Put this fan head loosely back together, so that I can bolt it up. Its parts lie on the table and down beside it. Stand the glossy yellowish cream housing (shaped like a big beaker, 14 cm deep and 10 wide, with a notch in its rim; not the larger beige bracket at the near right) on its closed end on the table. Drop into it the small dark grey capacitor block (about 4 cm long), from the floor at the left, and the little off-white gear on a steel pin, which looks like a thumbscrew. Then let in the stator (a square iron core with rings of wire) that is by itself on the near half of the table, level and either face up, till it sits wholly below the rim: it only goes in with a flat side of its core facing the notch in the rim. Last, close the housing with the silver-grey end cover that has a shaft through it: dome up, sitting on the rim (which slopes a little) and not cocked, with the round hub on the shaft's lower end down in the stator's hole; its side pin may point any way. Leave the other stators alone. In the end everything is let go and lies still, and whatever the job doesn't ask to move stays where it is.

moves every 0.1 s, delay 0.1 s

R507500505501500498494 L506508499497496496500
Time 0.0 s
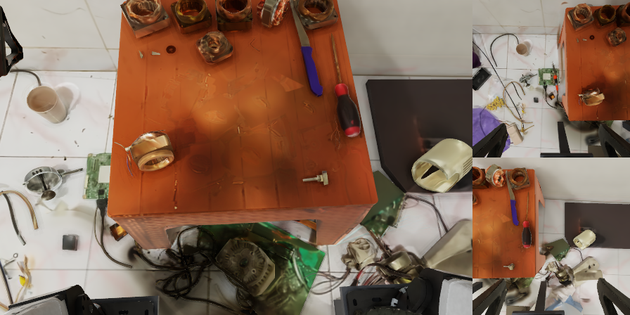C568 R580580319499586551600498505093 L431584314496588547600503503093

R513500511503500497494 L512516499494492491500
R529504520503502495480 L526537498486487486500
R543508527504504493483 L538553498479485482500
R553511532504507492473 L547566498472483482500
R557512534504508492481 L549570499470481485500
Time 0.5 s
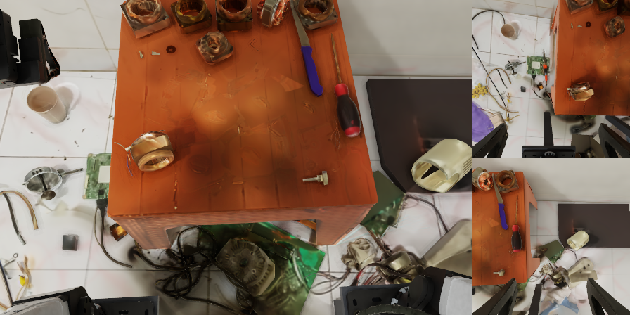C568 R589583323504586551600495500068 L440596314503595532599492512093

R556514534505509491476 L550570498468480490500
R555517533505510490485 L550569497468480494500
R549526530506512489483 L546565497470482499500
R545532529507513488490 L543562495471485503500
R539543526507515488491 L532546495479490504500
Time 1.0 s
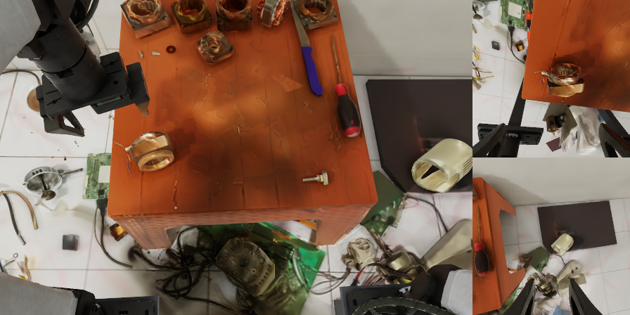C568 R608594333517585550598487487033 L460625313510599491595494531093

R536547525509517487495 L522532495485495503500
R530555522510518487500 L510513496492497502500
R524560521511518487500 L504503496495498501500
R519562522512517487500 L501500496497498501500
R517562523514517487500 L500499497497498501500
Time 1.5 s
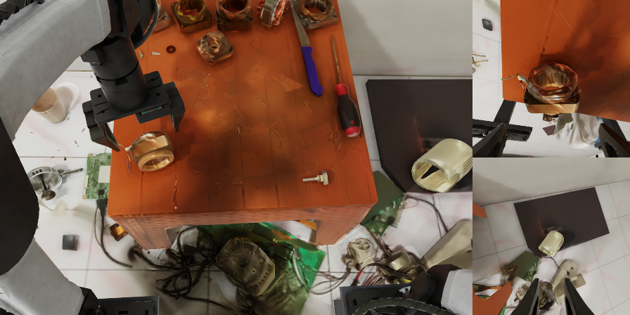C568 R616623335534583544593477471027 L467636312508597477594501535093

R517561523515517486500 L500499497497498501500
R517560522516518486500 L500499497497498500500
R516560522517518486500 L500498497
R516561521517517486500 L500498496
R515562518516517486500 L500498496
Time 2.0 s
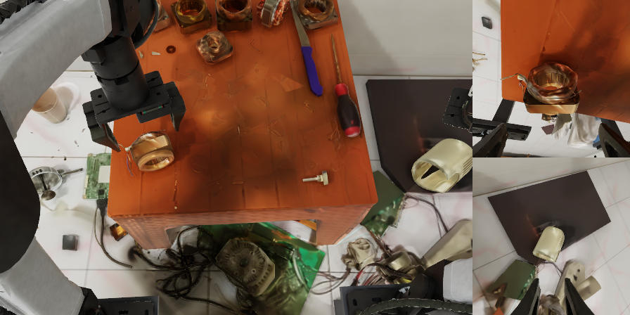C568 R617658336550578538584468456027 L467636312508597476593502536093

R514563516516517486500 L499499497
R512565513515517486500
R511567510515517486500
R512567511514516486500
R512567513514515486500
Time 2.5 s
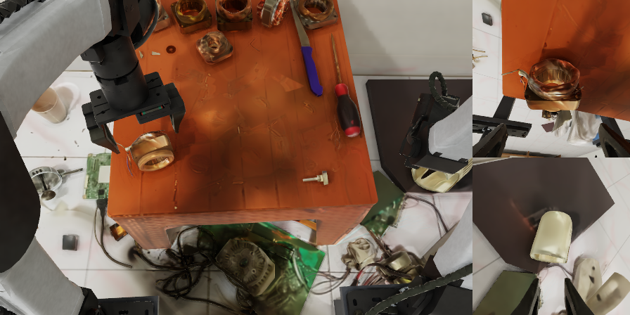C568 R618696334564571530572459444027 L467636311508596474593502537093

R510565511512513487500
R507565506510512488500
R504549504507508491500
R502533504506506493500
R503512504505504495500
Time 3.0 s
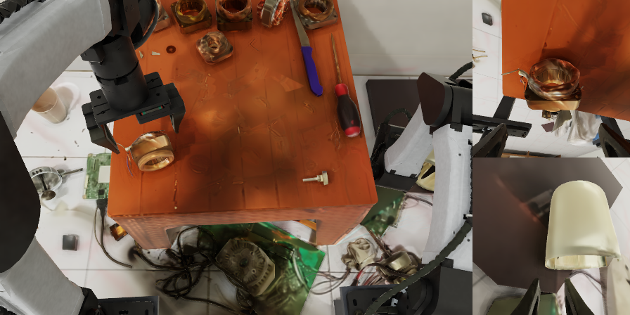C568 R619726335573563526561456435027 L467636311508596474593502537093

R503501505505503496500
R503497502504503496500
R502498500503503497500
R502498499502503497500
R501499499502502497500
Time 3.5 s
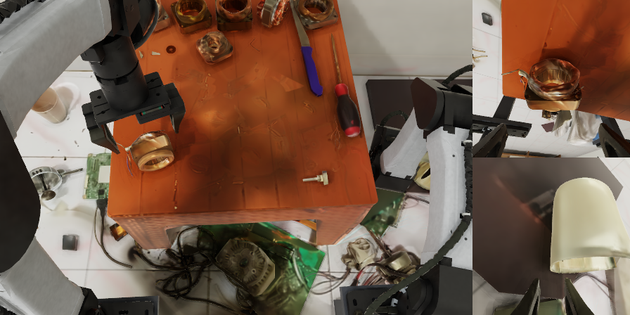C568 R620727336575561527559457432027 L467636311508596474593502537093

R501499499501502498500
hold
hold
hold
hold
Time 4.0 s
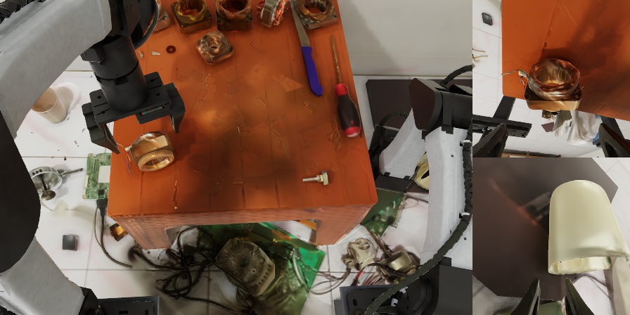C568 R620727336577558526557457430027 L467636311508596474593502537093

hold
R501504499498499499500 L503504498496501497500
R503506499497499497500 L506508496492502493500
R507512499496499496500 L505519497488501492500
R511516500495499495500 L501528497485500491500
R515516502496499497500 L499530499489499494500
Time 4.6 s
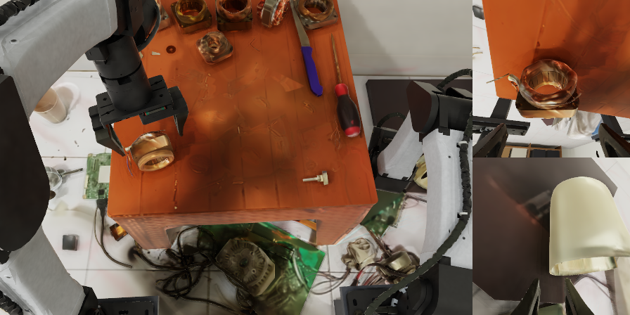C568 R621730336578557526556454431027 L469640311512594467593500535093

R518515503497499498500 L499529499494499496500
R520511503 L501519498498500497500
R520510503 L500513494498500498500
R515508503500499500500 L499509494
R510506503 L499506494
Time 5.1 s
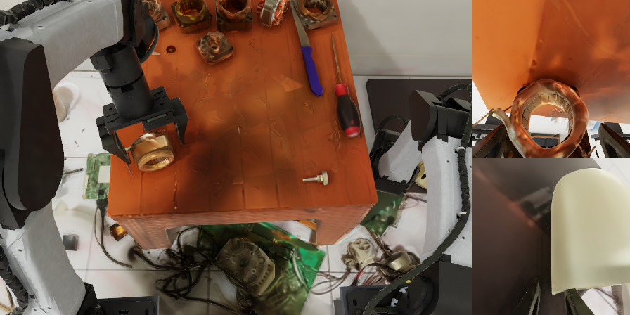C568 R626735337580555524554451432027 L469648311516590460593499536093

R506503503 L499504494
R503502503 L498504494
R503501503501499502474 L498504494497500500460
R503501503501499502474 L498503494498500500460
R502501503501499502490 L499502495498500500460
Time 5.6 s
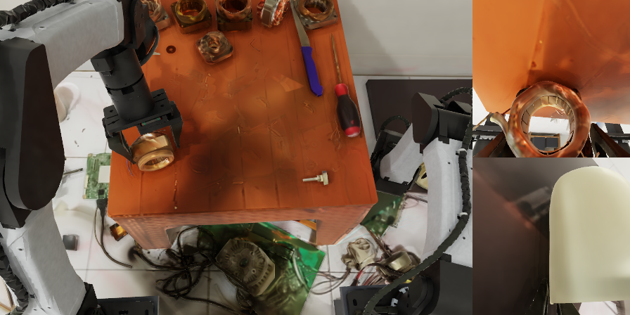C568 R628736338580554524554450432010 L469649311516590460593499536076

R502502503500498502495 L499502496498500500460
R501502502500498502495 L499502496498500500460
R500502501499499502495 L499502496498500500460
R499502500 L499502496
R498502500 L499502496
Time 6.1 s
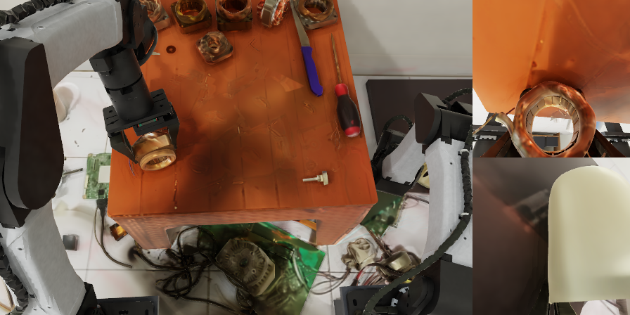C568 R629736338580555525554452431006 L469649311517590459593499536067

R498501500 L499502496
R499501499 L499502496
R498501499 L499502496
R499501499 L499502496
R499501499 L499502496
L499502496
L499502496
L499502496
L499502496
L499502496
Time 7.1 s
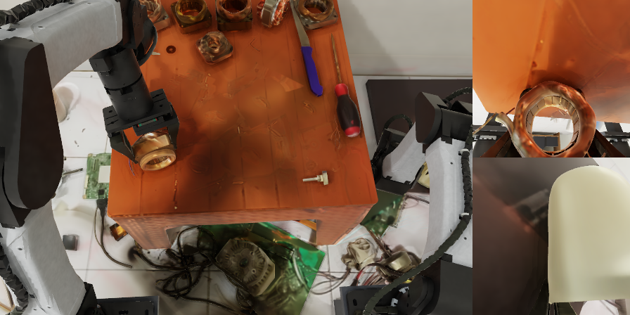C568 R629736338580555524554452431006 L469649311517590459593498536067

L499502496
R499496500 L498500497500499502490
R499491500 L497498499502499503490
R497479499500499501495 L496493504509498506490
R496468499500499502495 L495489510516498509490
R494453500501499506495 L495487517526497512490
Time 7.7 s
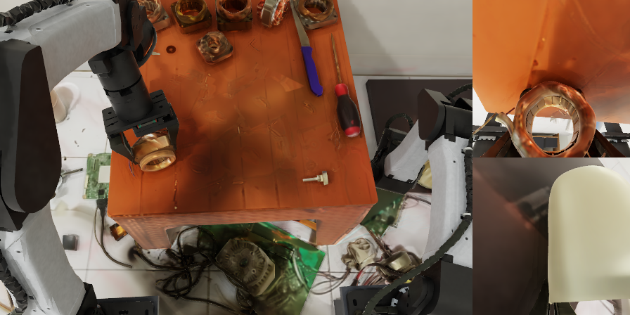C568 R627734337577559523557451434006 L468649310517591461593499537067

R495441504503499508495 L494485524534497515490
R494425509506500511495 L495482528539497516490
R493418511507501513495 L496479531542496516490
R492415505506503515495 L497477531543496515490
R490418499504503517495 L497475531545495514490
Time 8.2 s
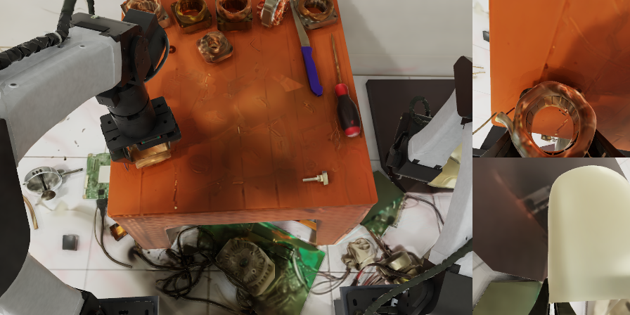C568 R621712333563575523570459441006 L467648311500600491593503536067

R489421494502504518495 L497474533546495513490
R487423491500504518495 L498472535548494513490
R486423490499504518495 L500471538549494512490
R485423488499504519495 L501469540551493511490
R485422488499505519495 L502467541553493510490
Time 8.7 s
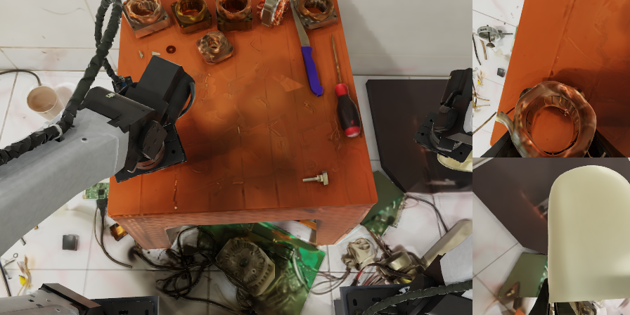C568 R615679332542588524577480439006 L465649310483594529593506535067

R486420493500506519495 L503463541555493508490
R487416498501506519495 L505461540556492506490
R487415499502506519495 L506459537556492505490
R488414498502507519495 L507463532551493503490
R488414497502507519495 L508468527546493502490
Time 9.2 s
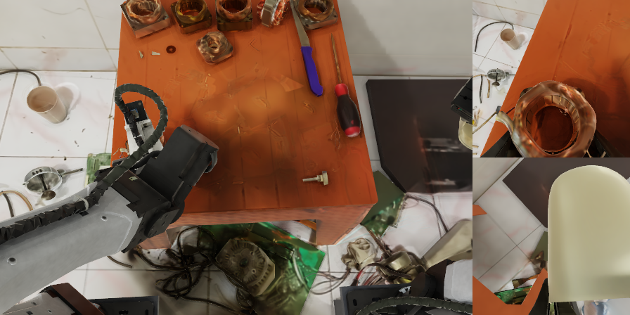C568 R609647331517596523576502435006 L465651313471570565594507534067

R486416499503508518495 L508476523536495500490
R485418500505508518495 L508484518526496498490
R478427500505509516495 L506489514518497497490
R473434501506510516495 L505494510512497498490
R463447502505510515495 L504496506507498499490
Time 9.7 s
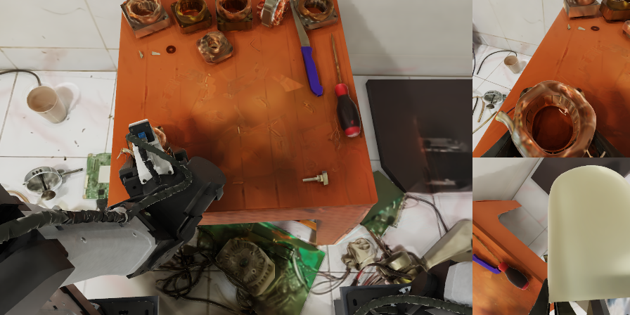C568 R603616332496596526567523429006 L465653315466549580593504537067

R457456503505511514495 L502498503504499500490
R443468503503510513495 L502498502
R435475502503510513495 L502498502
R430481500501510513495 L502497502
R428487498498511513495 L502498502
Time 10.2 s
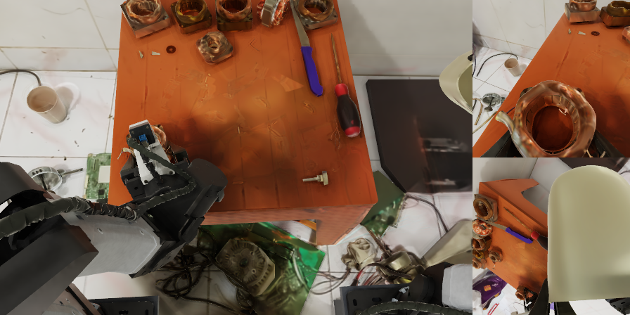C568 R582605330478594525554533423006 L465653316465546581592503538067

R428492497495511513495 L503497502
R427495498493511512495 L503497502
R427495498491511511495 L503497502
R426495497490510511495 L502498501
R426495498488510510495 L502498502
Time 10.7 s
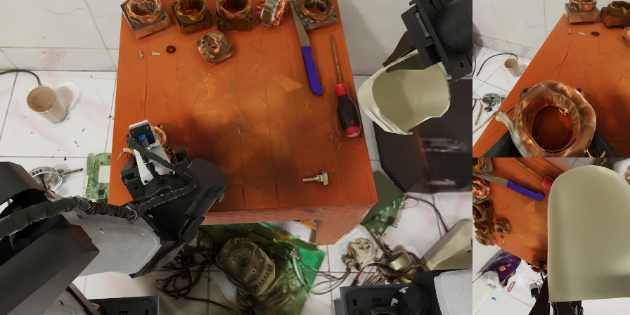C568 R550603324463592514544530416006 L465653316465546582592503538067

R425495501487510509495 L502497502
R423495503487508508495 L502498501
R421495503487507508495 L502498502
R427503505488506508495 L502498501
R434511507488505509495 L502498501
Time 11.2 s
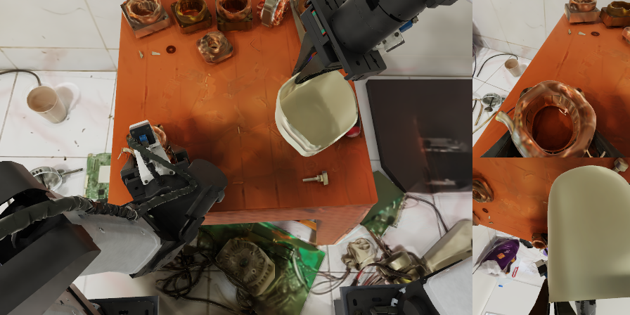C568 R519603319454589495540515409006 L465653316465546582592503538067

R451526509488504508495 L502498501
R463535513489503508495 L502498502
R479534513493503505495 L502498502
R491534509494503502495 L501498502
R495521508498502501495 L501498501
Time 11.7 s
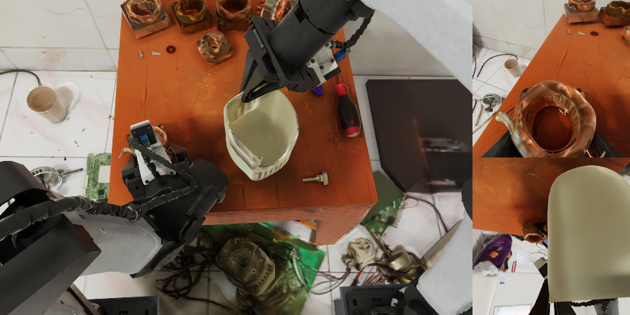C568 R505615318449583477537497407006 L465653316465546582593503538067

R496510510 L501498501
R494505511504501501495 L501498501
R495504511504501501495 L501498501
R496505511504501501495 L501498501
R496505511504501501495 L500498501
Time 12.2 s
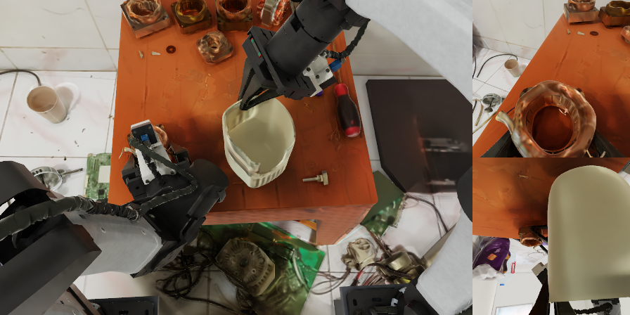C568 R504617318448582475536495407006 L465653316465546582593503538067

R497505509503501500495 L500498501
R498504506 L500498501
R500503503 L500498501
R501502502 L500498501
hold
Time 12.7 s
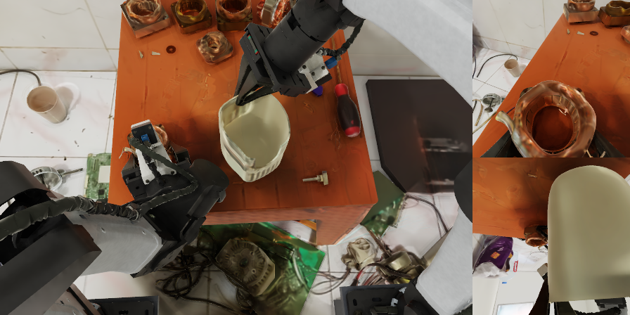C568 R503618320447582478535497406006 L465653316465546582593504538067

hold
hold
hold
hold
hold
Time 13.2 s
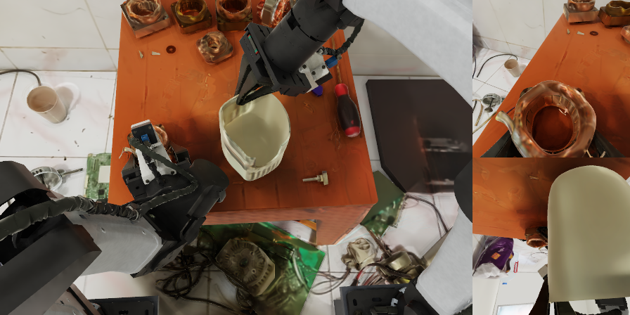C568 R503619320447582478535498406006 L465653316465546582593504538067

hold
hold
hold
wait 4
R499502501501500501495 L500501500
R498505503 L500503501
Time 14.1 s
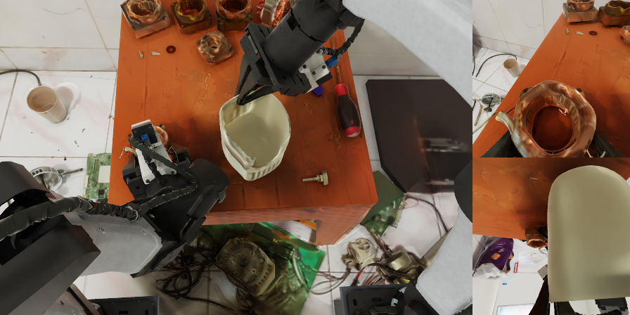C568 R503619320448582478535497406006 L466653316466546582593503537067

R498510504 L499503501
R497514506502501502495 L499503500
R498517505 L499503500500500501527
R498517504501501501495 L499504499500500501527
R498510504 L498504499500500501524
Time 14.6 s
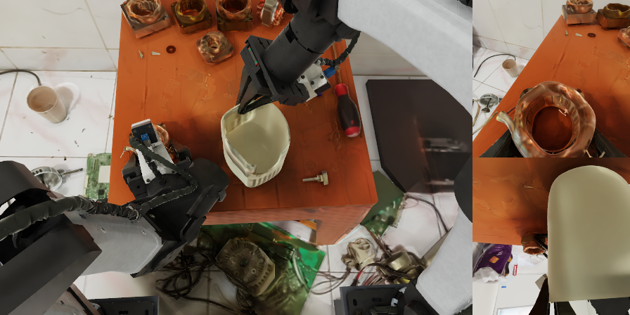C568 R504625319449583477535495406006 L466652317466545583593501537080

R498505504501501501495 L497507497498500503500
R498502504 L490510489493499507500
R498500504 L485511481490498510500
R498500504501501501521 L484499474488498511500
R498500504501500501521 L486485470489498511500
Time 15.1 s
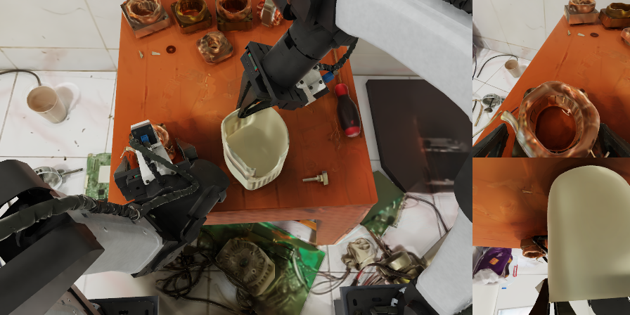C568 R504627319449583477534495406008 L465653315464546581592504538092

R498500504501500501516 L486471470488499511500
R498500504 L483467470485500513500
R502495500499500501500 L467477468476500516500
R505490496497499499500 L455487465468501518500
R509476496499496500500 L444499468463505516500
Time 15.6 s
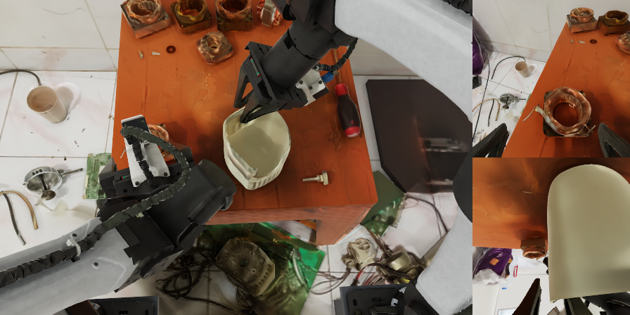C568 R504627319449583477534495406025 L463638309462551577592513537092

R511464497502492502500 L440504472461509513500
R515462500513481506505 L439508475464512509500
R519467500522471510505 L443512478468516505500
R527477491530460513508 L448519484474517503500
R533479485536452515506 L453526490480517501500
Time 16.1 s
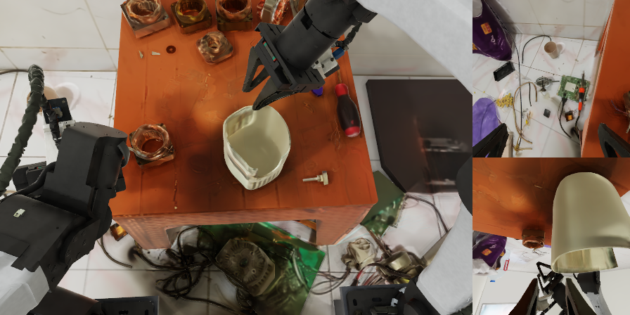C568 R509619321448583477549507413030 L434635302453568556588532536092

R536482480539448515509 L461536498486517499494
R535486480541447515507 L464539507493515498494
R532493482541446514508 L470548514498514498489
R530498484542446513505 L473553519501513498492
R527503487543446513505 L477561520502513496488
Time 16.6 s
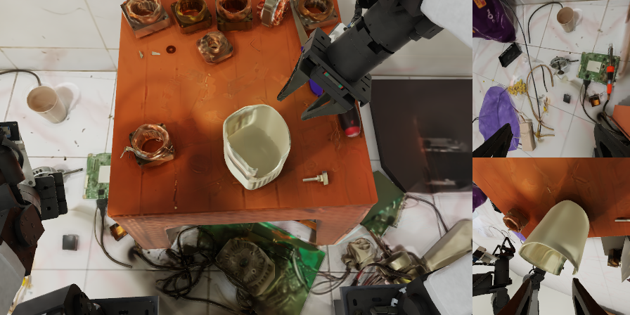C568 R523616316446583482581545462043 L412652295454579541589537527082

R525507490544447513500 L477563520503512496492
R523512493546447512500 L481567515503512493489
R521514495547447512500 L483569513503512492492
R519518496547446511500 L487572508502511489488
R518519497547446511500 L489574508502510487492
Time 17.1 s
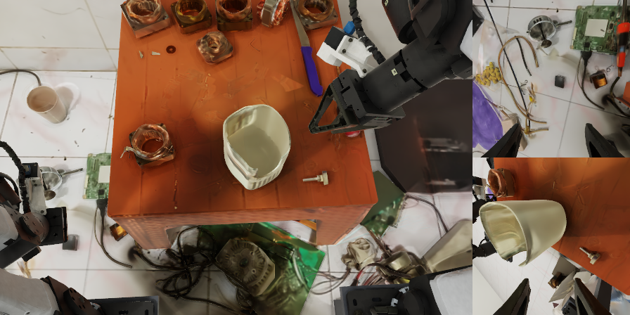C568 R535623311445582487576556534047 L407688289471592526595526516064

R517521497548446510500 L490574507504509486500
R517522496548446509500 L493575504504508484500
R517521496548448508500 L495571501505506484500
R518521496547449508500 L498566499505504484500
R516519496541455507500 L503549498505503487500
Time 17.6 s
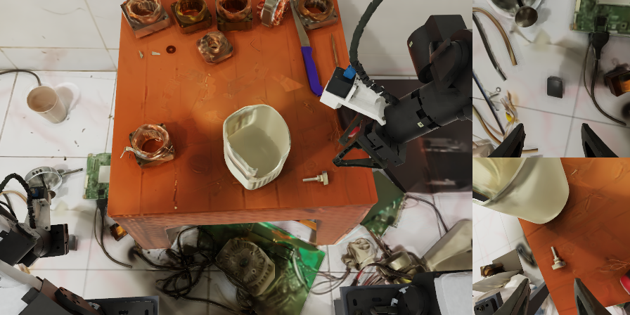C568 R543635307443582491538535586047 L399718287485596524598512513058

R515518495536460506500 L508534497504501489500
R509511495525473505500 L515516497503502490500
R505506494514485504500 L519508498502502490500
R500500497508492504500 L520504498502502491500
R497497498505496504500 L520503497502502491500
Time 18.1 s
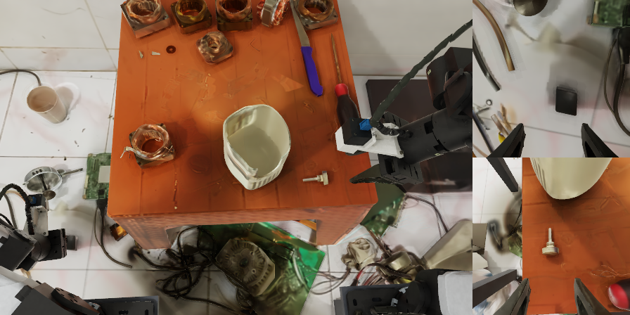C568 R550643304442581496499505600047 L393731288487596527599509514058

R496496498503497504500 L520503497502501491500
R496496498502498504500 L520503497502501491500
R496495498502499503500 L518503497502501492500
R496495497501499503500 L515503497501501494500
R497496497 L510501498500501496500
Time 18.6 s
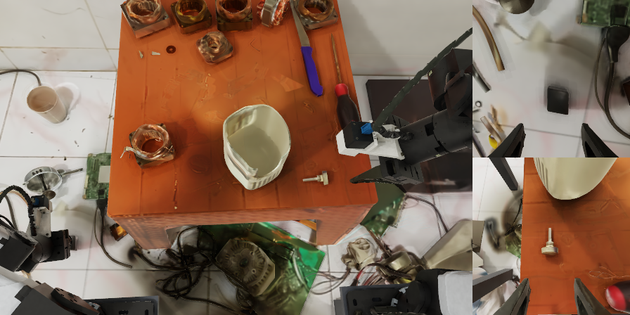C568 R550644304441581496495501600047 L397732287493596528599504513058

R498496498 L504500500
R499497498
R499498498 L498499501
R500499498 L497499501
R500500498 L497499501
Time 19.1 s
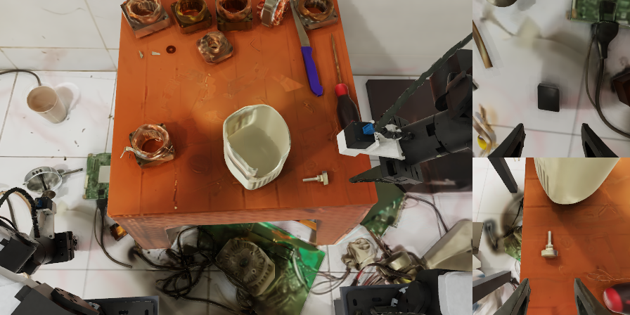C568 R549643304439579497495499600047 L399733287496596528599500512058

L497499501
L497499501
L497499501
L497499501
L497499501
L498499501
L497499501
L498499501
L497499501
L498499501
L498499501
L498499501
L498499501
R498505506502502500500 L497504501501499501500
R495510512505503500500 L495509502
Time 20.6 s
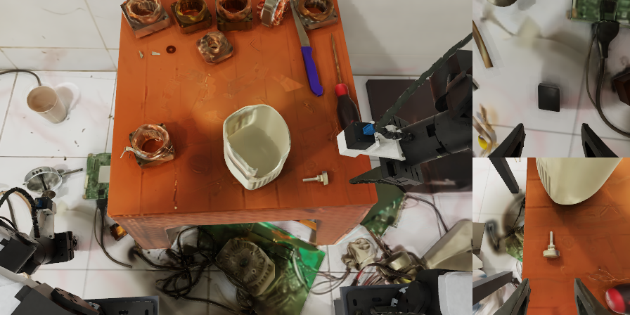C568 R549643303439579497495500600047 L399733287496596528599501512058

R489520513505504500500 L496520502501497501500
R483527513505503500500 L500531500500497499500
R479528508503502501500 L507539498499497497500
R480527505501501501500 L509539499498498497500
R485520502500500501500 L509530499499498498500
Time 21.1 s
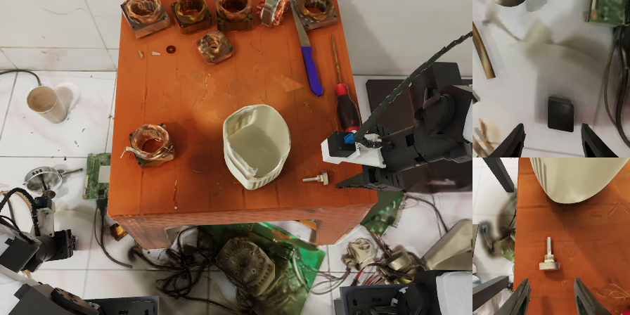C568 R545651303440580499497499600047 L395740289493595530599503513058

R488514500500499501500 L510523499
R492508501 L511515497
R495505502 L510511496
R497503503 L509508495
R497503502 L509507495
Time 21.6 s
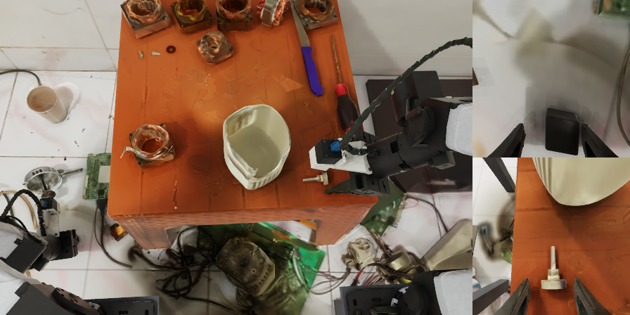C568 R542654302440580497496500600047 L395746290493595529599503514058

R497503501 L510507495
R497503501 L510507495
R497502501 L509506495
R497501501 L506504497
L501501499
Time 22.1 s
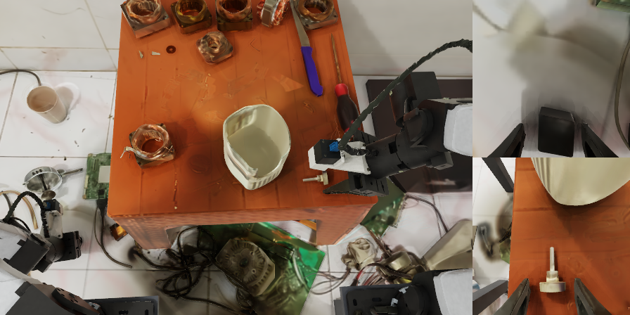C568 R542655303440580498496500600047 L397747289494596529599501515058

hold
hold
hold
hold
R501500499499500500460 L500500500500501500460
R500500499499500500460 L500500500500501500460
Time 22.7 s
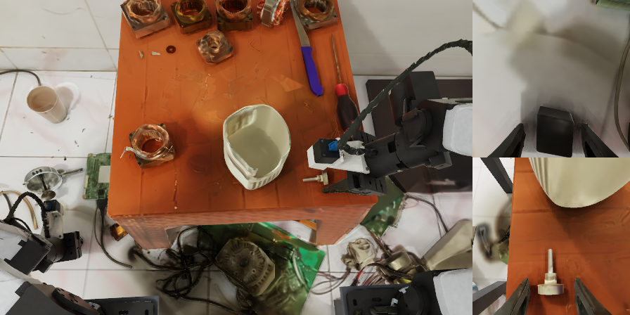C568 R541655303439579498496499600037 L397748289494596529599501515049

R500500499499500500473 L500500500500501500460
R501500500500500499477 L500500500500501500469
R501500500500500499477 L500500500500501500469
R501500500500500499477 L500500500500501500469
R503495492496500499490 L501493499499501499490
R506489485493499498490 L502486499
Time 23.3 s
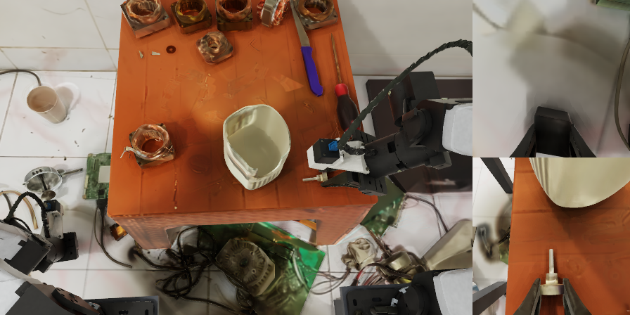C568 R541655303439579497496500600024 L397748289494596529599501515032

R513475483491500496490 L506465498499500498490
R518460487492502493490 L506445501499500498490
R524449494496505488490 L512428506499501498490
R528446494496507484490 L518422509499502498490
R529446492496509481490 L531421503496503496490
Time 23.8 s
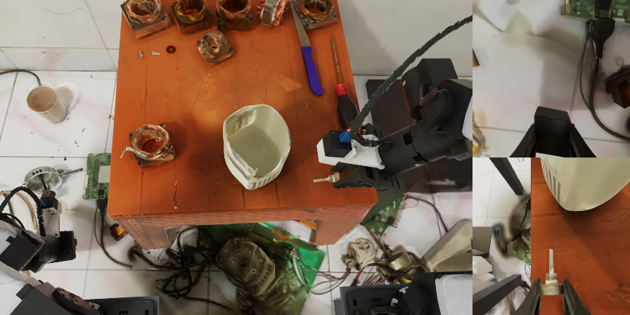C568 R545644300443582493498507600024 L402731288498596526599498513032

R529447492495510480490 L541423495493502493490
R526450495498510482490 L545424489491502492490
R524453498500509484490 L546425486489501491490
R518464501502507488490 L545425483488501491490
R513472505504505492490 L546425480487500491490
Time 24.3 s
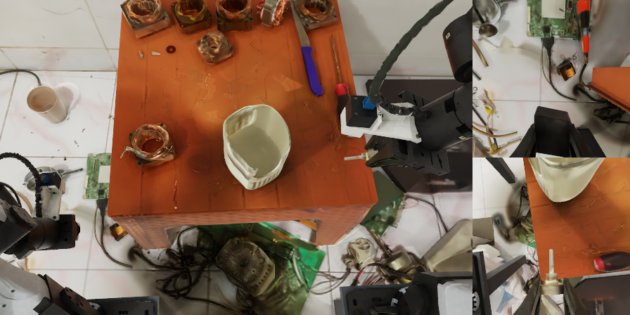C568 R551624301458591500509505599024 L417698289505597522600494504032

R509484503504503495490 L544425480487500492490
R508490502503502496490 L545426477486500493490
R507493501503501496490 L542427478486500494490
R506493502503501497490 L537425482488500495490
R506493503504501497490 L533423486489499497490
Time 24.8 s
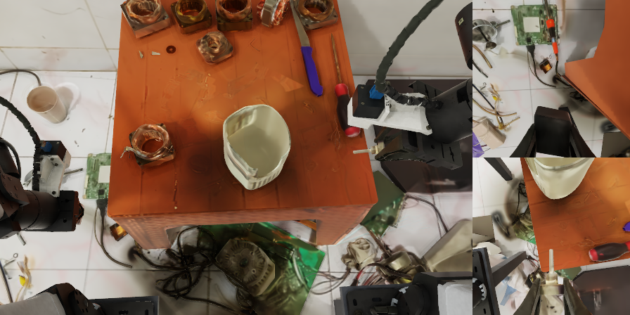C568 R553620302460592501511504599024 L430666292507598520600494496032

R506493504504501497490 L532423488490500498490
R505493503504501497490 L532422489491500499490
R503496502502501498490 L530422490493499499490
R502499501 L530424493494498500490
L531426496496497500490
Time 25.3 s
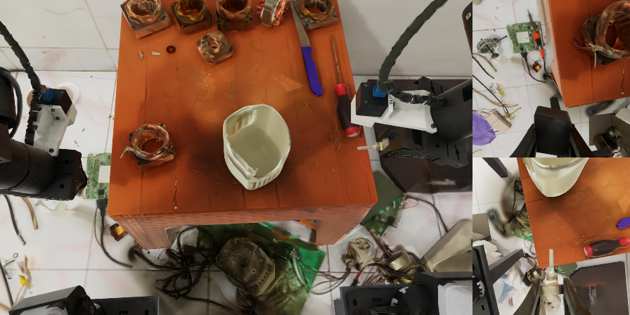C568 R554618302463593504512500599024 L442634296508598519599494488032

L537436500496497501490
L540447503496497501490
L549464508495497500490
L554473512496496500490
L562488513495497501490
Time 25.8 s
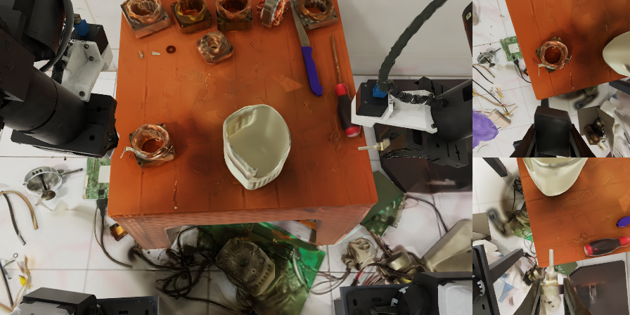C568 R554618302463593504512500599024 L462611302511598517598493481032

L567498513495497502490
L571507511494498504490
L572511512494499505490
L568510513496500506490
L564509513497501506490
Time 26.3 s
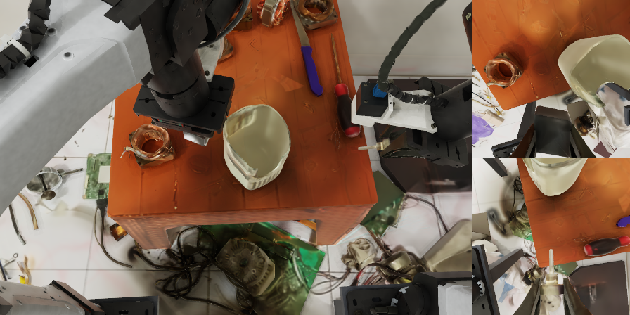C568 R554618302463593504512500599024 L493614307508600506596494472032

L547505510500501504490
L532501508501501503490
L511496504
L502493503502498502490
L496494501502497502490
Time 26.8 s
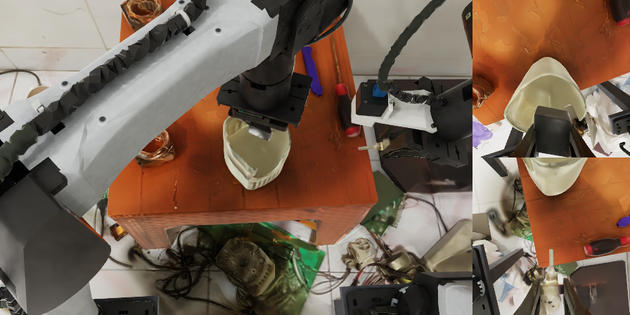C568 R554619302463593504512501599024 L512618311506600503594496467032

L495495501501497502490
L495495501501498502490
L495495501501498502490
L497495501
L498497501
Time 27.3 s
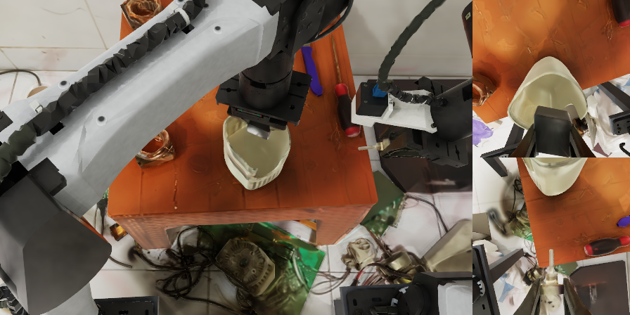C568 R554619302463593504512501599024 L511617311504600504595497468032

L499498501
hold
hold
hold
hold
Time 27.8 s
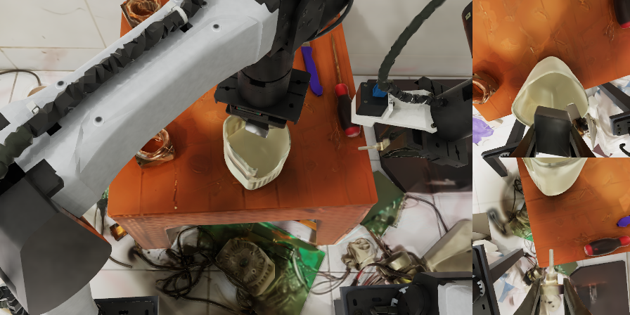C568 R554619302463593504512501599024 L511617311503600504595498469032

L502505500
L503509500499500501490
L504519500
L505530501
L504536500
L504538500499500500490
L502530498499501500490
L500522497499501501490
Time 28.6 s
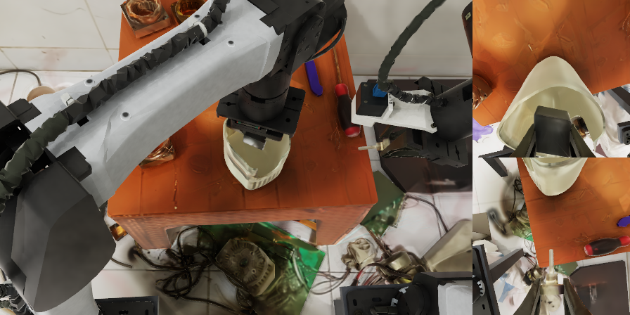C568 R554619302463593504512501599024 L510627310500600501595500470032

L500513497
L501508498
L501506498499501500514
L501506498499501500513
L500505497499501500512
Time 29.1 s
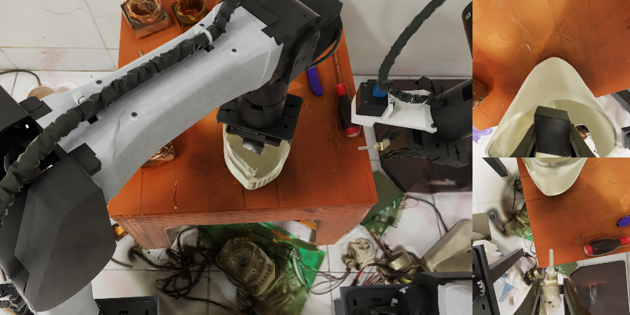C568 R554619302463593504512501599024 L510630310500600501595501470032

L500505497
L500505497
L501503498
L501501499
hold
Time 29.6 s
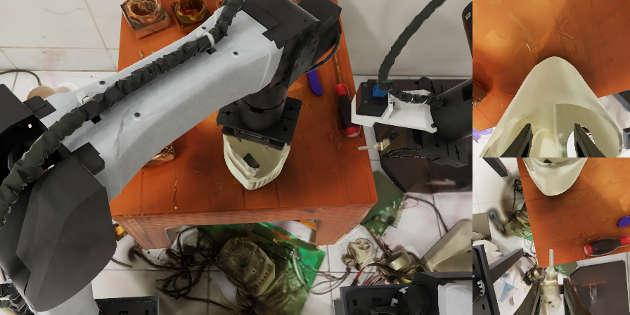C568 R554619302463593504512501599024 L510631310499600500595501470044

L496493495498500502500
L492486490496500504500
L494468496499500500500
L497451503504499496500
R498495498497502497490 L485448508509497492500
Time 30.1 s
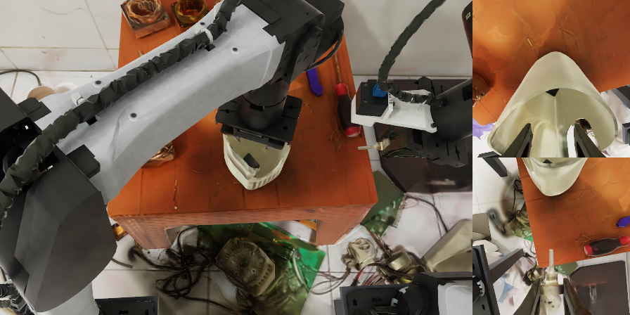C568 R554618302463593504512501599024 L510627309499600500595501469044

R495490496494504493490 L470450508511496490500
R479482503495503488490 L446465507512494491500
R464479507496501484490 L434480509512493492500
R448485510498499482490 L426501509510494495506
R442494511499499480490 L426512511509495496506
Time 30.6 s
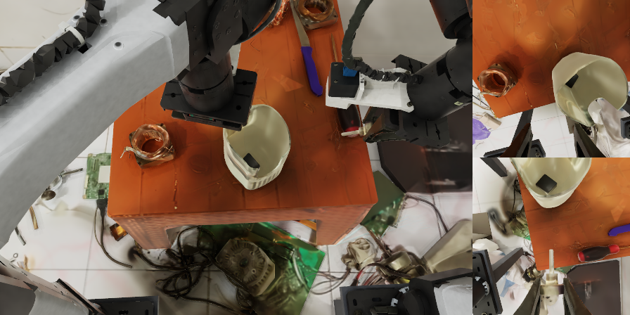C568 R546612305468595503511501599024 L496616311506599510597496476044

R439502509501497480490 L426516512509495497506
R439504510504496480490 L427515513510496498500
R447513510504494482490 L427514514512496499505
R455521510502493482490 L426514515512496500500
R475533510501496486490 L424515517513495501505
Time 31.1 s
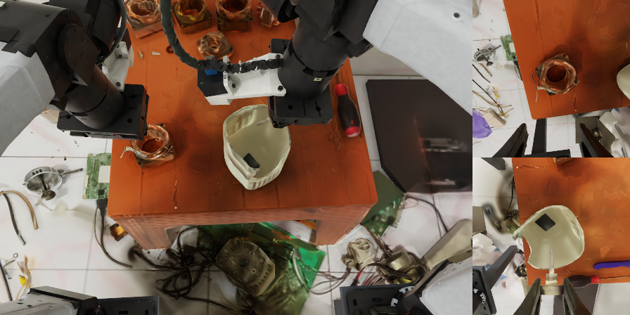C568 R514612310487599501495498600024 L459626311504599515600497493054

R489540509502498491490 L424515519514495502500
R502539504503500494490 L425518521515494504500
R505538501503500495490 L428521522515493506500
R507528500502500495490 L432529524515492507500
R507519498501500496490 L435536525515490507500
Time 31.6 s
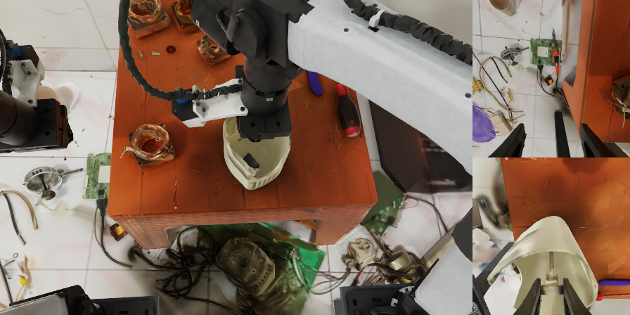C568 R509627311497600498493502600024 L427637313497597523600501510057

R506510499502499496490 L440543526515490508500
R506507498502499496490 L443545528517489510500
R506505499502499496514 L449551529517490511505
R506504499502499496513 L451555528517489512505
R506504498501499496512 L453558526516488512500
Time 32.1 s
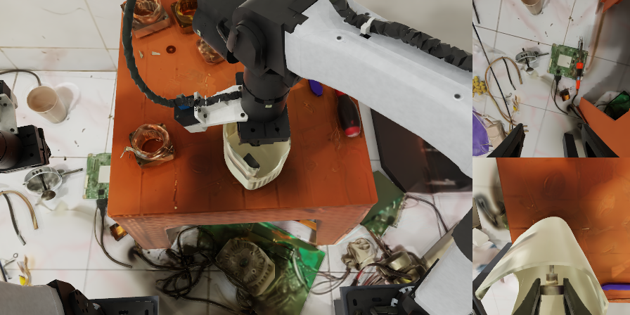C568 R509629311497600498493502600029 L409662315489595528597504525060

R506504498501499496500 L453559524516487512500
R509495493499499495500 L454559522516486512500
R511486489497499494500 L455560520515486511500
R505463494501497500500 L457562517513486511500
R496442501506496507500 L458563516512486510500
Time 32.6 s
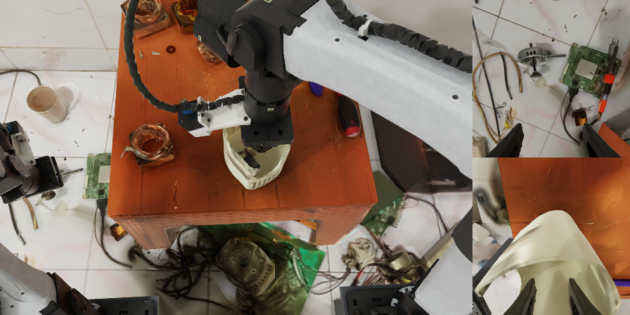C568 R511630310501600498493503600035 L400692314481594529593508537062

R482432504511493514500 L459560517511487509500
R473430501513491518500 L462558514509487508500
R454451497509489516500 L470541510507490506500
R437472496505488514500 L478528507505493505500
R429500496500486509500 L484509507504495504500
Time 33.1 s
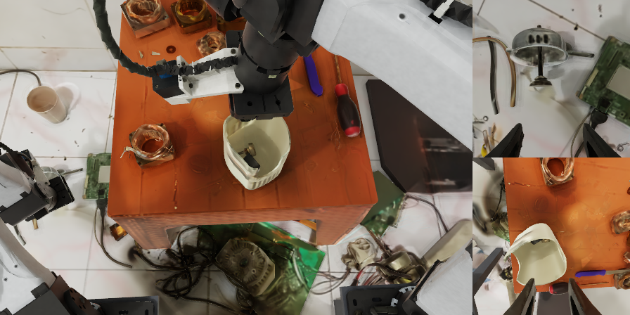C568 R502607312484598512486486598035 L392723312474593528587510549062

R429523498496486504500 L485501508504496504500
R439542500493486500500 L487497507504497503500
R446547501493485499500 L489497505503497503500
R459553500492486498500 L490498504503497503500
R467557499491486496500 L490498504503497503500
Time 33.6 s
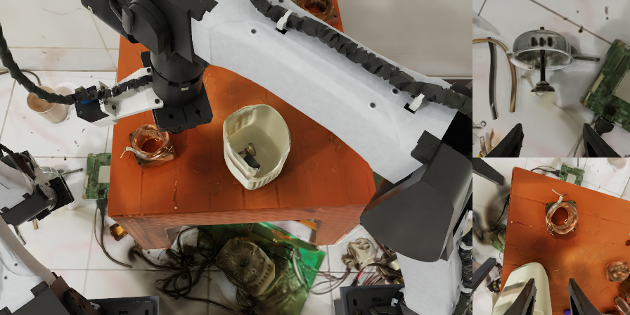C568 R478620311483599503469492595035 L390725313472592529586511550062

R478548498492490497500 L492498503502497502500
R483536499494493498500 L494499501
R490516498497495500500 L498499500
R491503498498496503500 L499500500
R491498498499497503500
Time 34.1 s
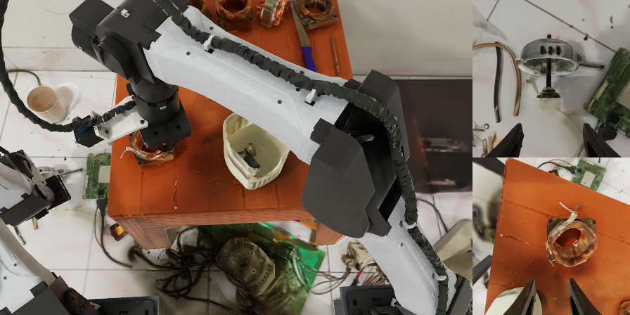C568 R473636312491599495462501592035 L388725314469591530584511553062

R492498498499498503500
R492499498499498503500
R493500497498498502500
R494500498499498502500
R496501498
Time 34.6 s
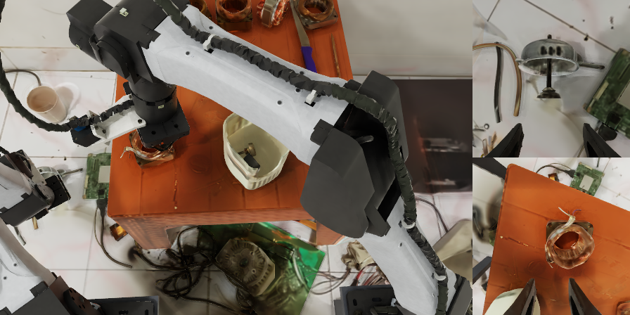C568 R471635312488599495460500592035 L388725314469590530584511553062

R500502498
R501503499
R501503499
R501503500
R502503500
R502503499
R502502499
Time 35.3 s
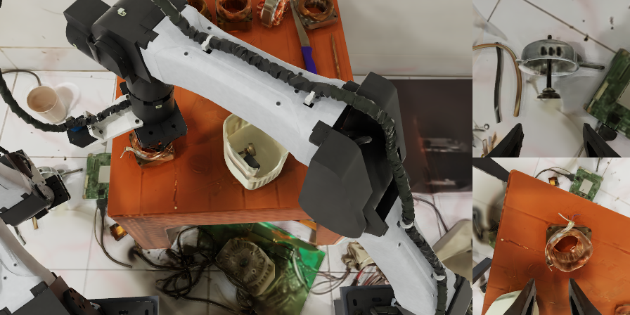C568 R471635311487599494459500591035 L388725314469590530584511553062

R501502500
hold
hold
R495503502501501502500 L499505501501501500500
R490507504502502503500 L496509503501502501500
R487517502502502503500 L492520504
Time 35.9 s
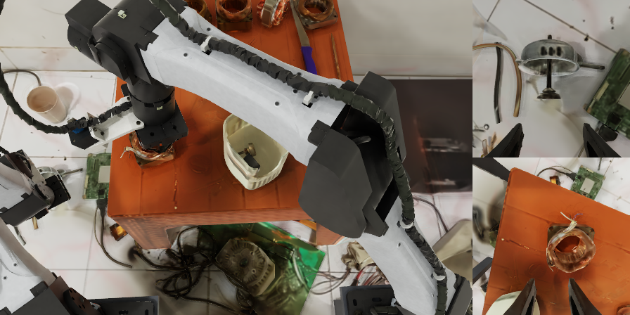C568 R471636311488599494459501591035 L388725314469590529584511553062

R485525500502502503500 L488526506502502501500
R489531498 L487528509502502501500
R492532498500501501500 L489526510
R496524499500501500500 L493518512502503501500
R498516500500502499500 L496511511502503500500
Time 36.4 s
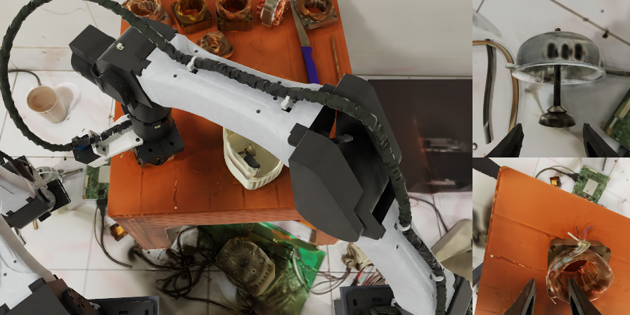C568 R469647310488599494459501591035 L383736316468590529583512554062

R499507500 L499505506
R499503500 L501502503
L503501501
L504501500
L504501501
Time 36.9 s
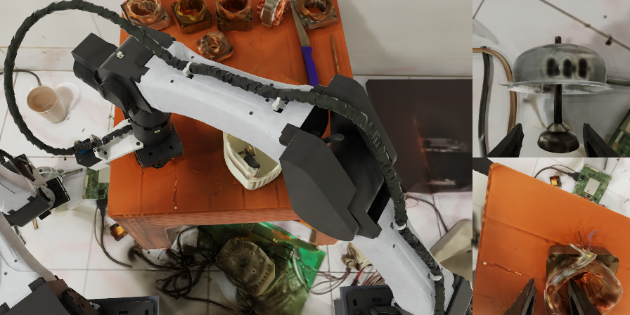C568 R468650310488599494459501591035 L381738318467589531584512553062

L503501500
L503501500
L502501500
hold
hold
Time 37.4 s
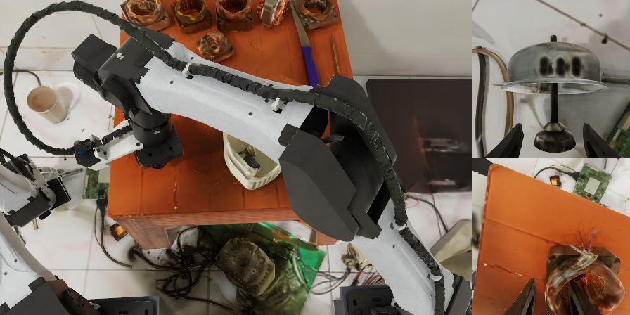C568 R468650309488599493460501592035 L382738318469590531585511552062

hold
hold
R501500500500499500465 L500500500500500500460
R501500500500499500465 L500500500500500500460
R501500500500499500485 L500500500500500500460
R500500500500500500487 L499500500500499501466
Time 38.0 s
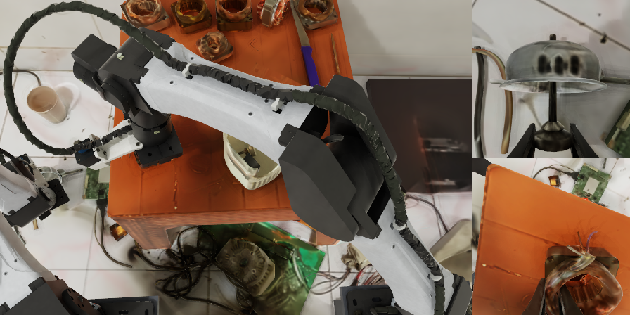C568 R468650310488599494461501592014 L382739318469590532585511552035

R501500500500500500487 L499500499500499501466
R501500500500500500487 L499500500500499501466
R504494497498499498490 L501496499500500500490
R508489495497499496490 L501491499
R508471495499499499490 L503477501500503500490
R508452496500498501490 L503463505501506499490
R508428499504497507490 L505442514506515500490
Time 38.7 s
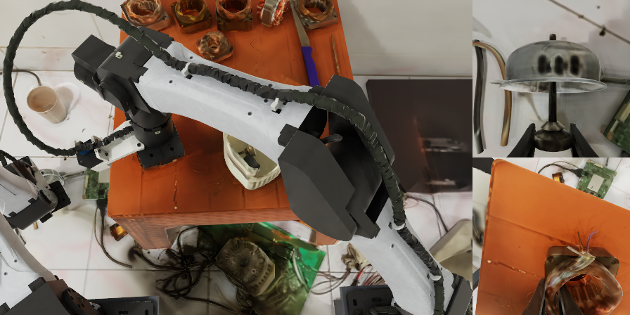C568 R470650308491599492461504592014 L385738315471591529585511551035

R507405502508497513490 L502424529514524502490
R512393503511496518490 L504411536520532504490
R518386503512496520490 L506406536524537506490
R531398501512496517490 L511406532525539507490
R544417499509496513490 L516407528526540508490
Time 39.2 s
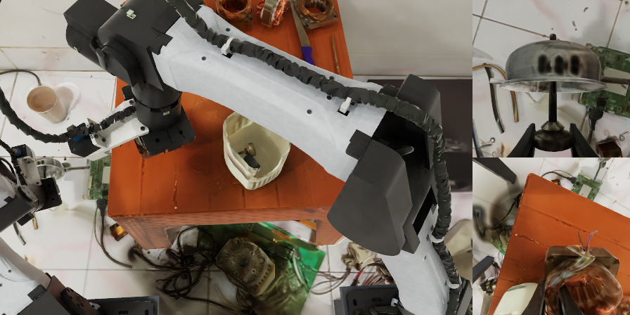C568 R474626307483599497457495590014 L392714316484589544597505525035

R558442494505495507490 L518408526527539509490
R565455492503494504490 L521408524527539510490
R571465490502495503490 L522408522528539511490
R575469489502496503490 L524407520529539512490
R558483491500498502490 L525406518531538514490
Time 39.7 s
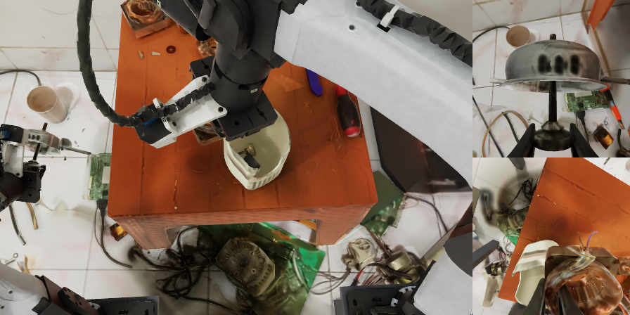C568 R500612305484599498454494589014 L398684321500574568598513486035

R538495494498500501490 L527407515531537515490
R514497497 L528407514532536516490
R501494499500498504490 L528406513533535517490
R496487502502498506490 L529407512533533520490
R495486502503499506490 L529407513534532522490
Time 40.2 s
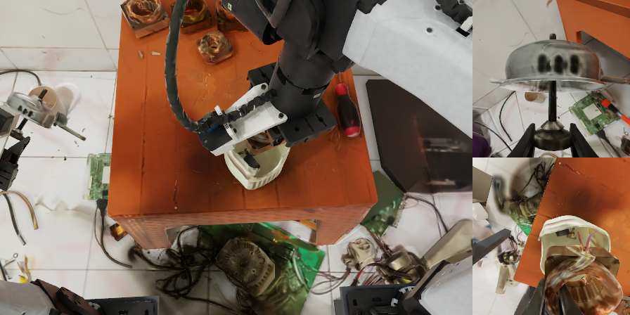C568 R514614303489599494455501589014 L405654326517551584581541458035

R494486502503499506490 L533413513533530523490
R494485502503499507490 L538418513532530523490
R495486502503500506490 L546425513531528523490
R496486502503500505490 L551429513530527524490
R497487502503500504490 L558434513531525524490
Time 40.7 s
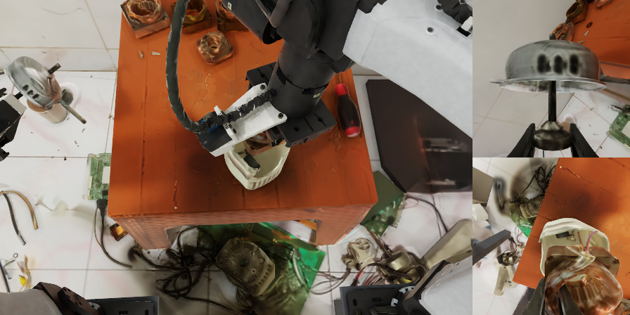C568 R513613303487599493454500589014 L416630330533531589551573455035

R498490502503500503490 L563439510532524523490
R500494501 L570446508532523521490
L572449508533522519490
L575451506535521517490
L574453506535519514490
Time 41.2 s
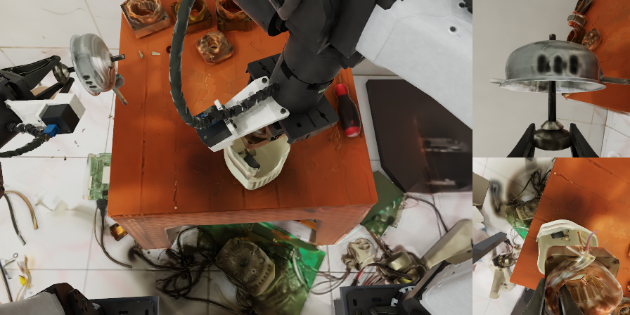C568 R513610303484599496454496589014 L443617334554516582520593469035

L569458504532517510490
L563464504528515506490
L545476502519511503490
L532484501512508500490
L515484500509504499490
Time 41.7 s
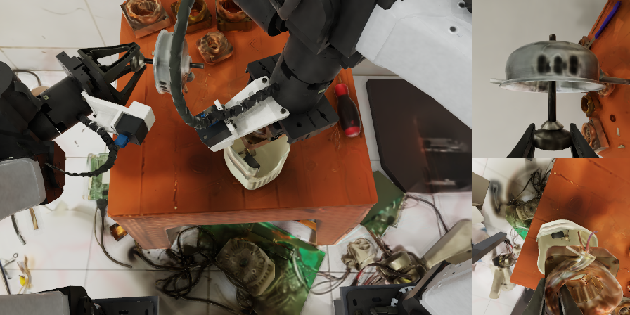C568 R513610303484599496454496589014 L470612335573503568505599490035

L506483501508501499490
L502481500508500499490
L502481500507500499490
L502482500506500499490
L502483499506500499490
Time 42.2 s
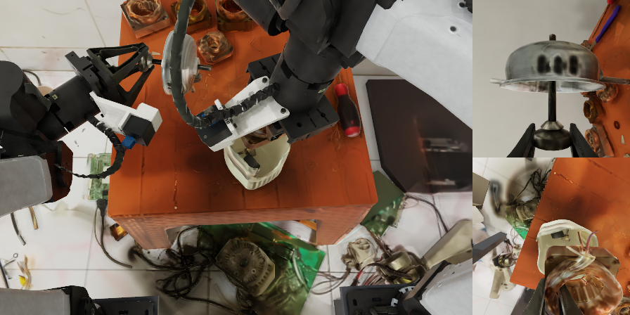C568 R513610303484599496454496589014 L472612335574502567504600492035

L501484499505500499490
L501486500505500500490
L500489500504500500490
L500492500
L500495501
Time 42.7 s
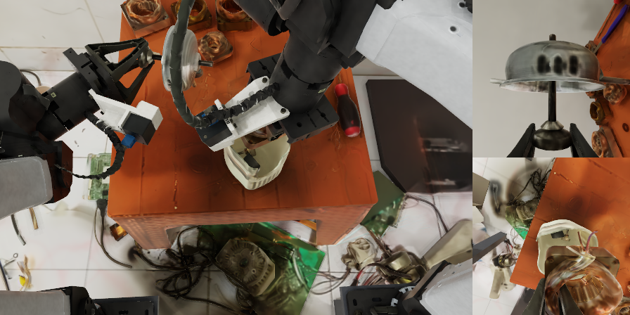C568 R513610303484599496454496589014 L473609335575499567505600496035

L500497501
hold
hold
hold
hold
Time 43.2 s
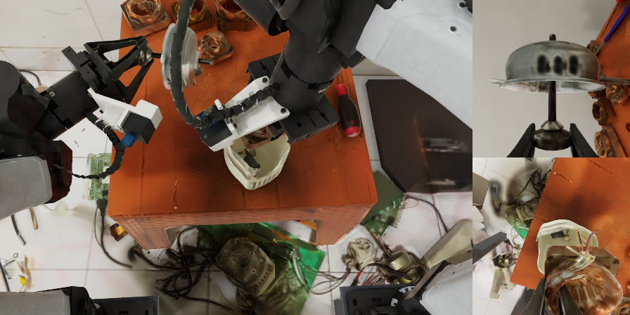C568 R513610303484599496454496589014 L473608335575498567505600498035

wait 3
R500504501
R500507501499500498490
R500513502498499496490
R500519502497499494490
R500518500497499495490
R500515499498498496490
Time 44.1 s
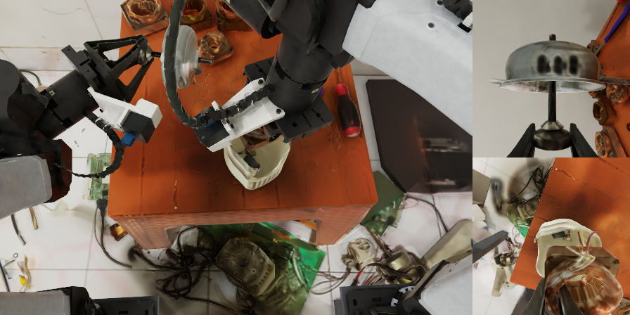C568 R513613304487599494454499589014 L473608335574498567505600498035

R501510497499499497490
R502508496498499497490
R503508495498499497490
R503508495498499498490
R502507495
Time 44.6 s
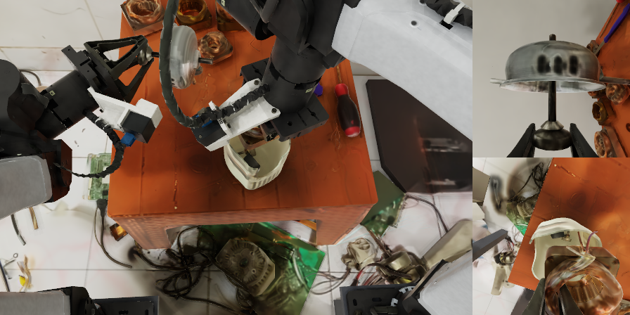C568 R512615305488599494454500589014 L473608335574498567505600497035

R503506495
R502505495
R501502497
R501501498
hold
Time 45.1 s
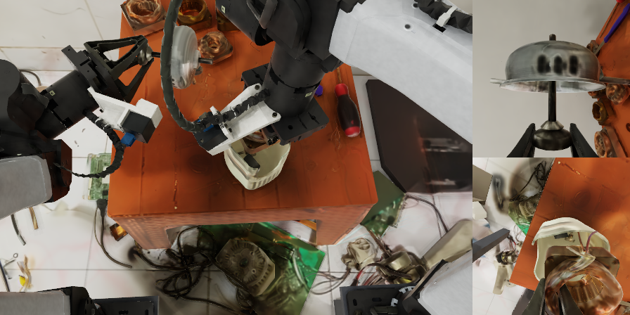C568 R513617304490599492454502589014 L473608335574498567505600497035

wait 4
R499499497498500500490
R498500495496500499490
R498500495496500499490
R499499495496500499490
R498499497
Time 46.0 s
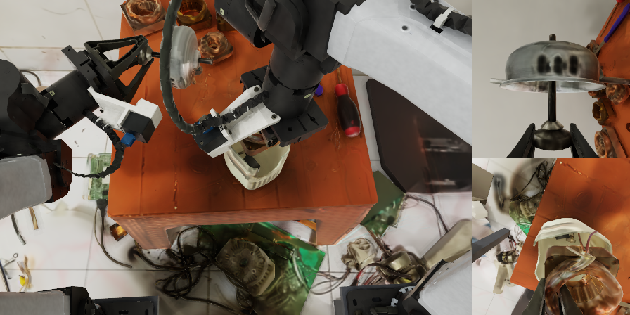C568 R513617304490599492453503588014 L473608335574498567505600497035

R498498498
R497498499
R497498499
R497499499
R498499498
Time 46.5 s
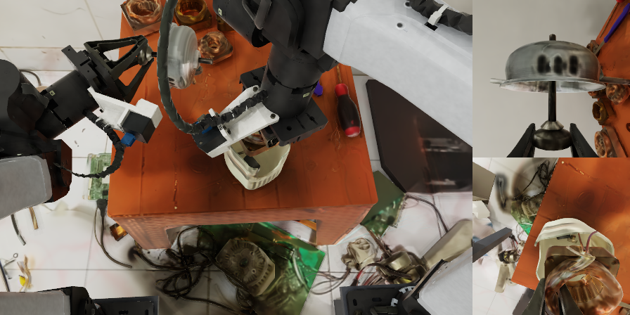C568 R513617304491599491453504588014 L473608335574498567505600497035

R499499498
hold
hold
hold
hold
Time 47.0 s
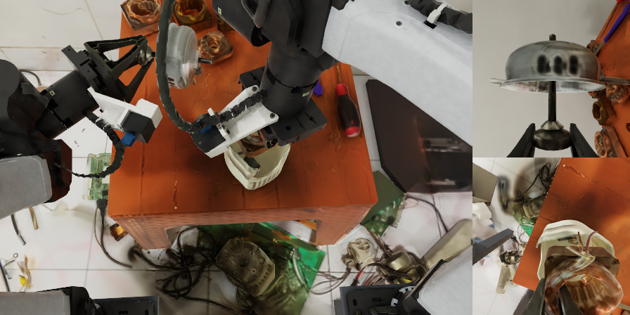C568 R513617303491599489453505588014 L473608335574498567505600497035

R500503500
R500506500
R500509500
R500512500
R501513500
R500513500
R500512501
R500512501
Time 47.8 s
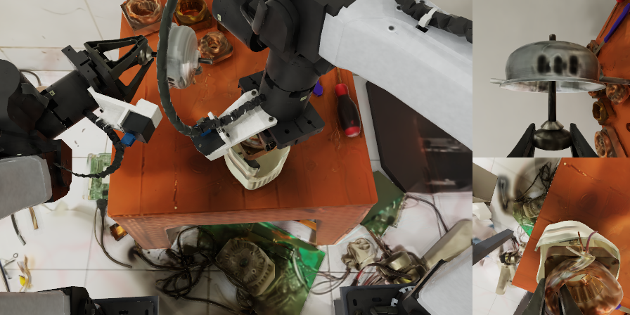C568 R512619303491599489453506588014 L473608335574498567505600497035

R501513500501501502490
R501513500500502503490
R501511500501503504490
R501507502501504505490
R501506502501504506490
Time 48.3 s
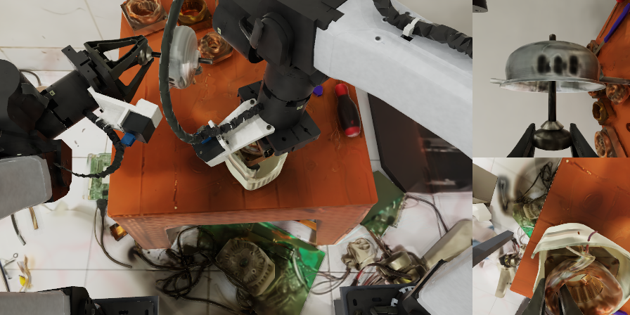C568 R512624302491599487453507588014 L473608335574498567505600497035

R501504502502504506490
R502503502502504506490
R501503502502503505490
R501502501502502504490
R501504501502502503490
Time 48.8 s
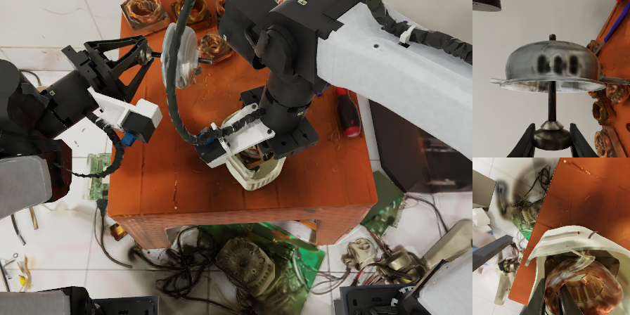C568 R512628303487598487455507589014 L473608335574498567505600497035

R502505501502502503490
R502505501502502503490
R502505501502502503490
R502505501502502503490
R502505501502501503490
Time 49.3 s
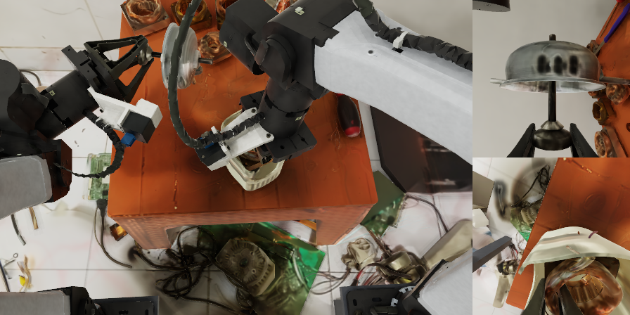C568 R512631303487598487456506589014 L473608335574498567505600497035

R502505501502501503490
R502506501502501503490
R502506501502501502490
R502508500
R503511500
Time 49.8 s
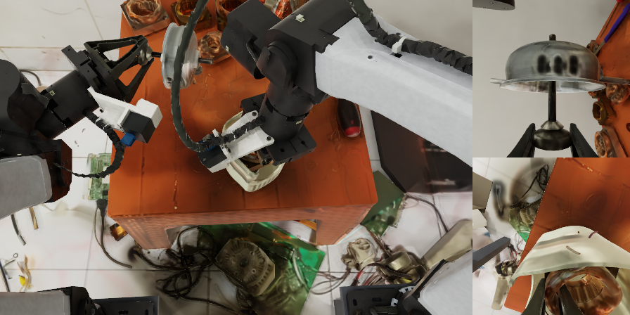C568 R512632303486598487456505590014 L473608335574498567505600497035

R503511500
R503510500
R500500500
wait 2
R500500502
R500500502501500501514
R500500502501500501506
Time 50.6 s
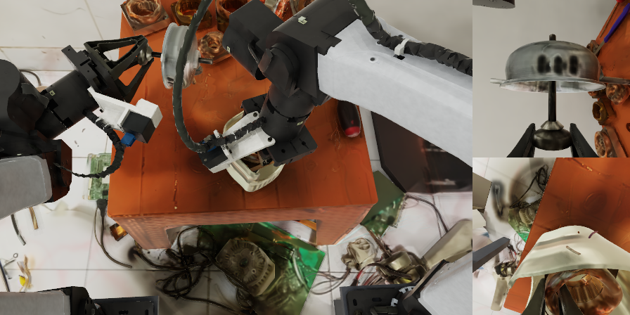C568 R512632302486598488456505590015 L473608335574498567505600497035

R500500502501500501505
hold
R503501499
R503501499
R503501499
R506496495498500497500
R509492491496500495500
R509479491496502495500
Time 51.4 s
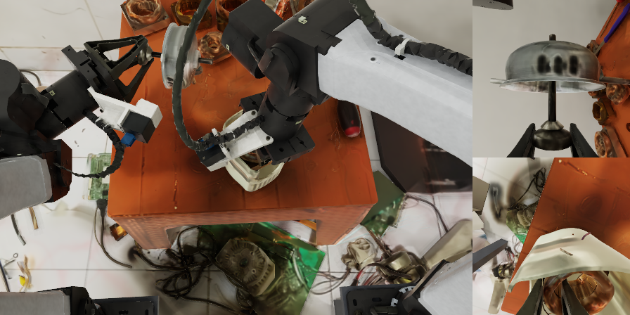C568 R511632303484598488456504590021 L473608335574498567505600497035

R508468492496503496500
R497458507499513502500
R488453519501522506500
R478449537502534513506
R472449549500542518506
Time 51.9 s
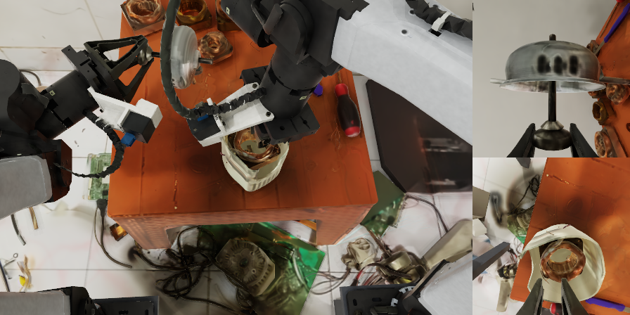C568 R510619305481598491463501593021 L473608335574498567505600497035

R471456554498541519508
R471464554496537519505
R478478540497525514500
R484487529498515510500
R490497517499508505500
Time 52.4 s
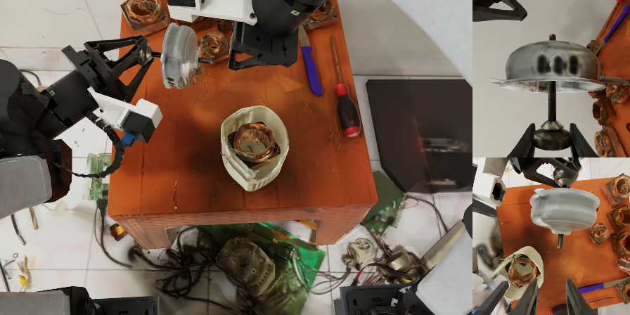C568 R500598325458590511509492599030 L473608335574498567505600497035

R492501512499504503500
R494505509499503502500
R494506509
R494506509
R494506509
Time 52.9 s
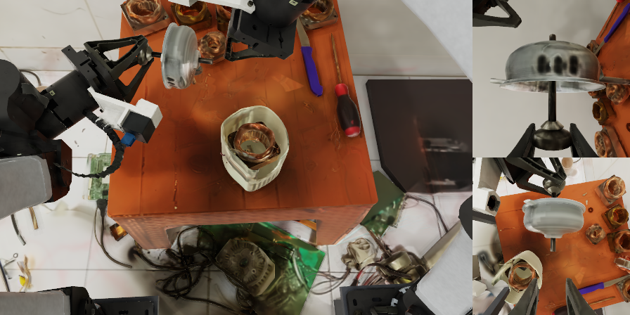C568 R500596327456589513514493599030 L473608335574498567505600497035

R495506508
R496504506
R498501503
hold
hold
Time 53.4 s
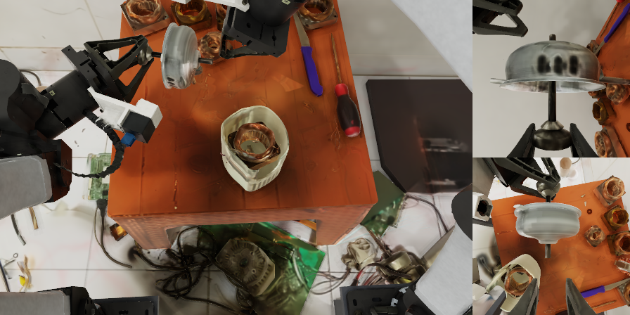C568 R498598329455589513515494599030 L473608335574498567505600497035

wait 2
R497502503501501500500
R492504507503502501500
R487513506503502501500
R483523505503502500500
R485530501501501499500
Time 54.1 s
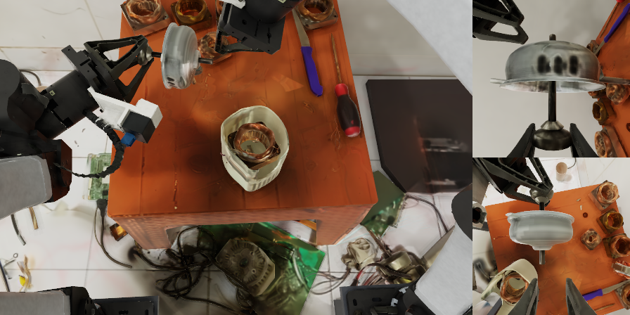C568 R496599331454587515518493598030 L473608335574498567505600498035

R484528499501500498500
R490520499501500498500
R494515499501500497500
R497512499500500497500
R499511498500500497500
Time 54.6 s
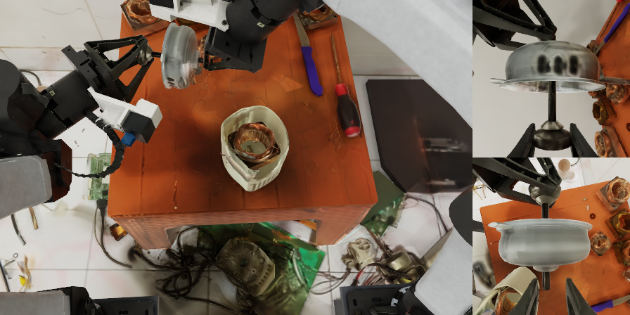C568 R492607330454587514518494598030 L473608335574498567505600498035

R499510498500500497500
R500509497500500497500
R500507497500500497500
R500507497500500497500
R500506497500499497470
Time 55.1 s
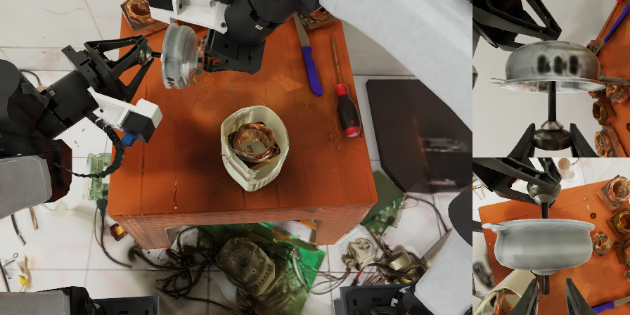C568 R492608330454588514518494598030 L473608335574498567505600498035

R500504499500500498470
R501503500500500498488
R501502501500500499494
R501502501500500499494
R501502501500500499494
R501502501
R501502501
R501502501
R501502501
R501502501
R501502501
R501502501
R501502501
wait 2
L500500499500500500524
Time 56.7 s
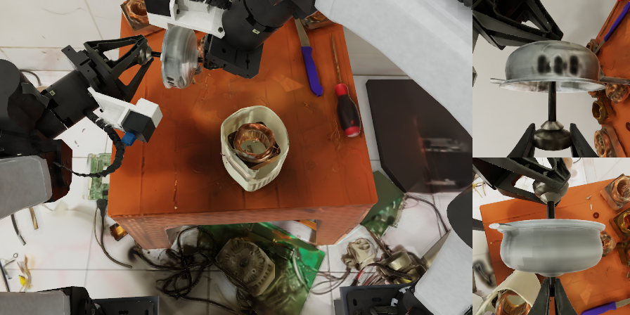C568 R492609329455588513517494598007 L473608336574498567505600497035

L500500499500500500524
L500500499500500500522
R499494498
R499493498
R499493498
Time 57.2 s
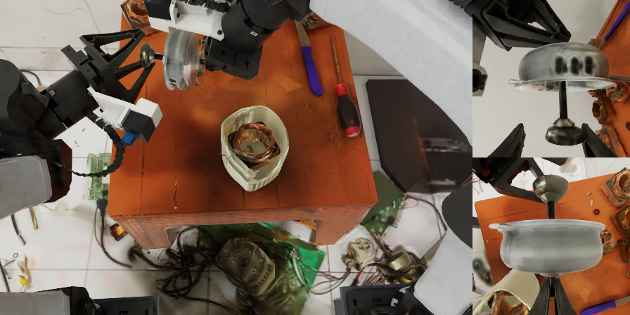C568 R492611330457590513517494598007 L472608336574498567505600497058

R499494498
R499494498 L498500493499503499500
R499494498 L495501486498505499500
R500492494495506503494 L486503477493505495500
R502491491490512504494 L478506470487504491500
R506486487481523506494 L477511475474500482500
R507479484474530509494 L480515482463498474500
R507469484470536513494 L487521489453497468500
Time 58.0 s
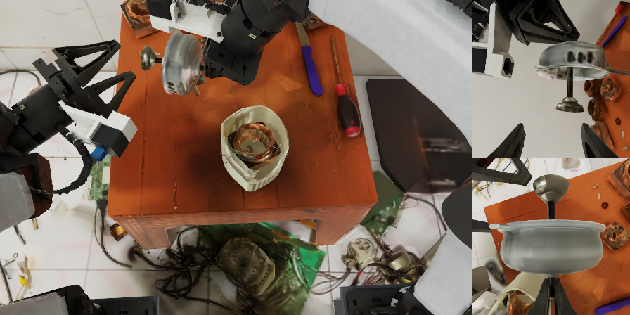C568 R493612327458590507528505596007 L466605328575497566514598489058

R505459484468539515494 L489526492447496464500
R503454484467539516494 L491527493445496462500
R501452483467538517494 L491529492445495461500
R501454482466538516494 L490530492445495460500
R502457482466537516494 L490529492445494460500
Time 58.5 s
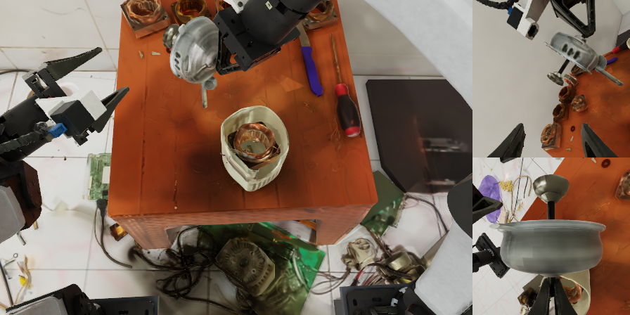C568 R497604324451587496566540563007 L462607325573501569548570448058

R501459483466536515494 L490526492447494460500
R501460485466535516494 L491525491448494461500
R501464484465534515494 L492524491453494464500
R502469483463534514494 L492524491456494467500
R504477482461532513494 L494521493468495476500
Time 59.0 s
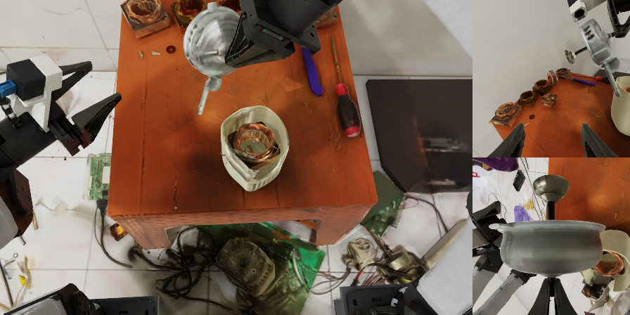C568 R500596321438578489578562506007 L458609324570506571570512430058

R504481482460532513494 L495519495478496485500
R503484484460531513494 L497517496486498491500
R503483485460530513494 L498516496489498494500
R502482486461529513494 L498516497491499496500
R502481487460528512494 L499516497492499496500
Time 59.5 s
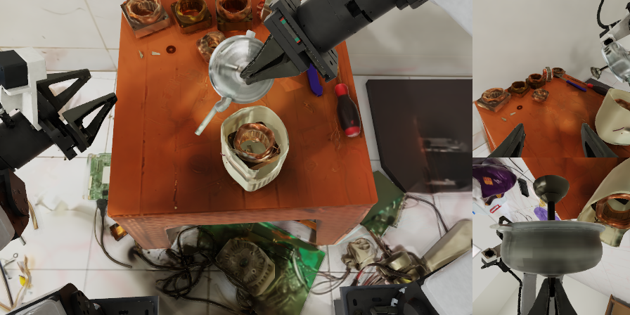C568 R505597315428567482564553444007 L456610323569508572572490431058

R503482486460526512494 L499515497493499497500
R503482487459525512494 L499514498494499497500
R504485487462522511494 L499510499495499498500
R504485487466519511494 L499507500497499499500
R503486489477513510494 L499503500
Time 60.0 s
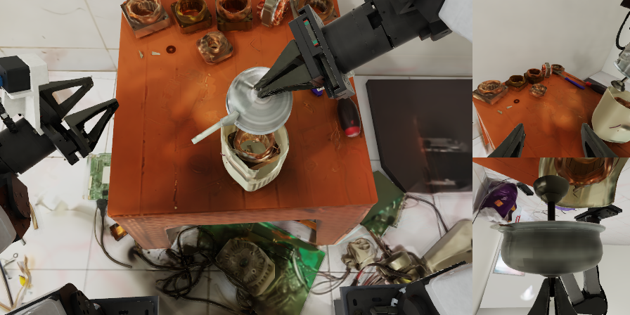C568 R509598311419555479536518409007 L456614322569510572572484433058

R502487491486507508494
R499485494493503508494
R498485496496501508494
R497486496497500507494
R498486496498500507494
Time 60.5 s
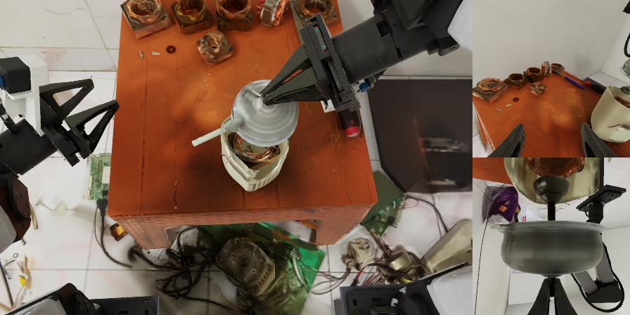C568 R510598309416551479527505404007 L456614322569511572572483433058

R498486496498500507494
R497486496498500507494
R498487496499500506494
R498490496499500505494
R499494498500500503494
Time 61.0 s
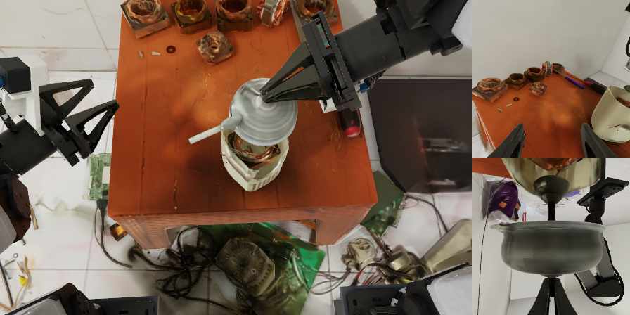C568 R510596309414547479526505404007 L456614322569511572573483433058

hold
hold
R500502501
R500502501
hold
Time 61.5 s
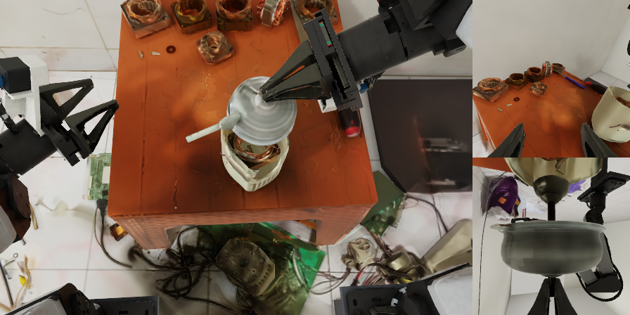C568 R510594308413545479526505404007 L456614322569511572573483433058

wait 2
R500505502501500500494
R499509504503500500494
R500516504503500500494
R500521503503500500494
R501520500502500500494
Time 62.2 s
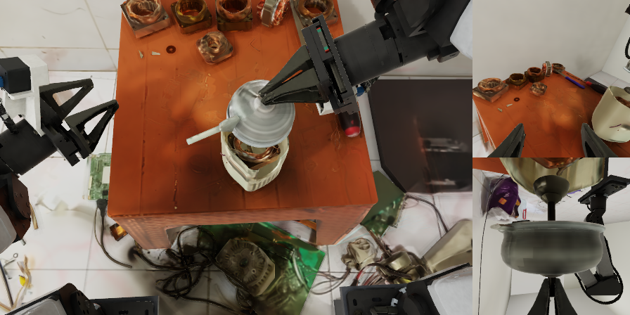C568 R510598308413545479526506404007 L456614322569511572573483433058

R502517498500500499494
R501507499
hold
hold
hold
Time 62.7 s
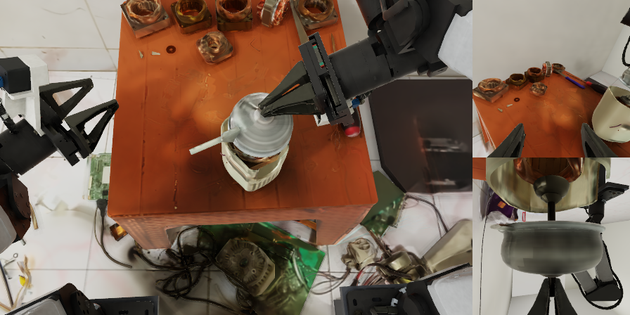C568 R510603308413545478526504404007 L456614322569511572573484433058

hold
hold
R500501501
R500502502
R500504503
R499506503
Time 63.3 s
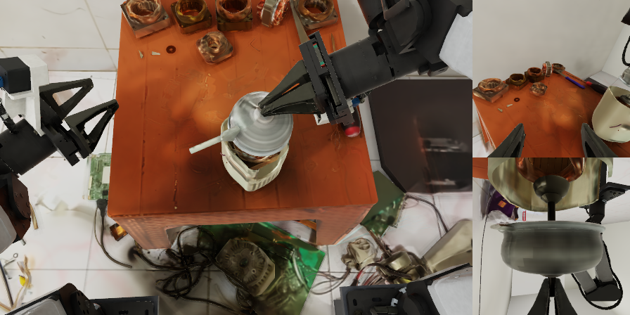C568 R510603308413545479526505404007 L456614322569511572573484433058

R499509503
R500512502
R500513501
R500513502
R499513502
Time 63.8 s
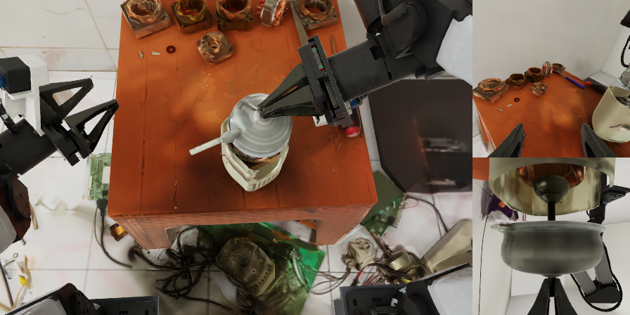C568 R510605308413545479526505404007 L456614322569511572573484433058

R499513502
R499514501
R499514501
R498513500
R498513501
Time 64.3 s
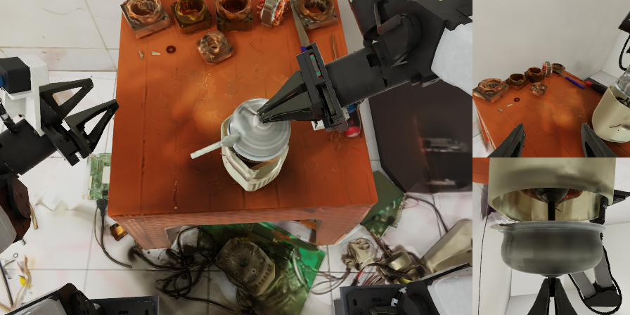C568 R510608308413544479526506404007 L456614322569511572573484433058

R498513501
R499512501
R499513501
R499513501
R499511501
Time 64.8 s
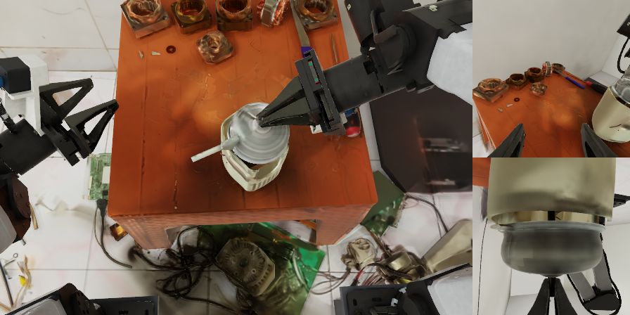C568 R510610308413544480526507404007 L456614322569511572573484433058

R499509501
R498508501
R499507501
R499507501
R500507501
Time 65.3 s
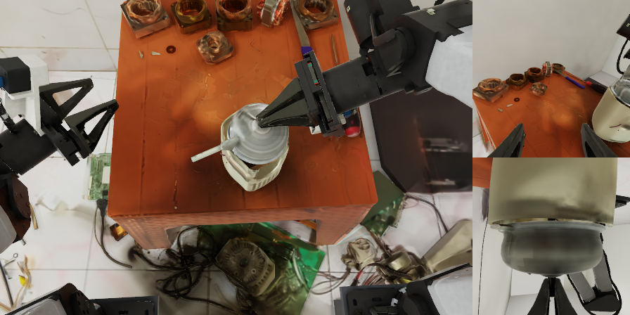C568 R510611308413544480525507404007 L456614322569511572573484433058

R500507501
R500507501
R500500500500500500494
hold
hold
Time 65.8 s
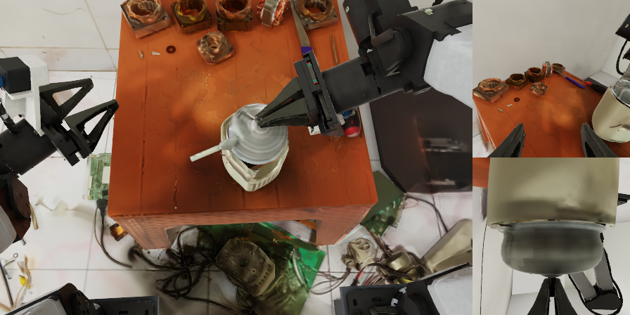C568 R510611308412543480525506403007 L456614322569511572573484433058

hold
R500500500500500500522
R500500500500500500522
R500500500500500500517
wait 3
R507497494498499499500
R513493490497497499500
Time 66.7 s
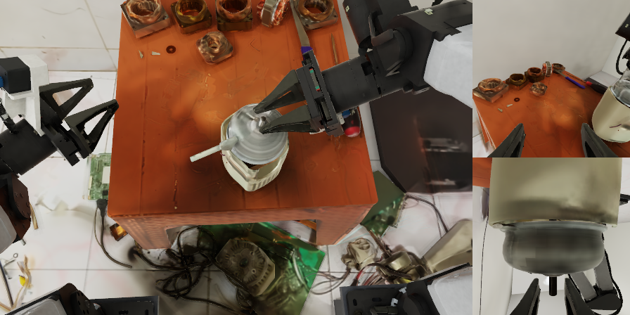C568 R510611308412543480525507403027 L456614322569511572573484433058

R527481503500502500500
R537468520504507501500
R546461534509514502500
R548462537512516502500
R537472526509513502500
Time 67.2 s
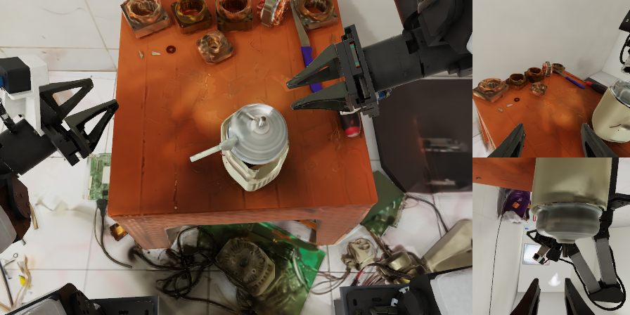C568 R522604316411544491515512402027 L456614322569511572573484433058

R526476517507510501500
R512481507505505501500
R504483501504502501500
R501485499504500501500
R501485498504500501500
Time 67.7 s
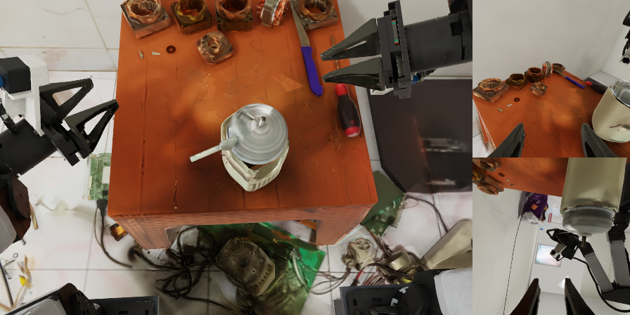C568 R530601322410544503505516401027 L456614322569511572573484433058

R501486498503500501500
R501486498503500501500
R501488499503500501500
R501492499
R500496499
hold
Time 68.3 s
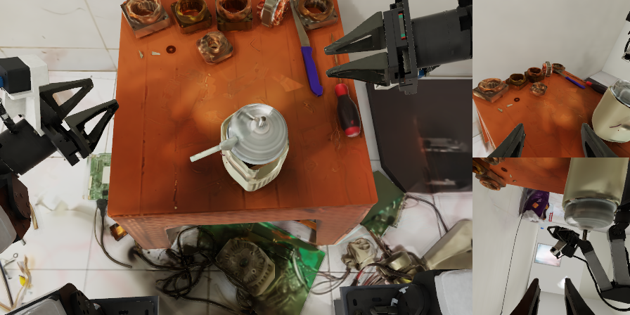C568 R531597322410544504505519402027 L456614322569511572573484433058

hold
hold
hold
hold
hold
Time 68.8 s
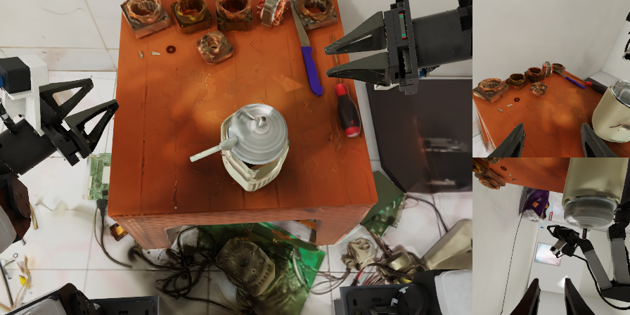C568 R530597322410543504504519402027 L456614322569511572573484433058

hold
hold
hold
hold
hold
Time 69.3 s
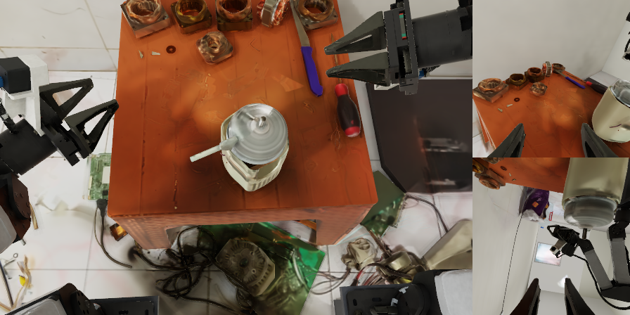C568 R530597322410543504504519402027 L456614322569511572573484433058

hold
hold
hold
hold
hold
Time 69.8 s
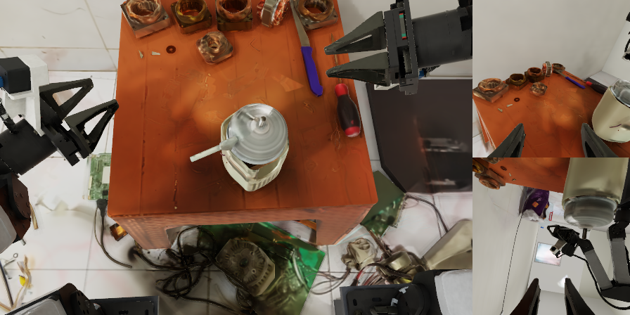C568 R530597322410543504504519402027 L456614322569511572573484433058

done
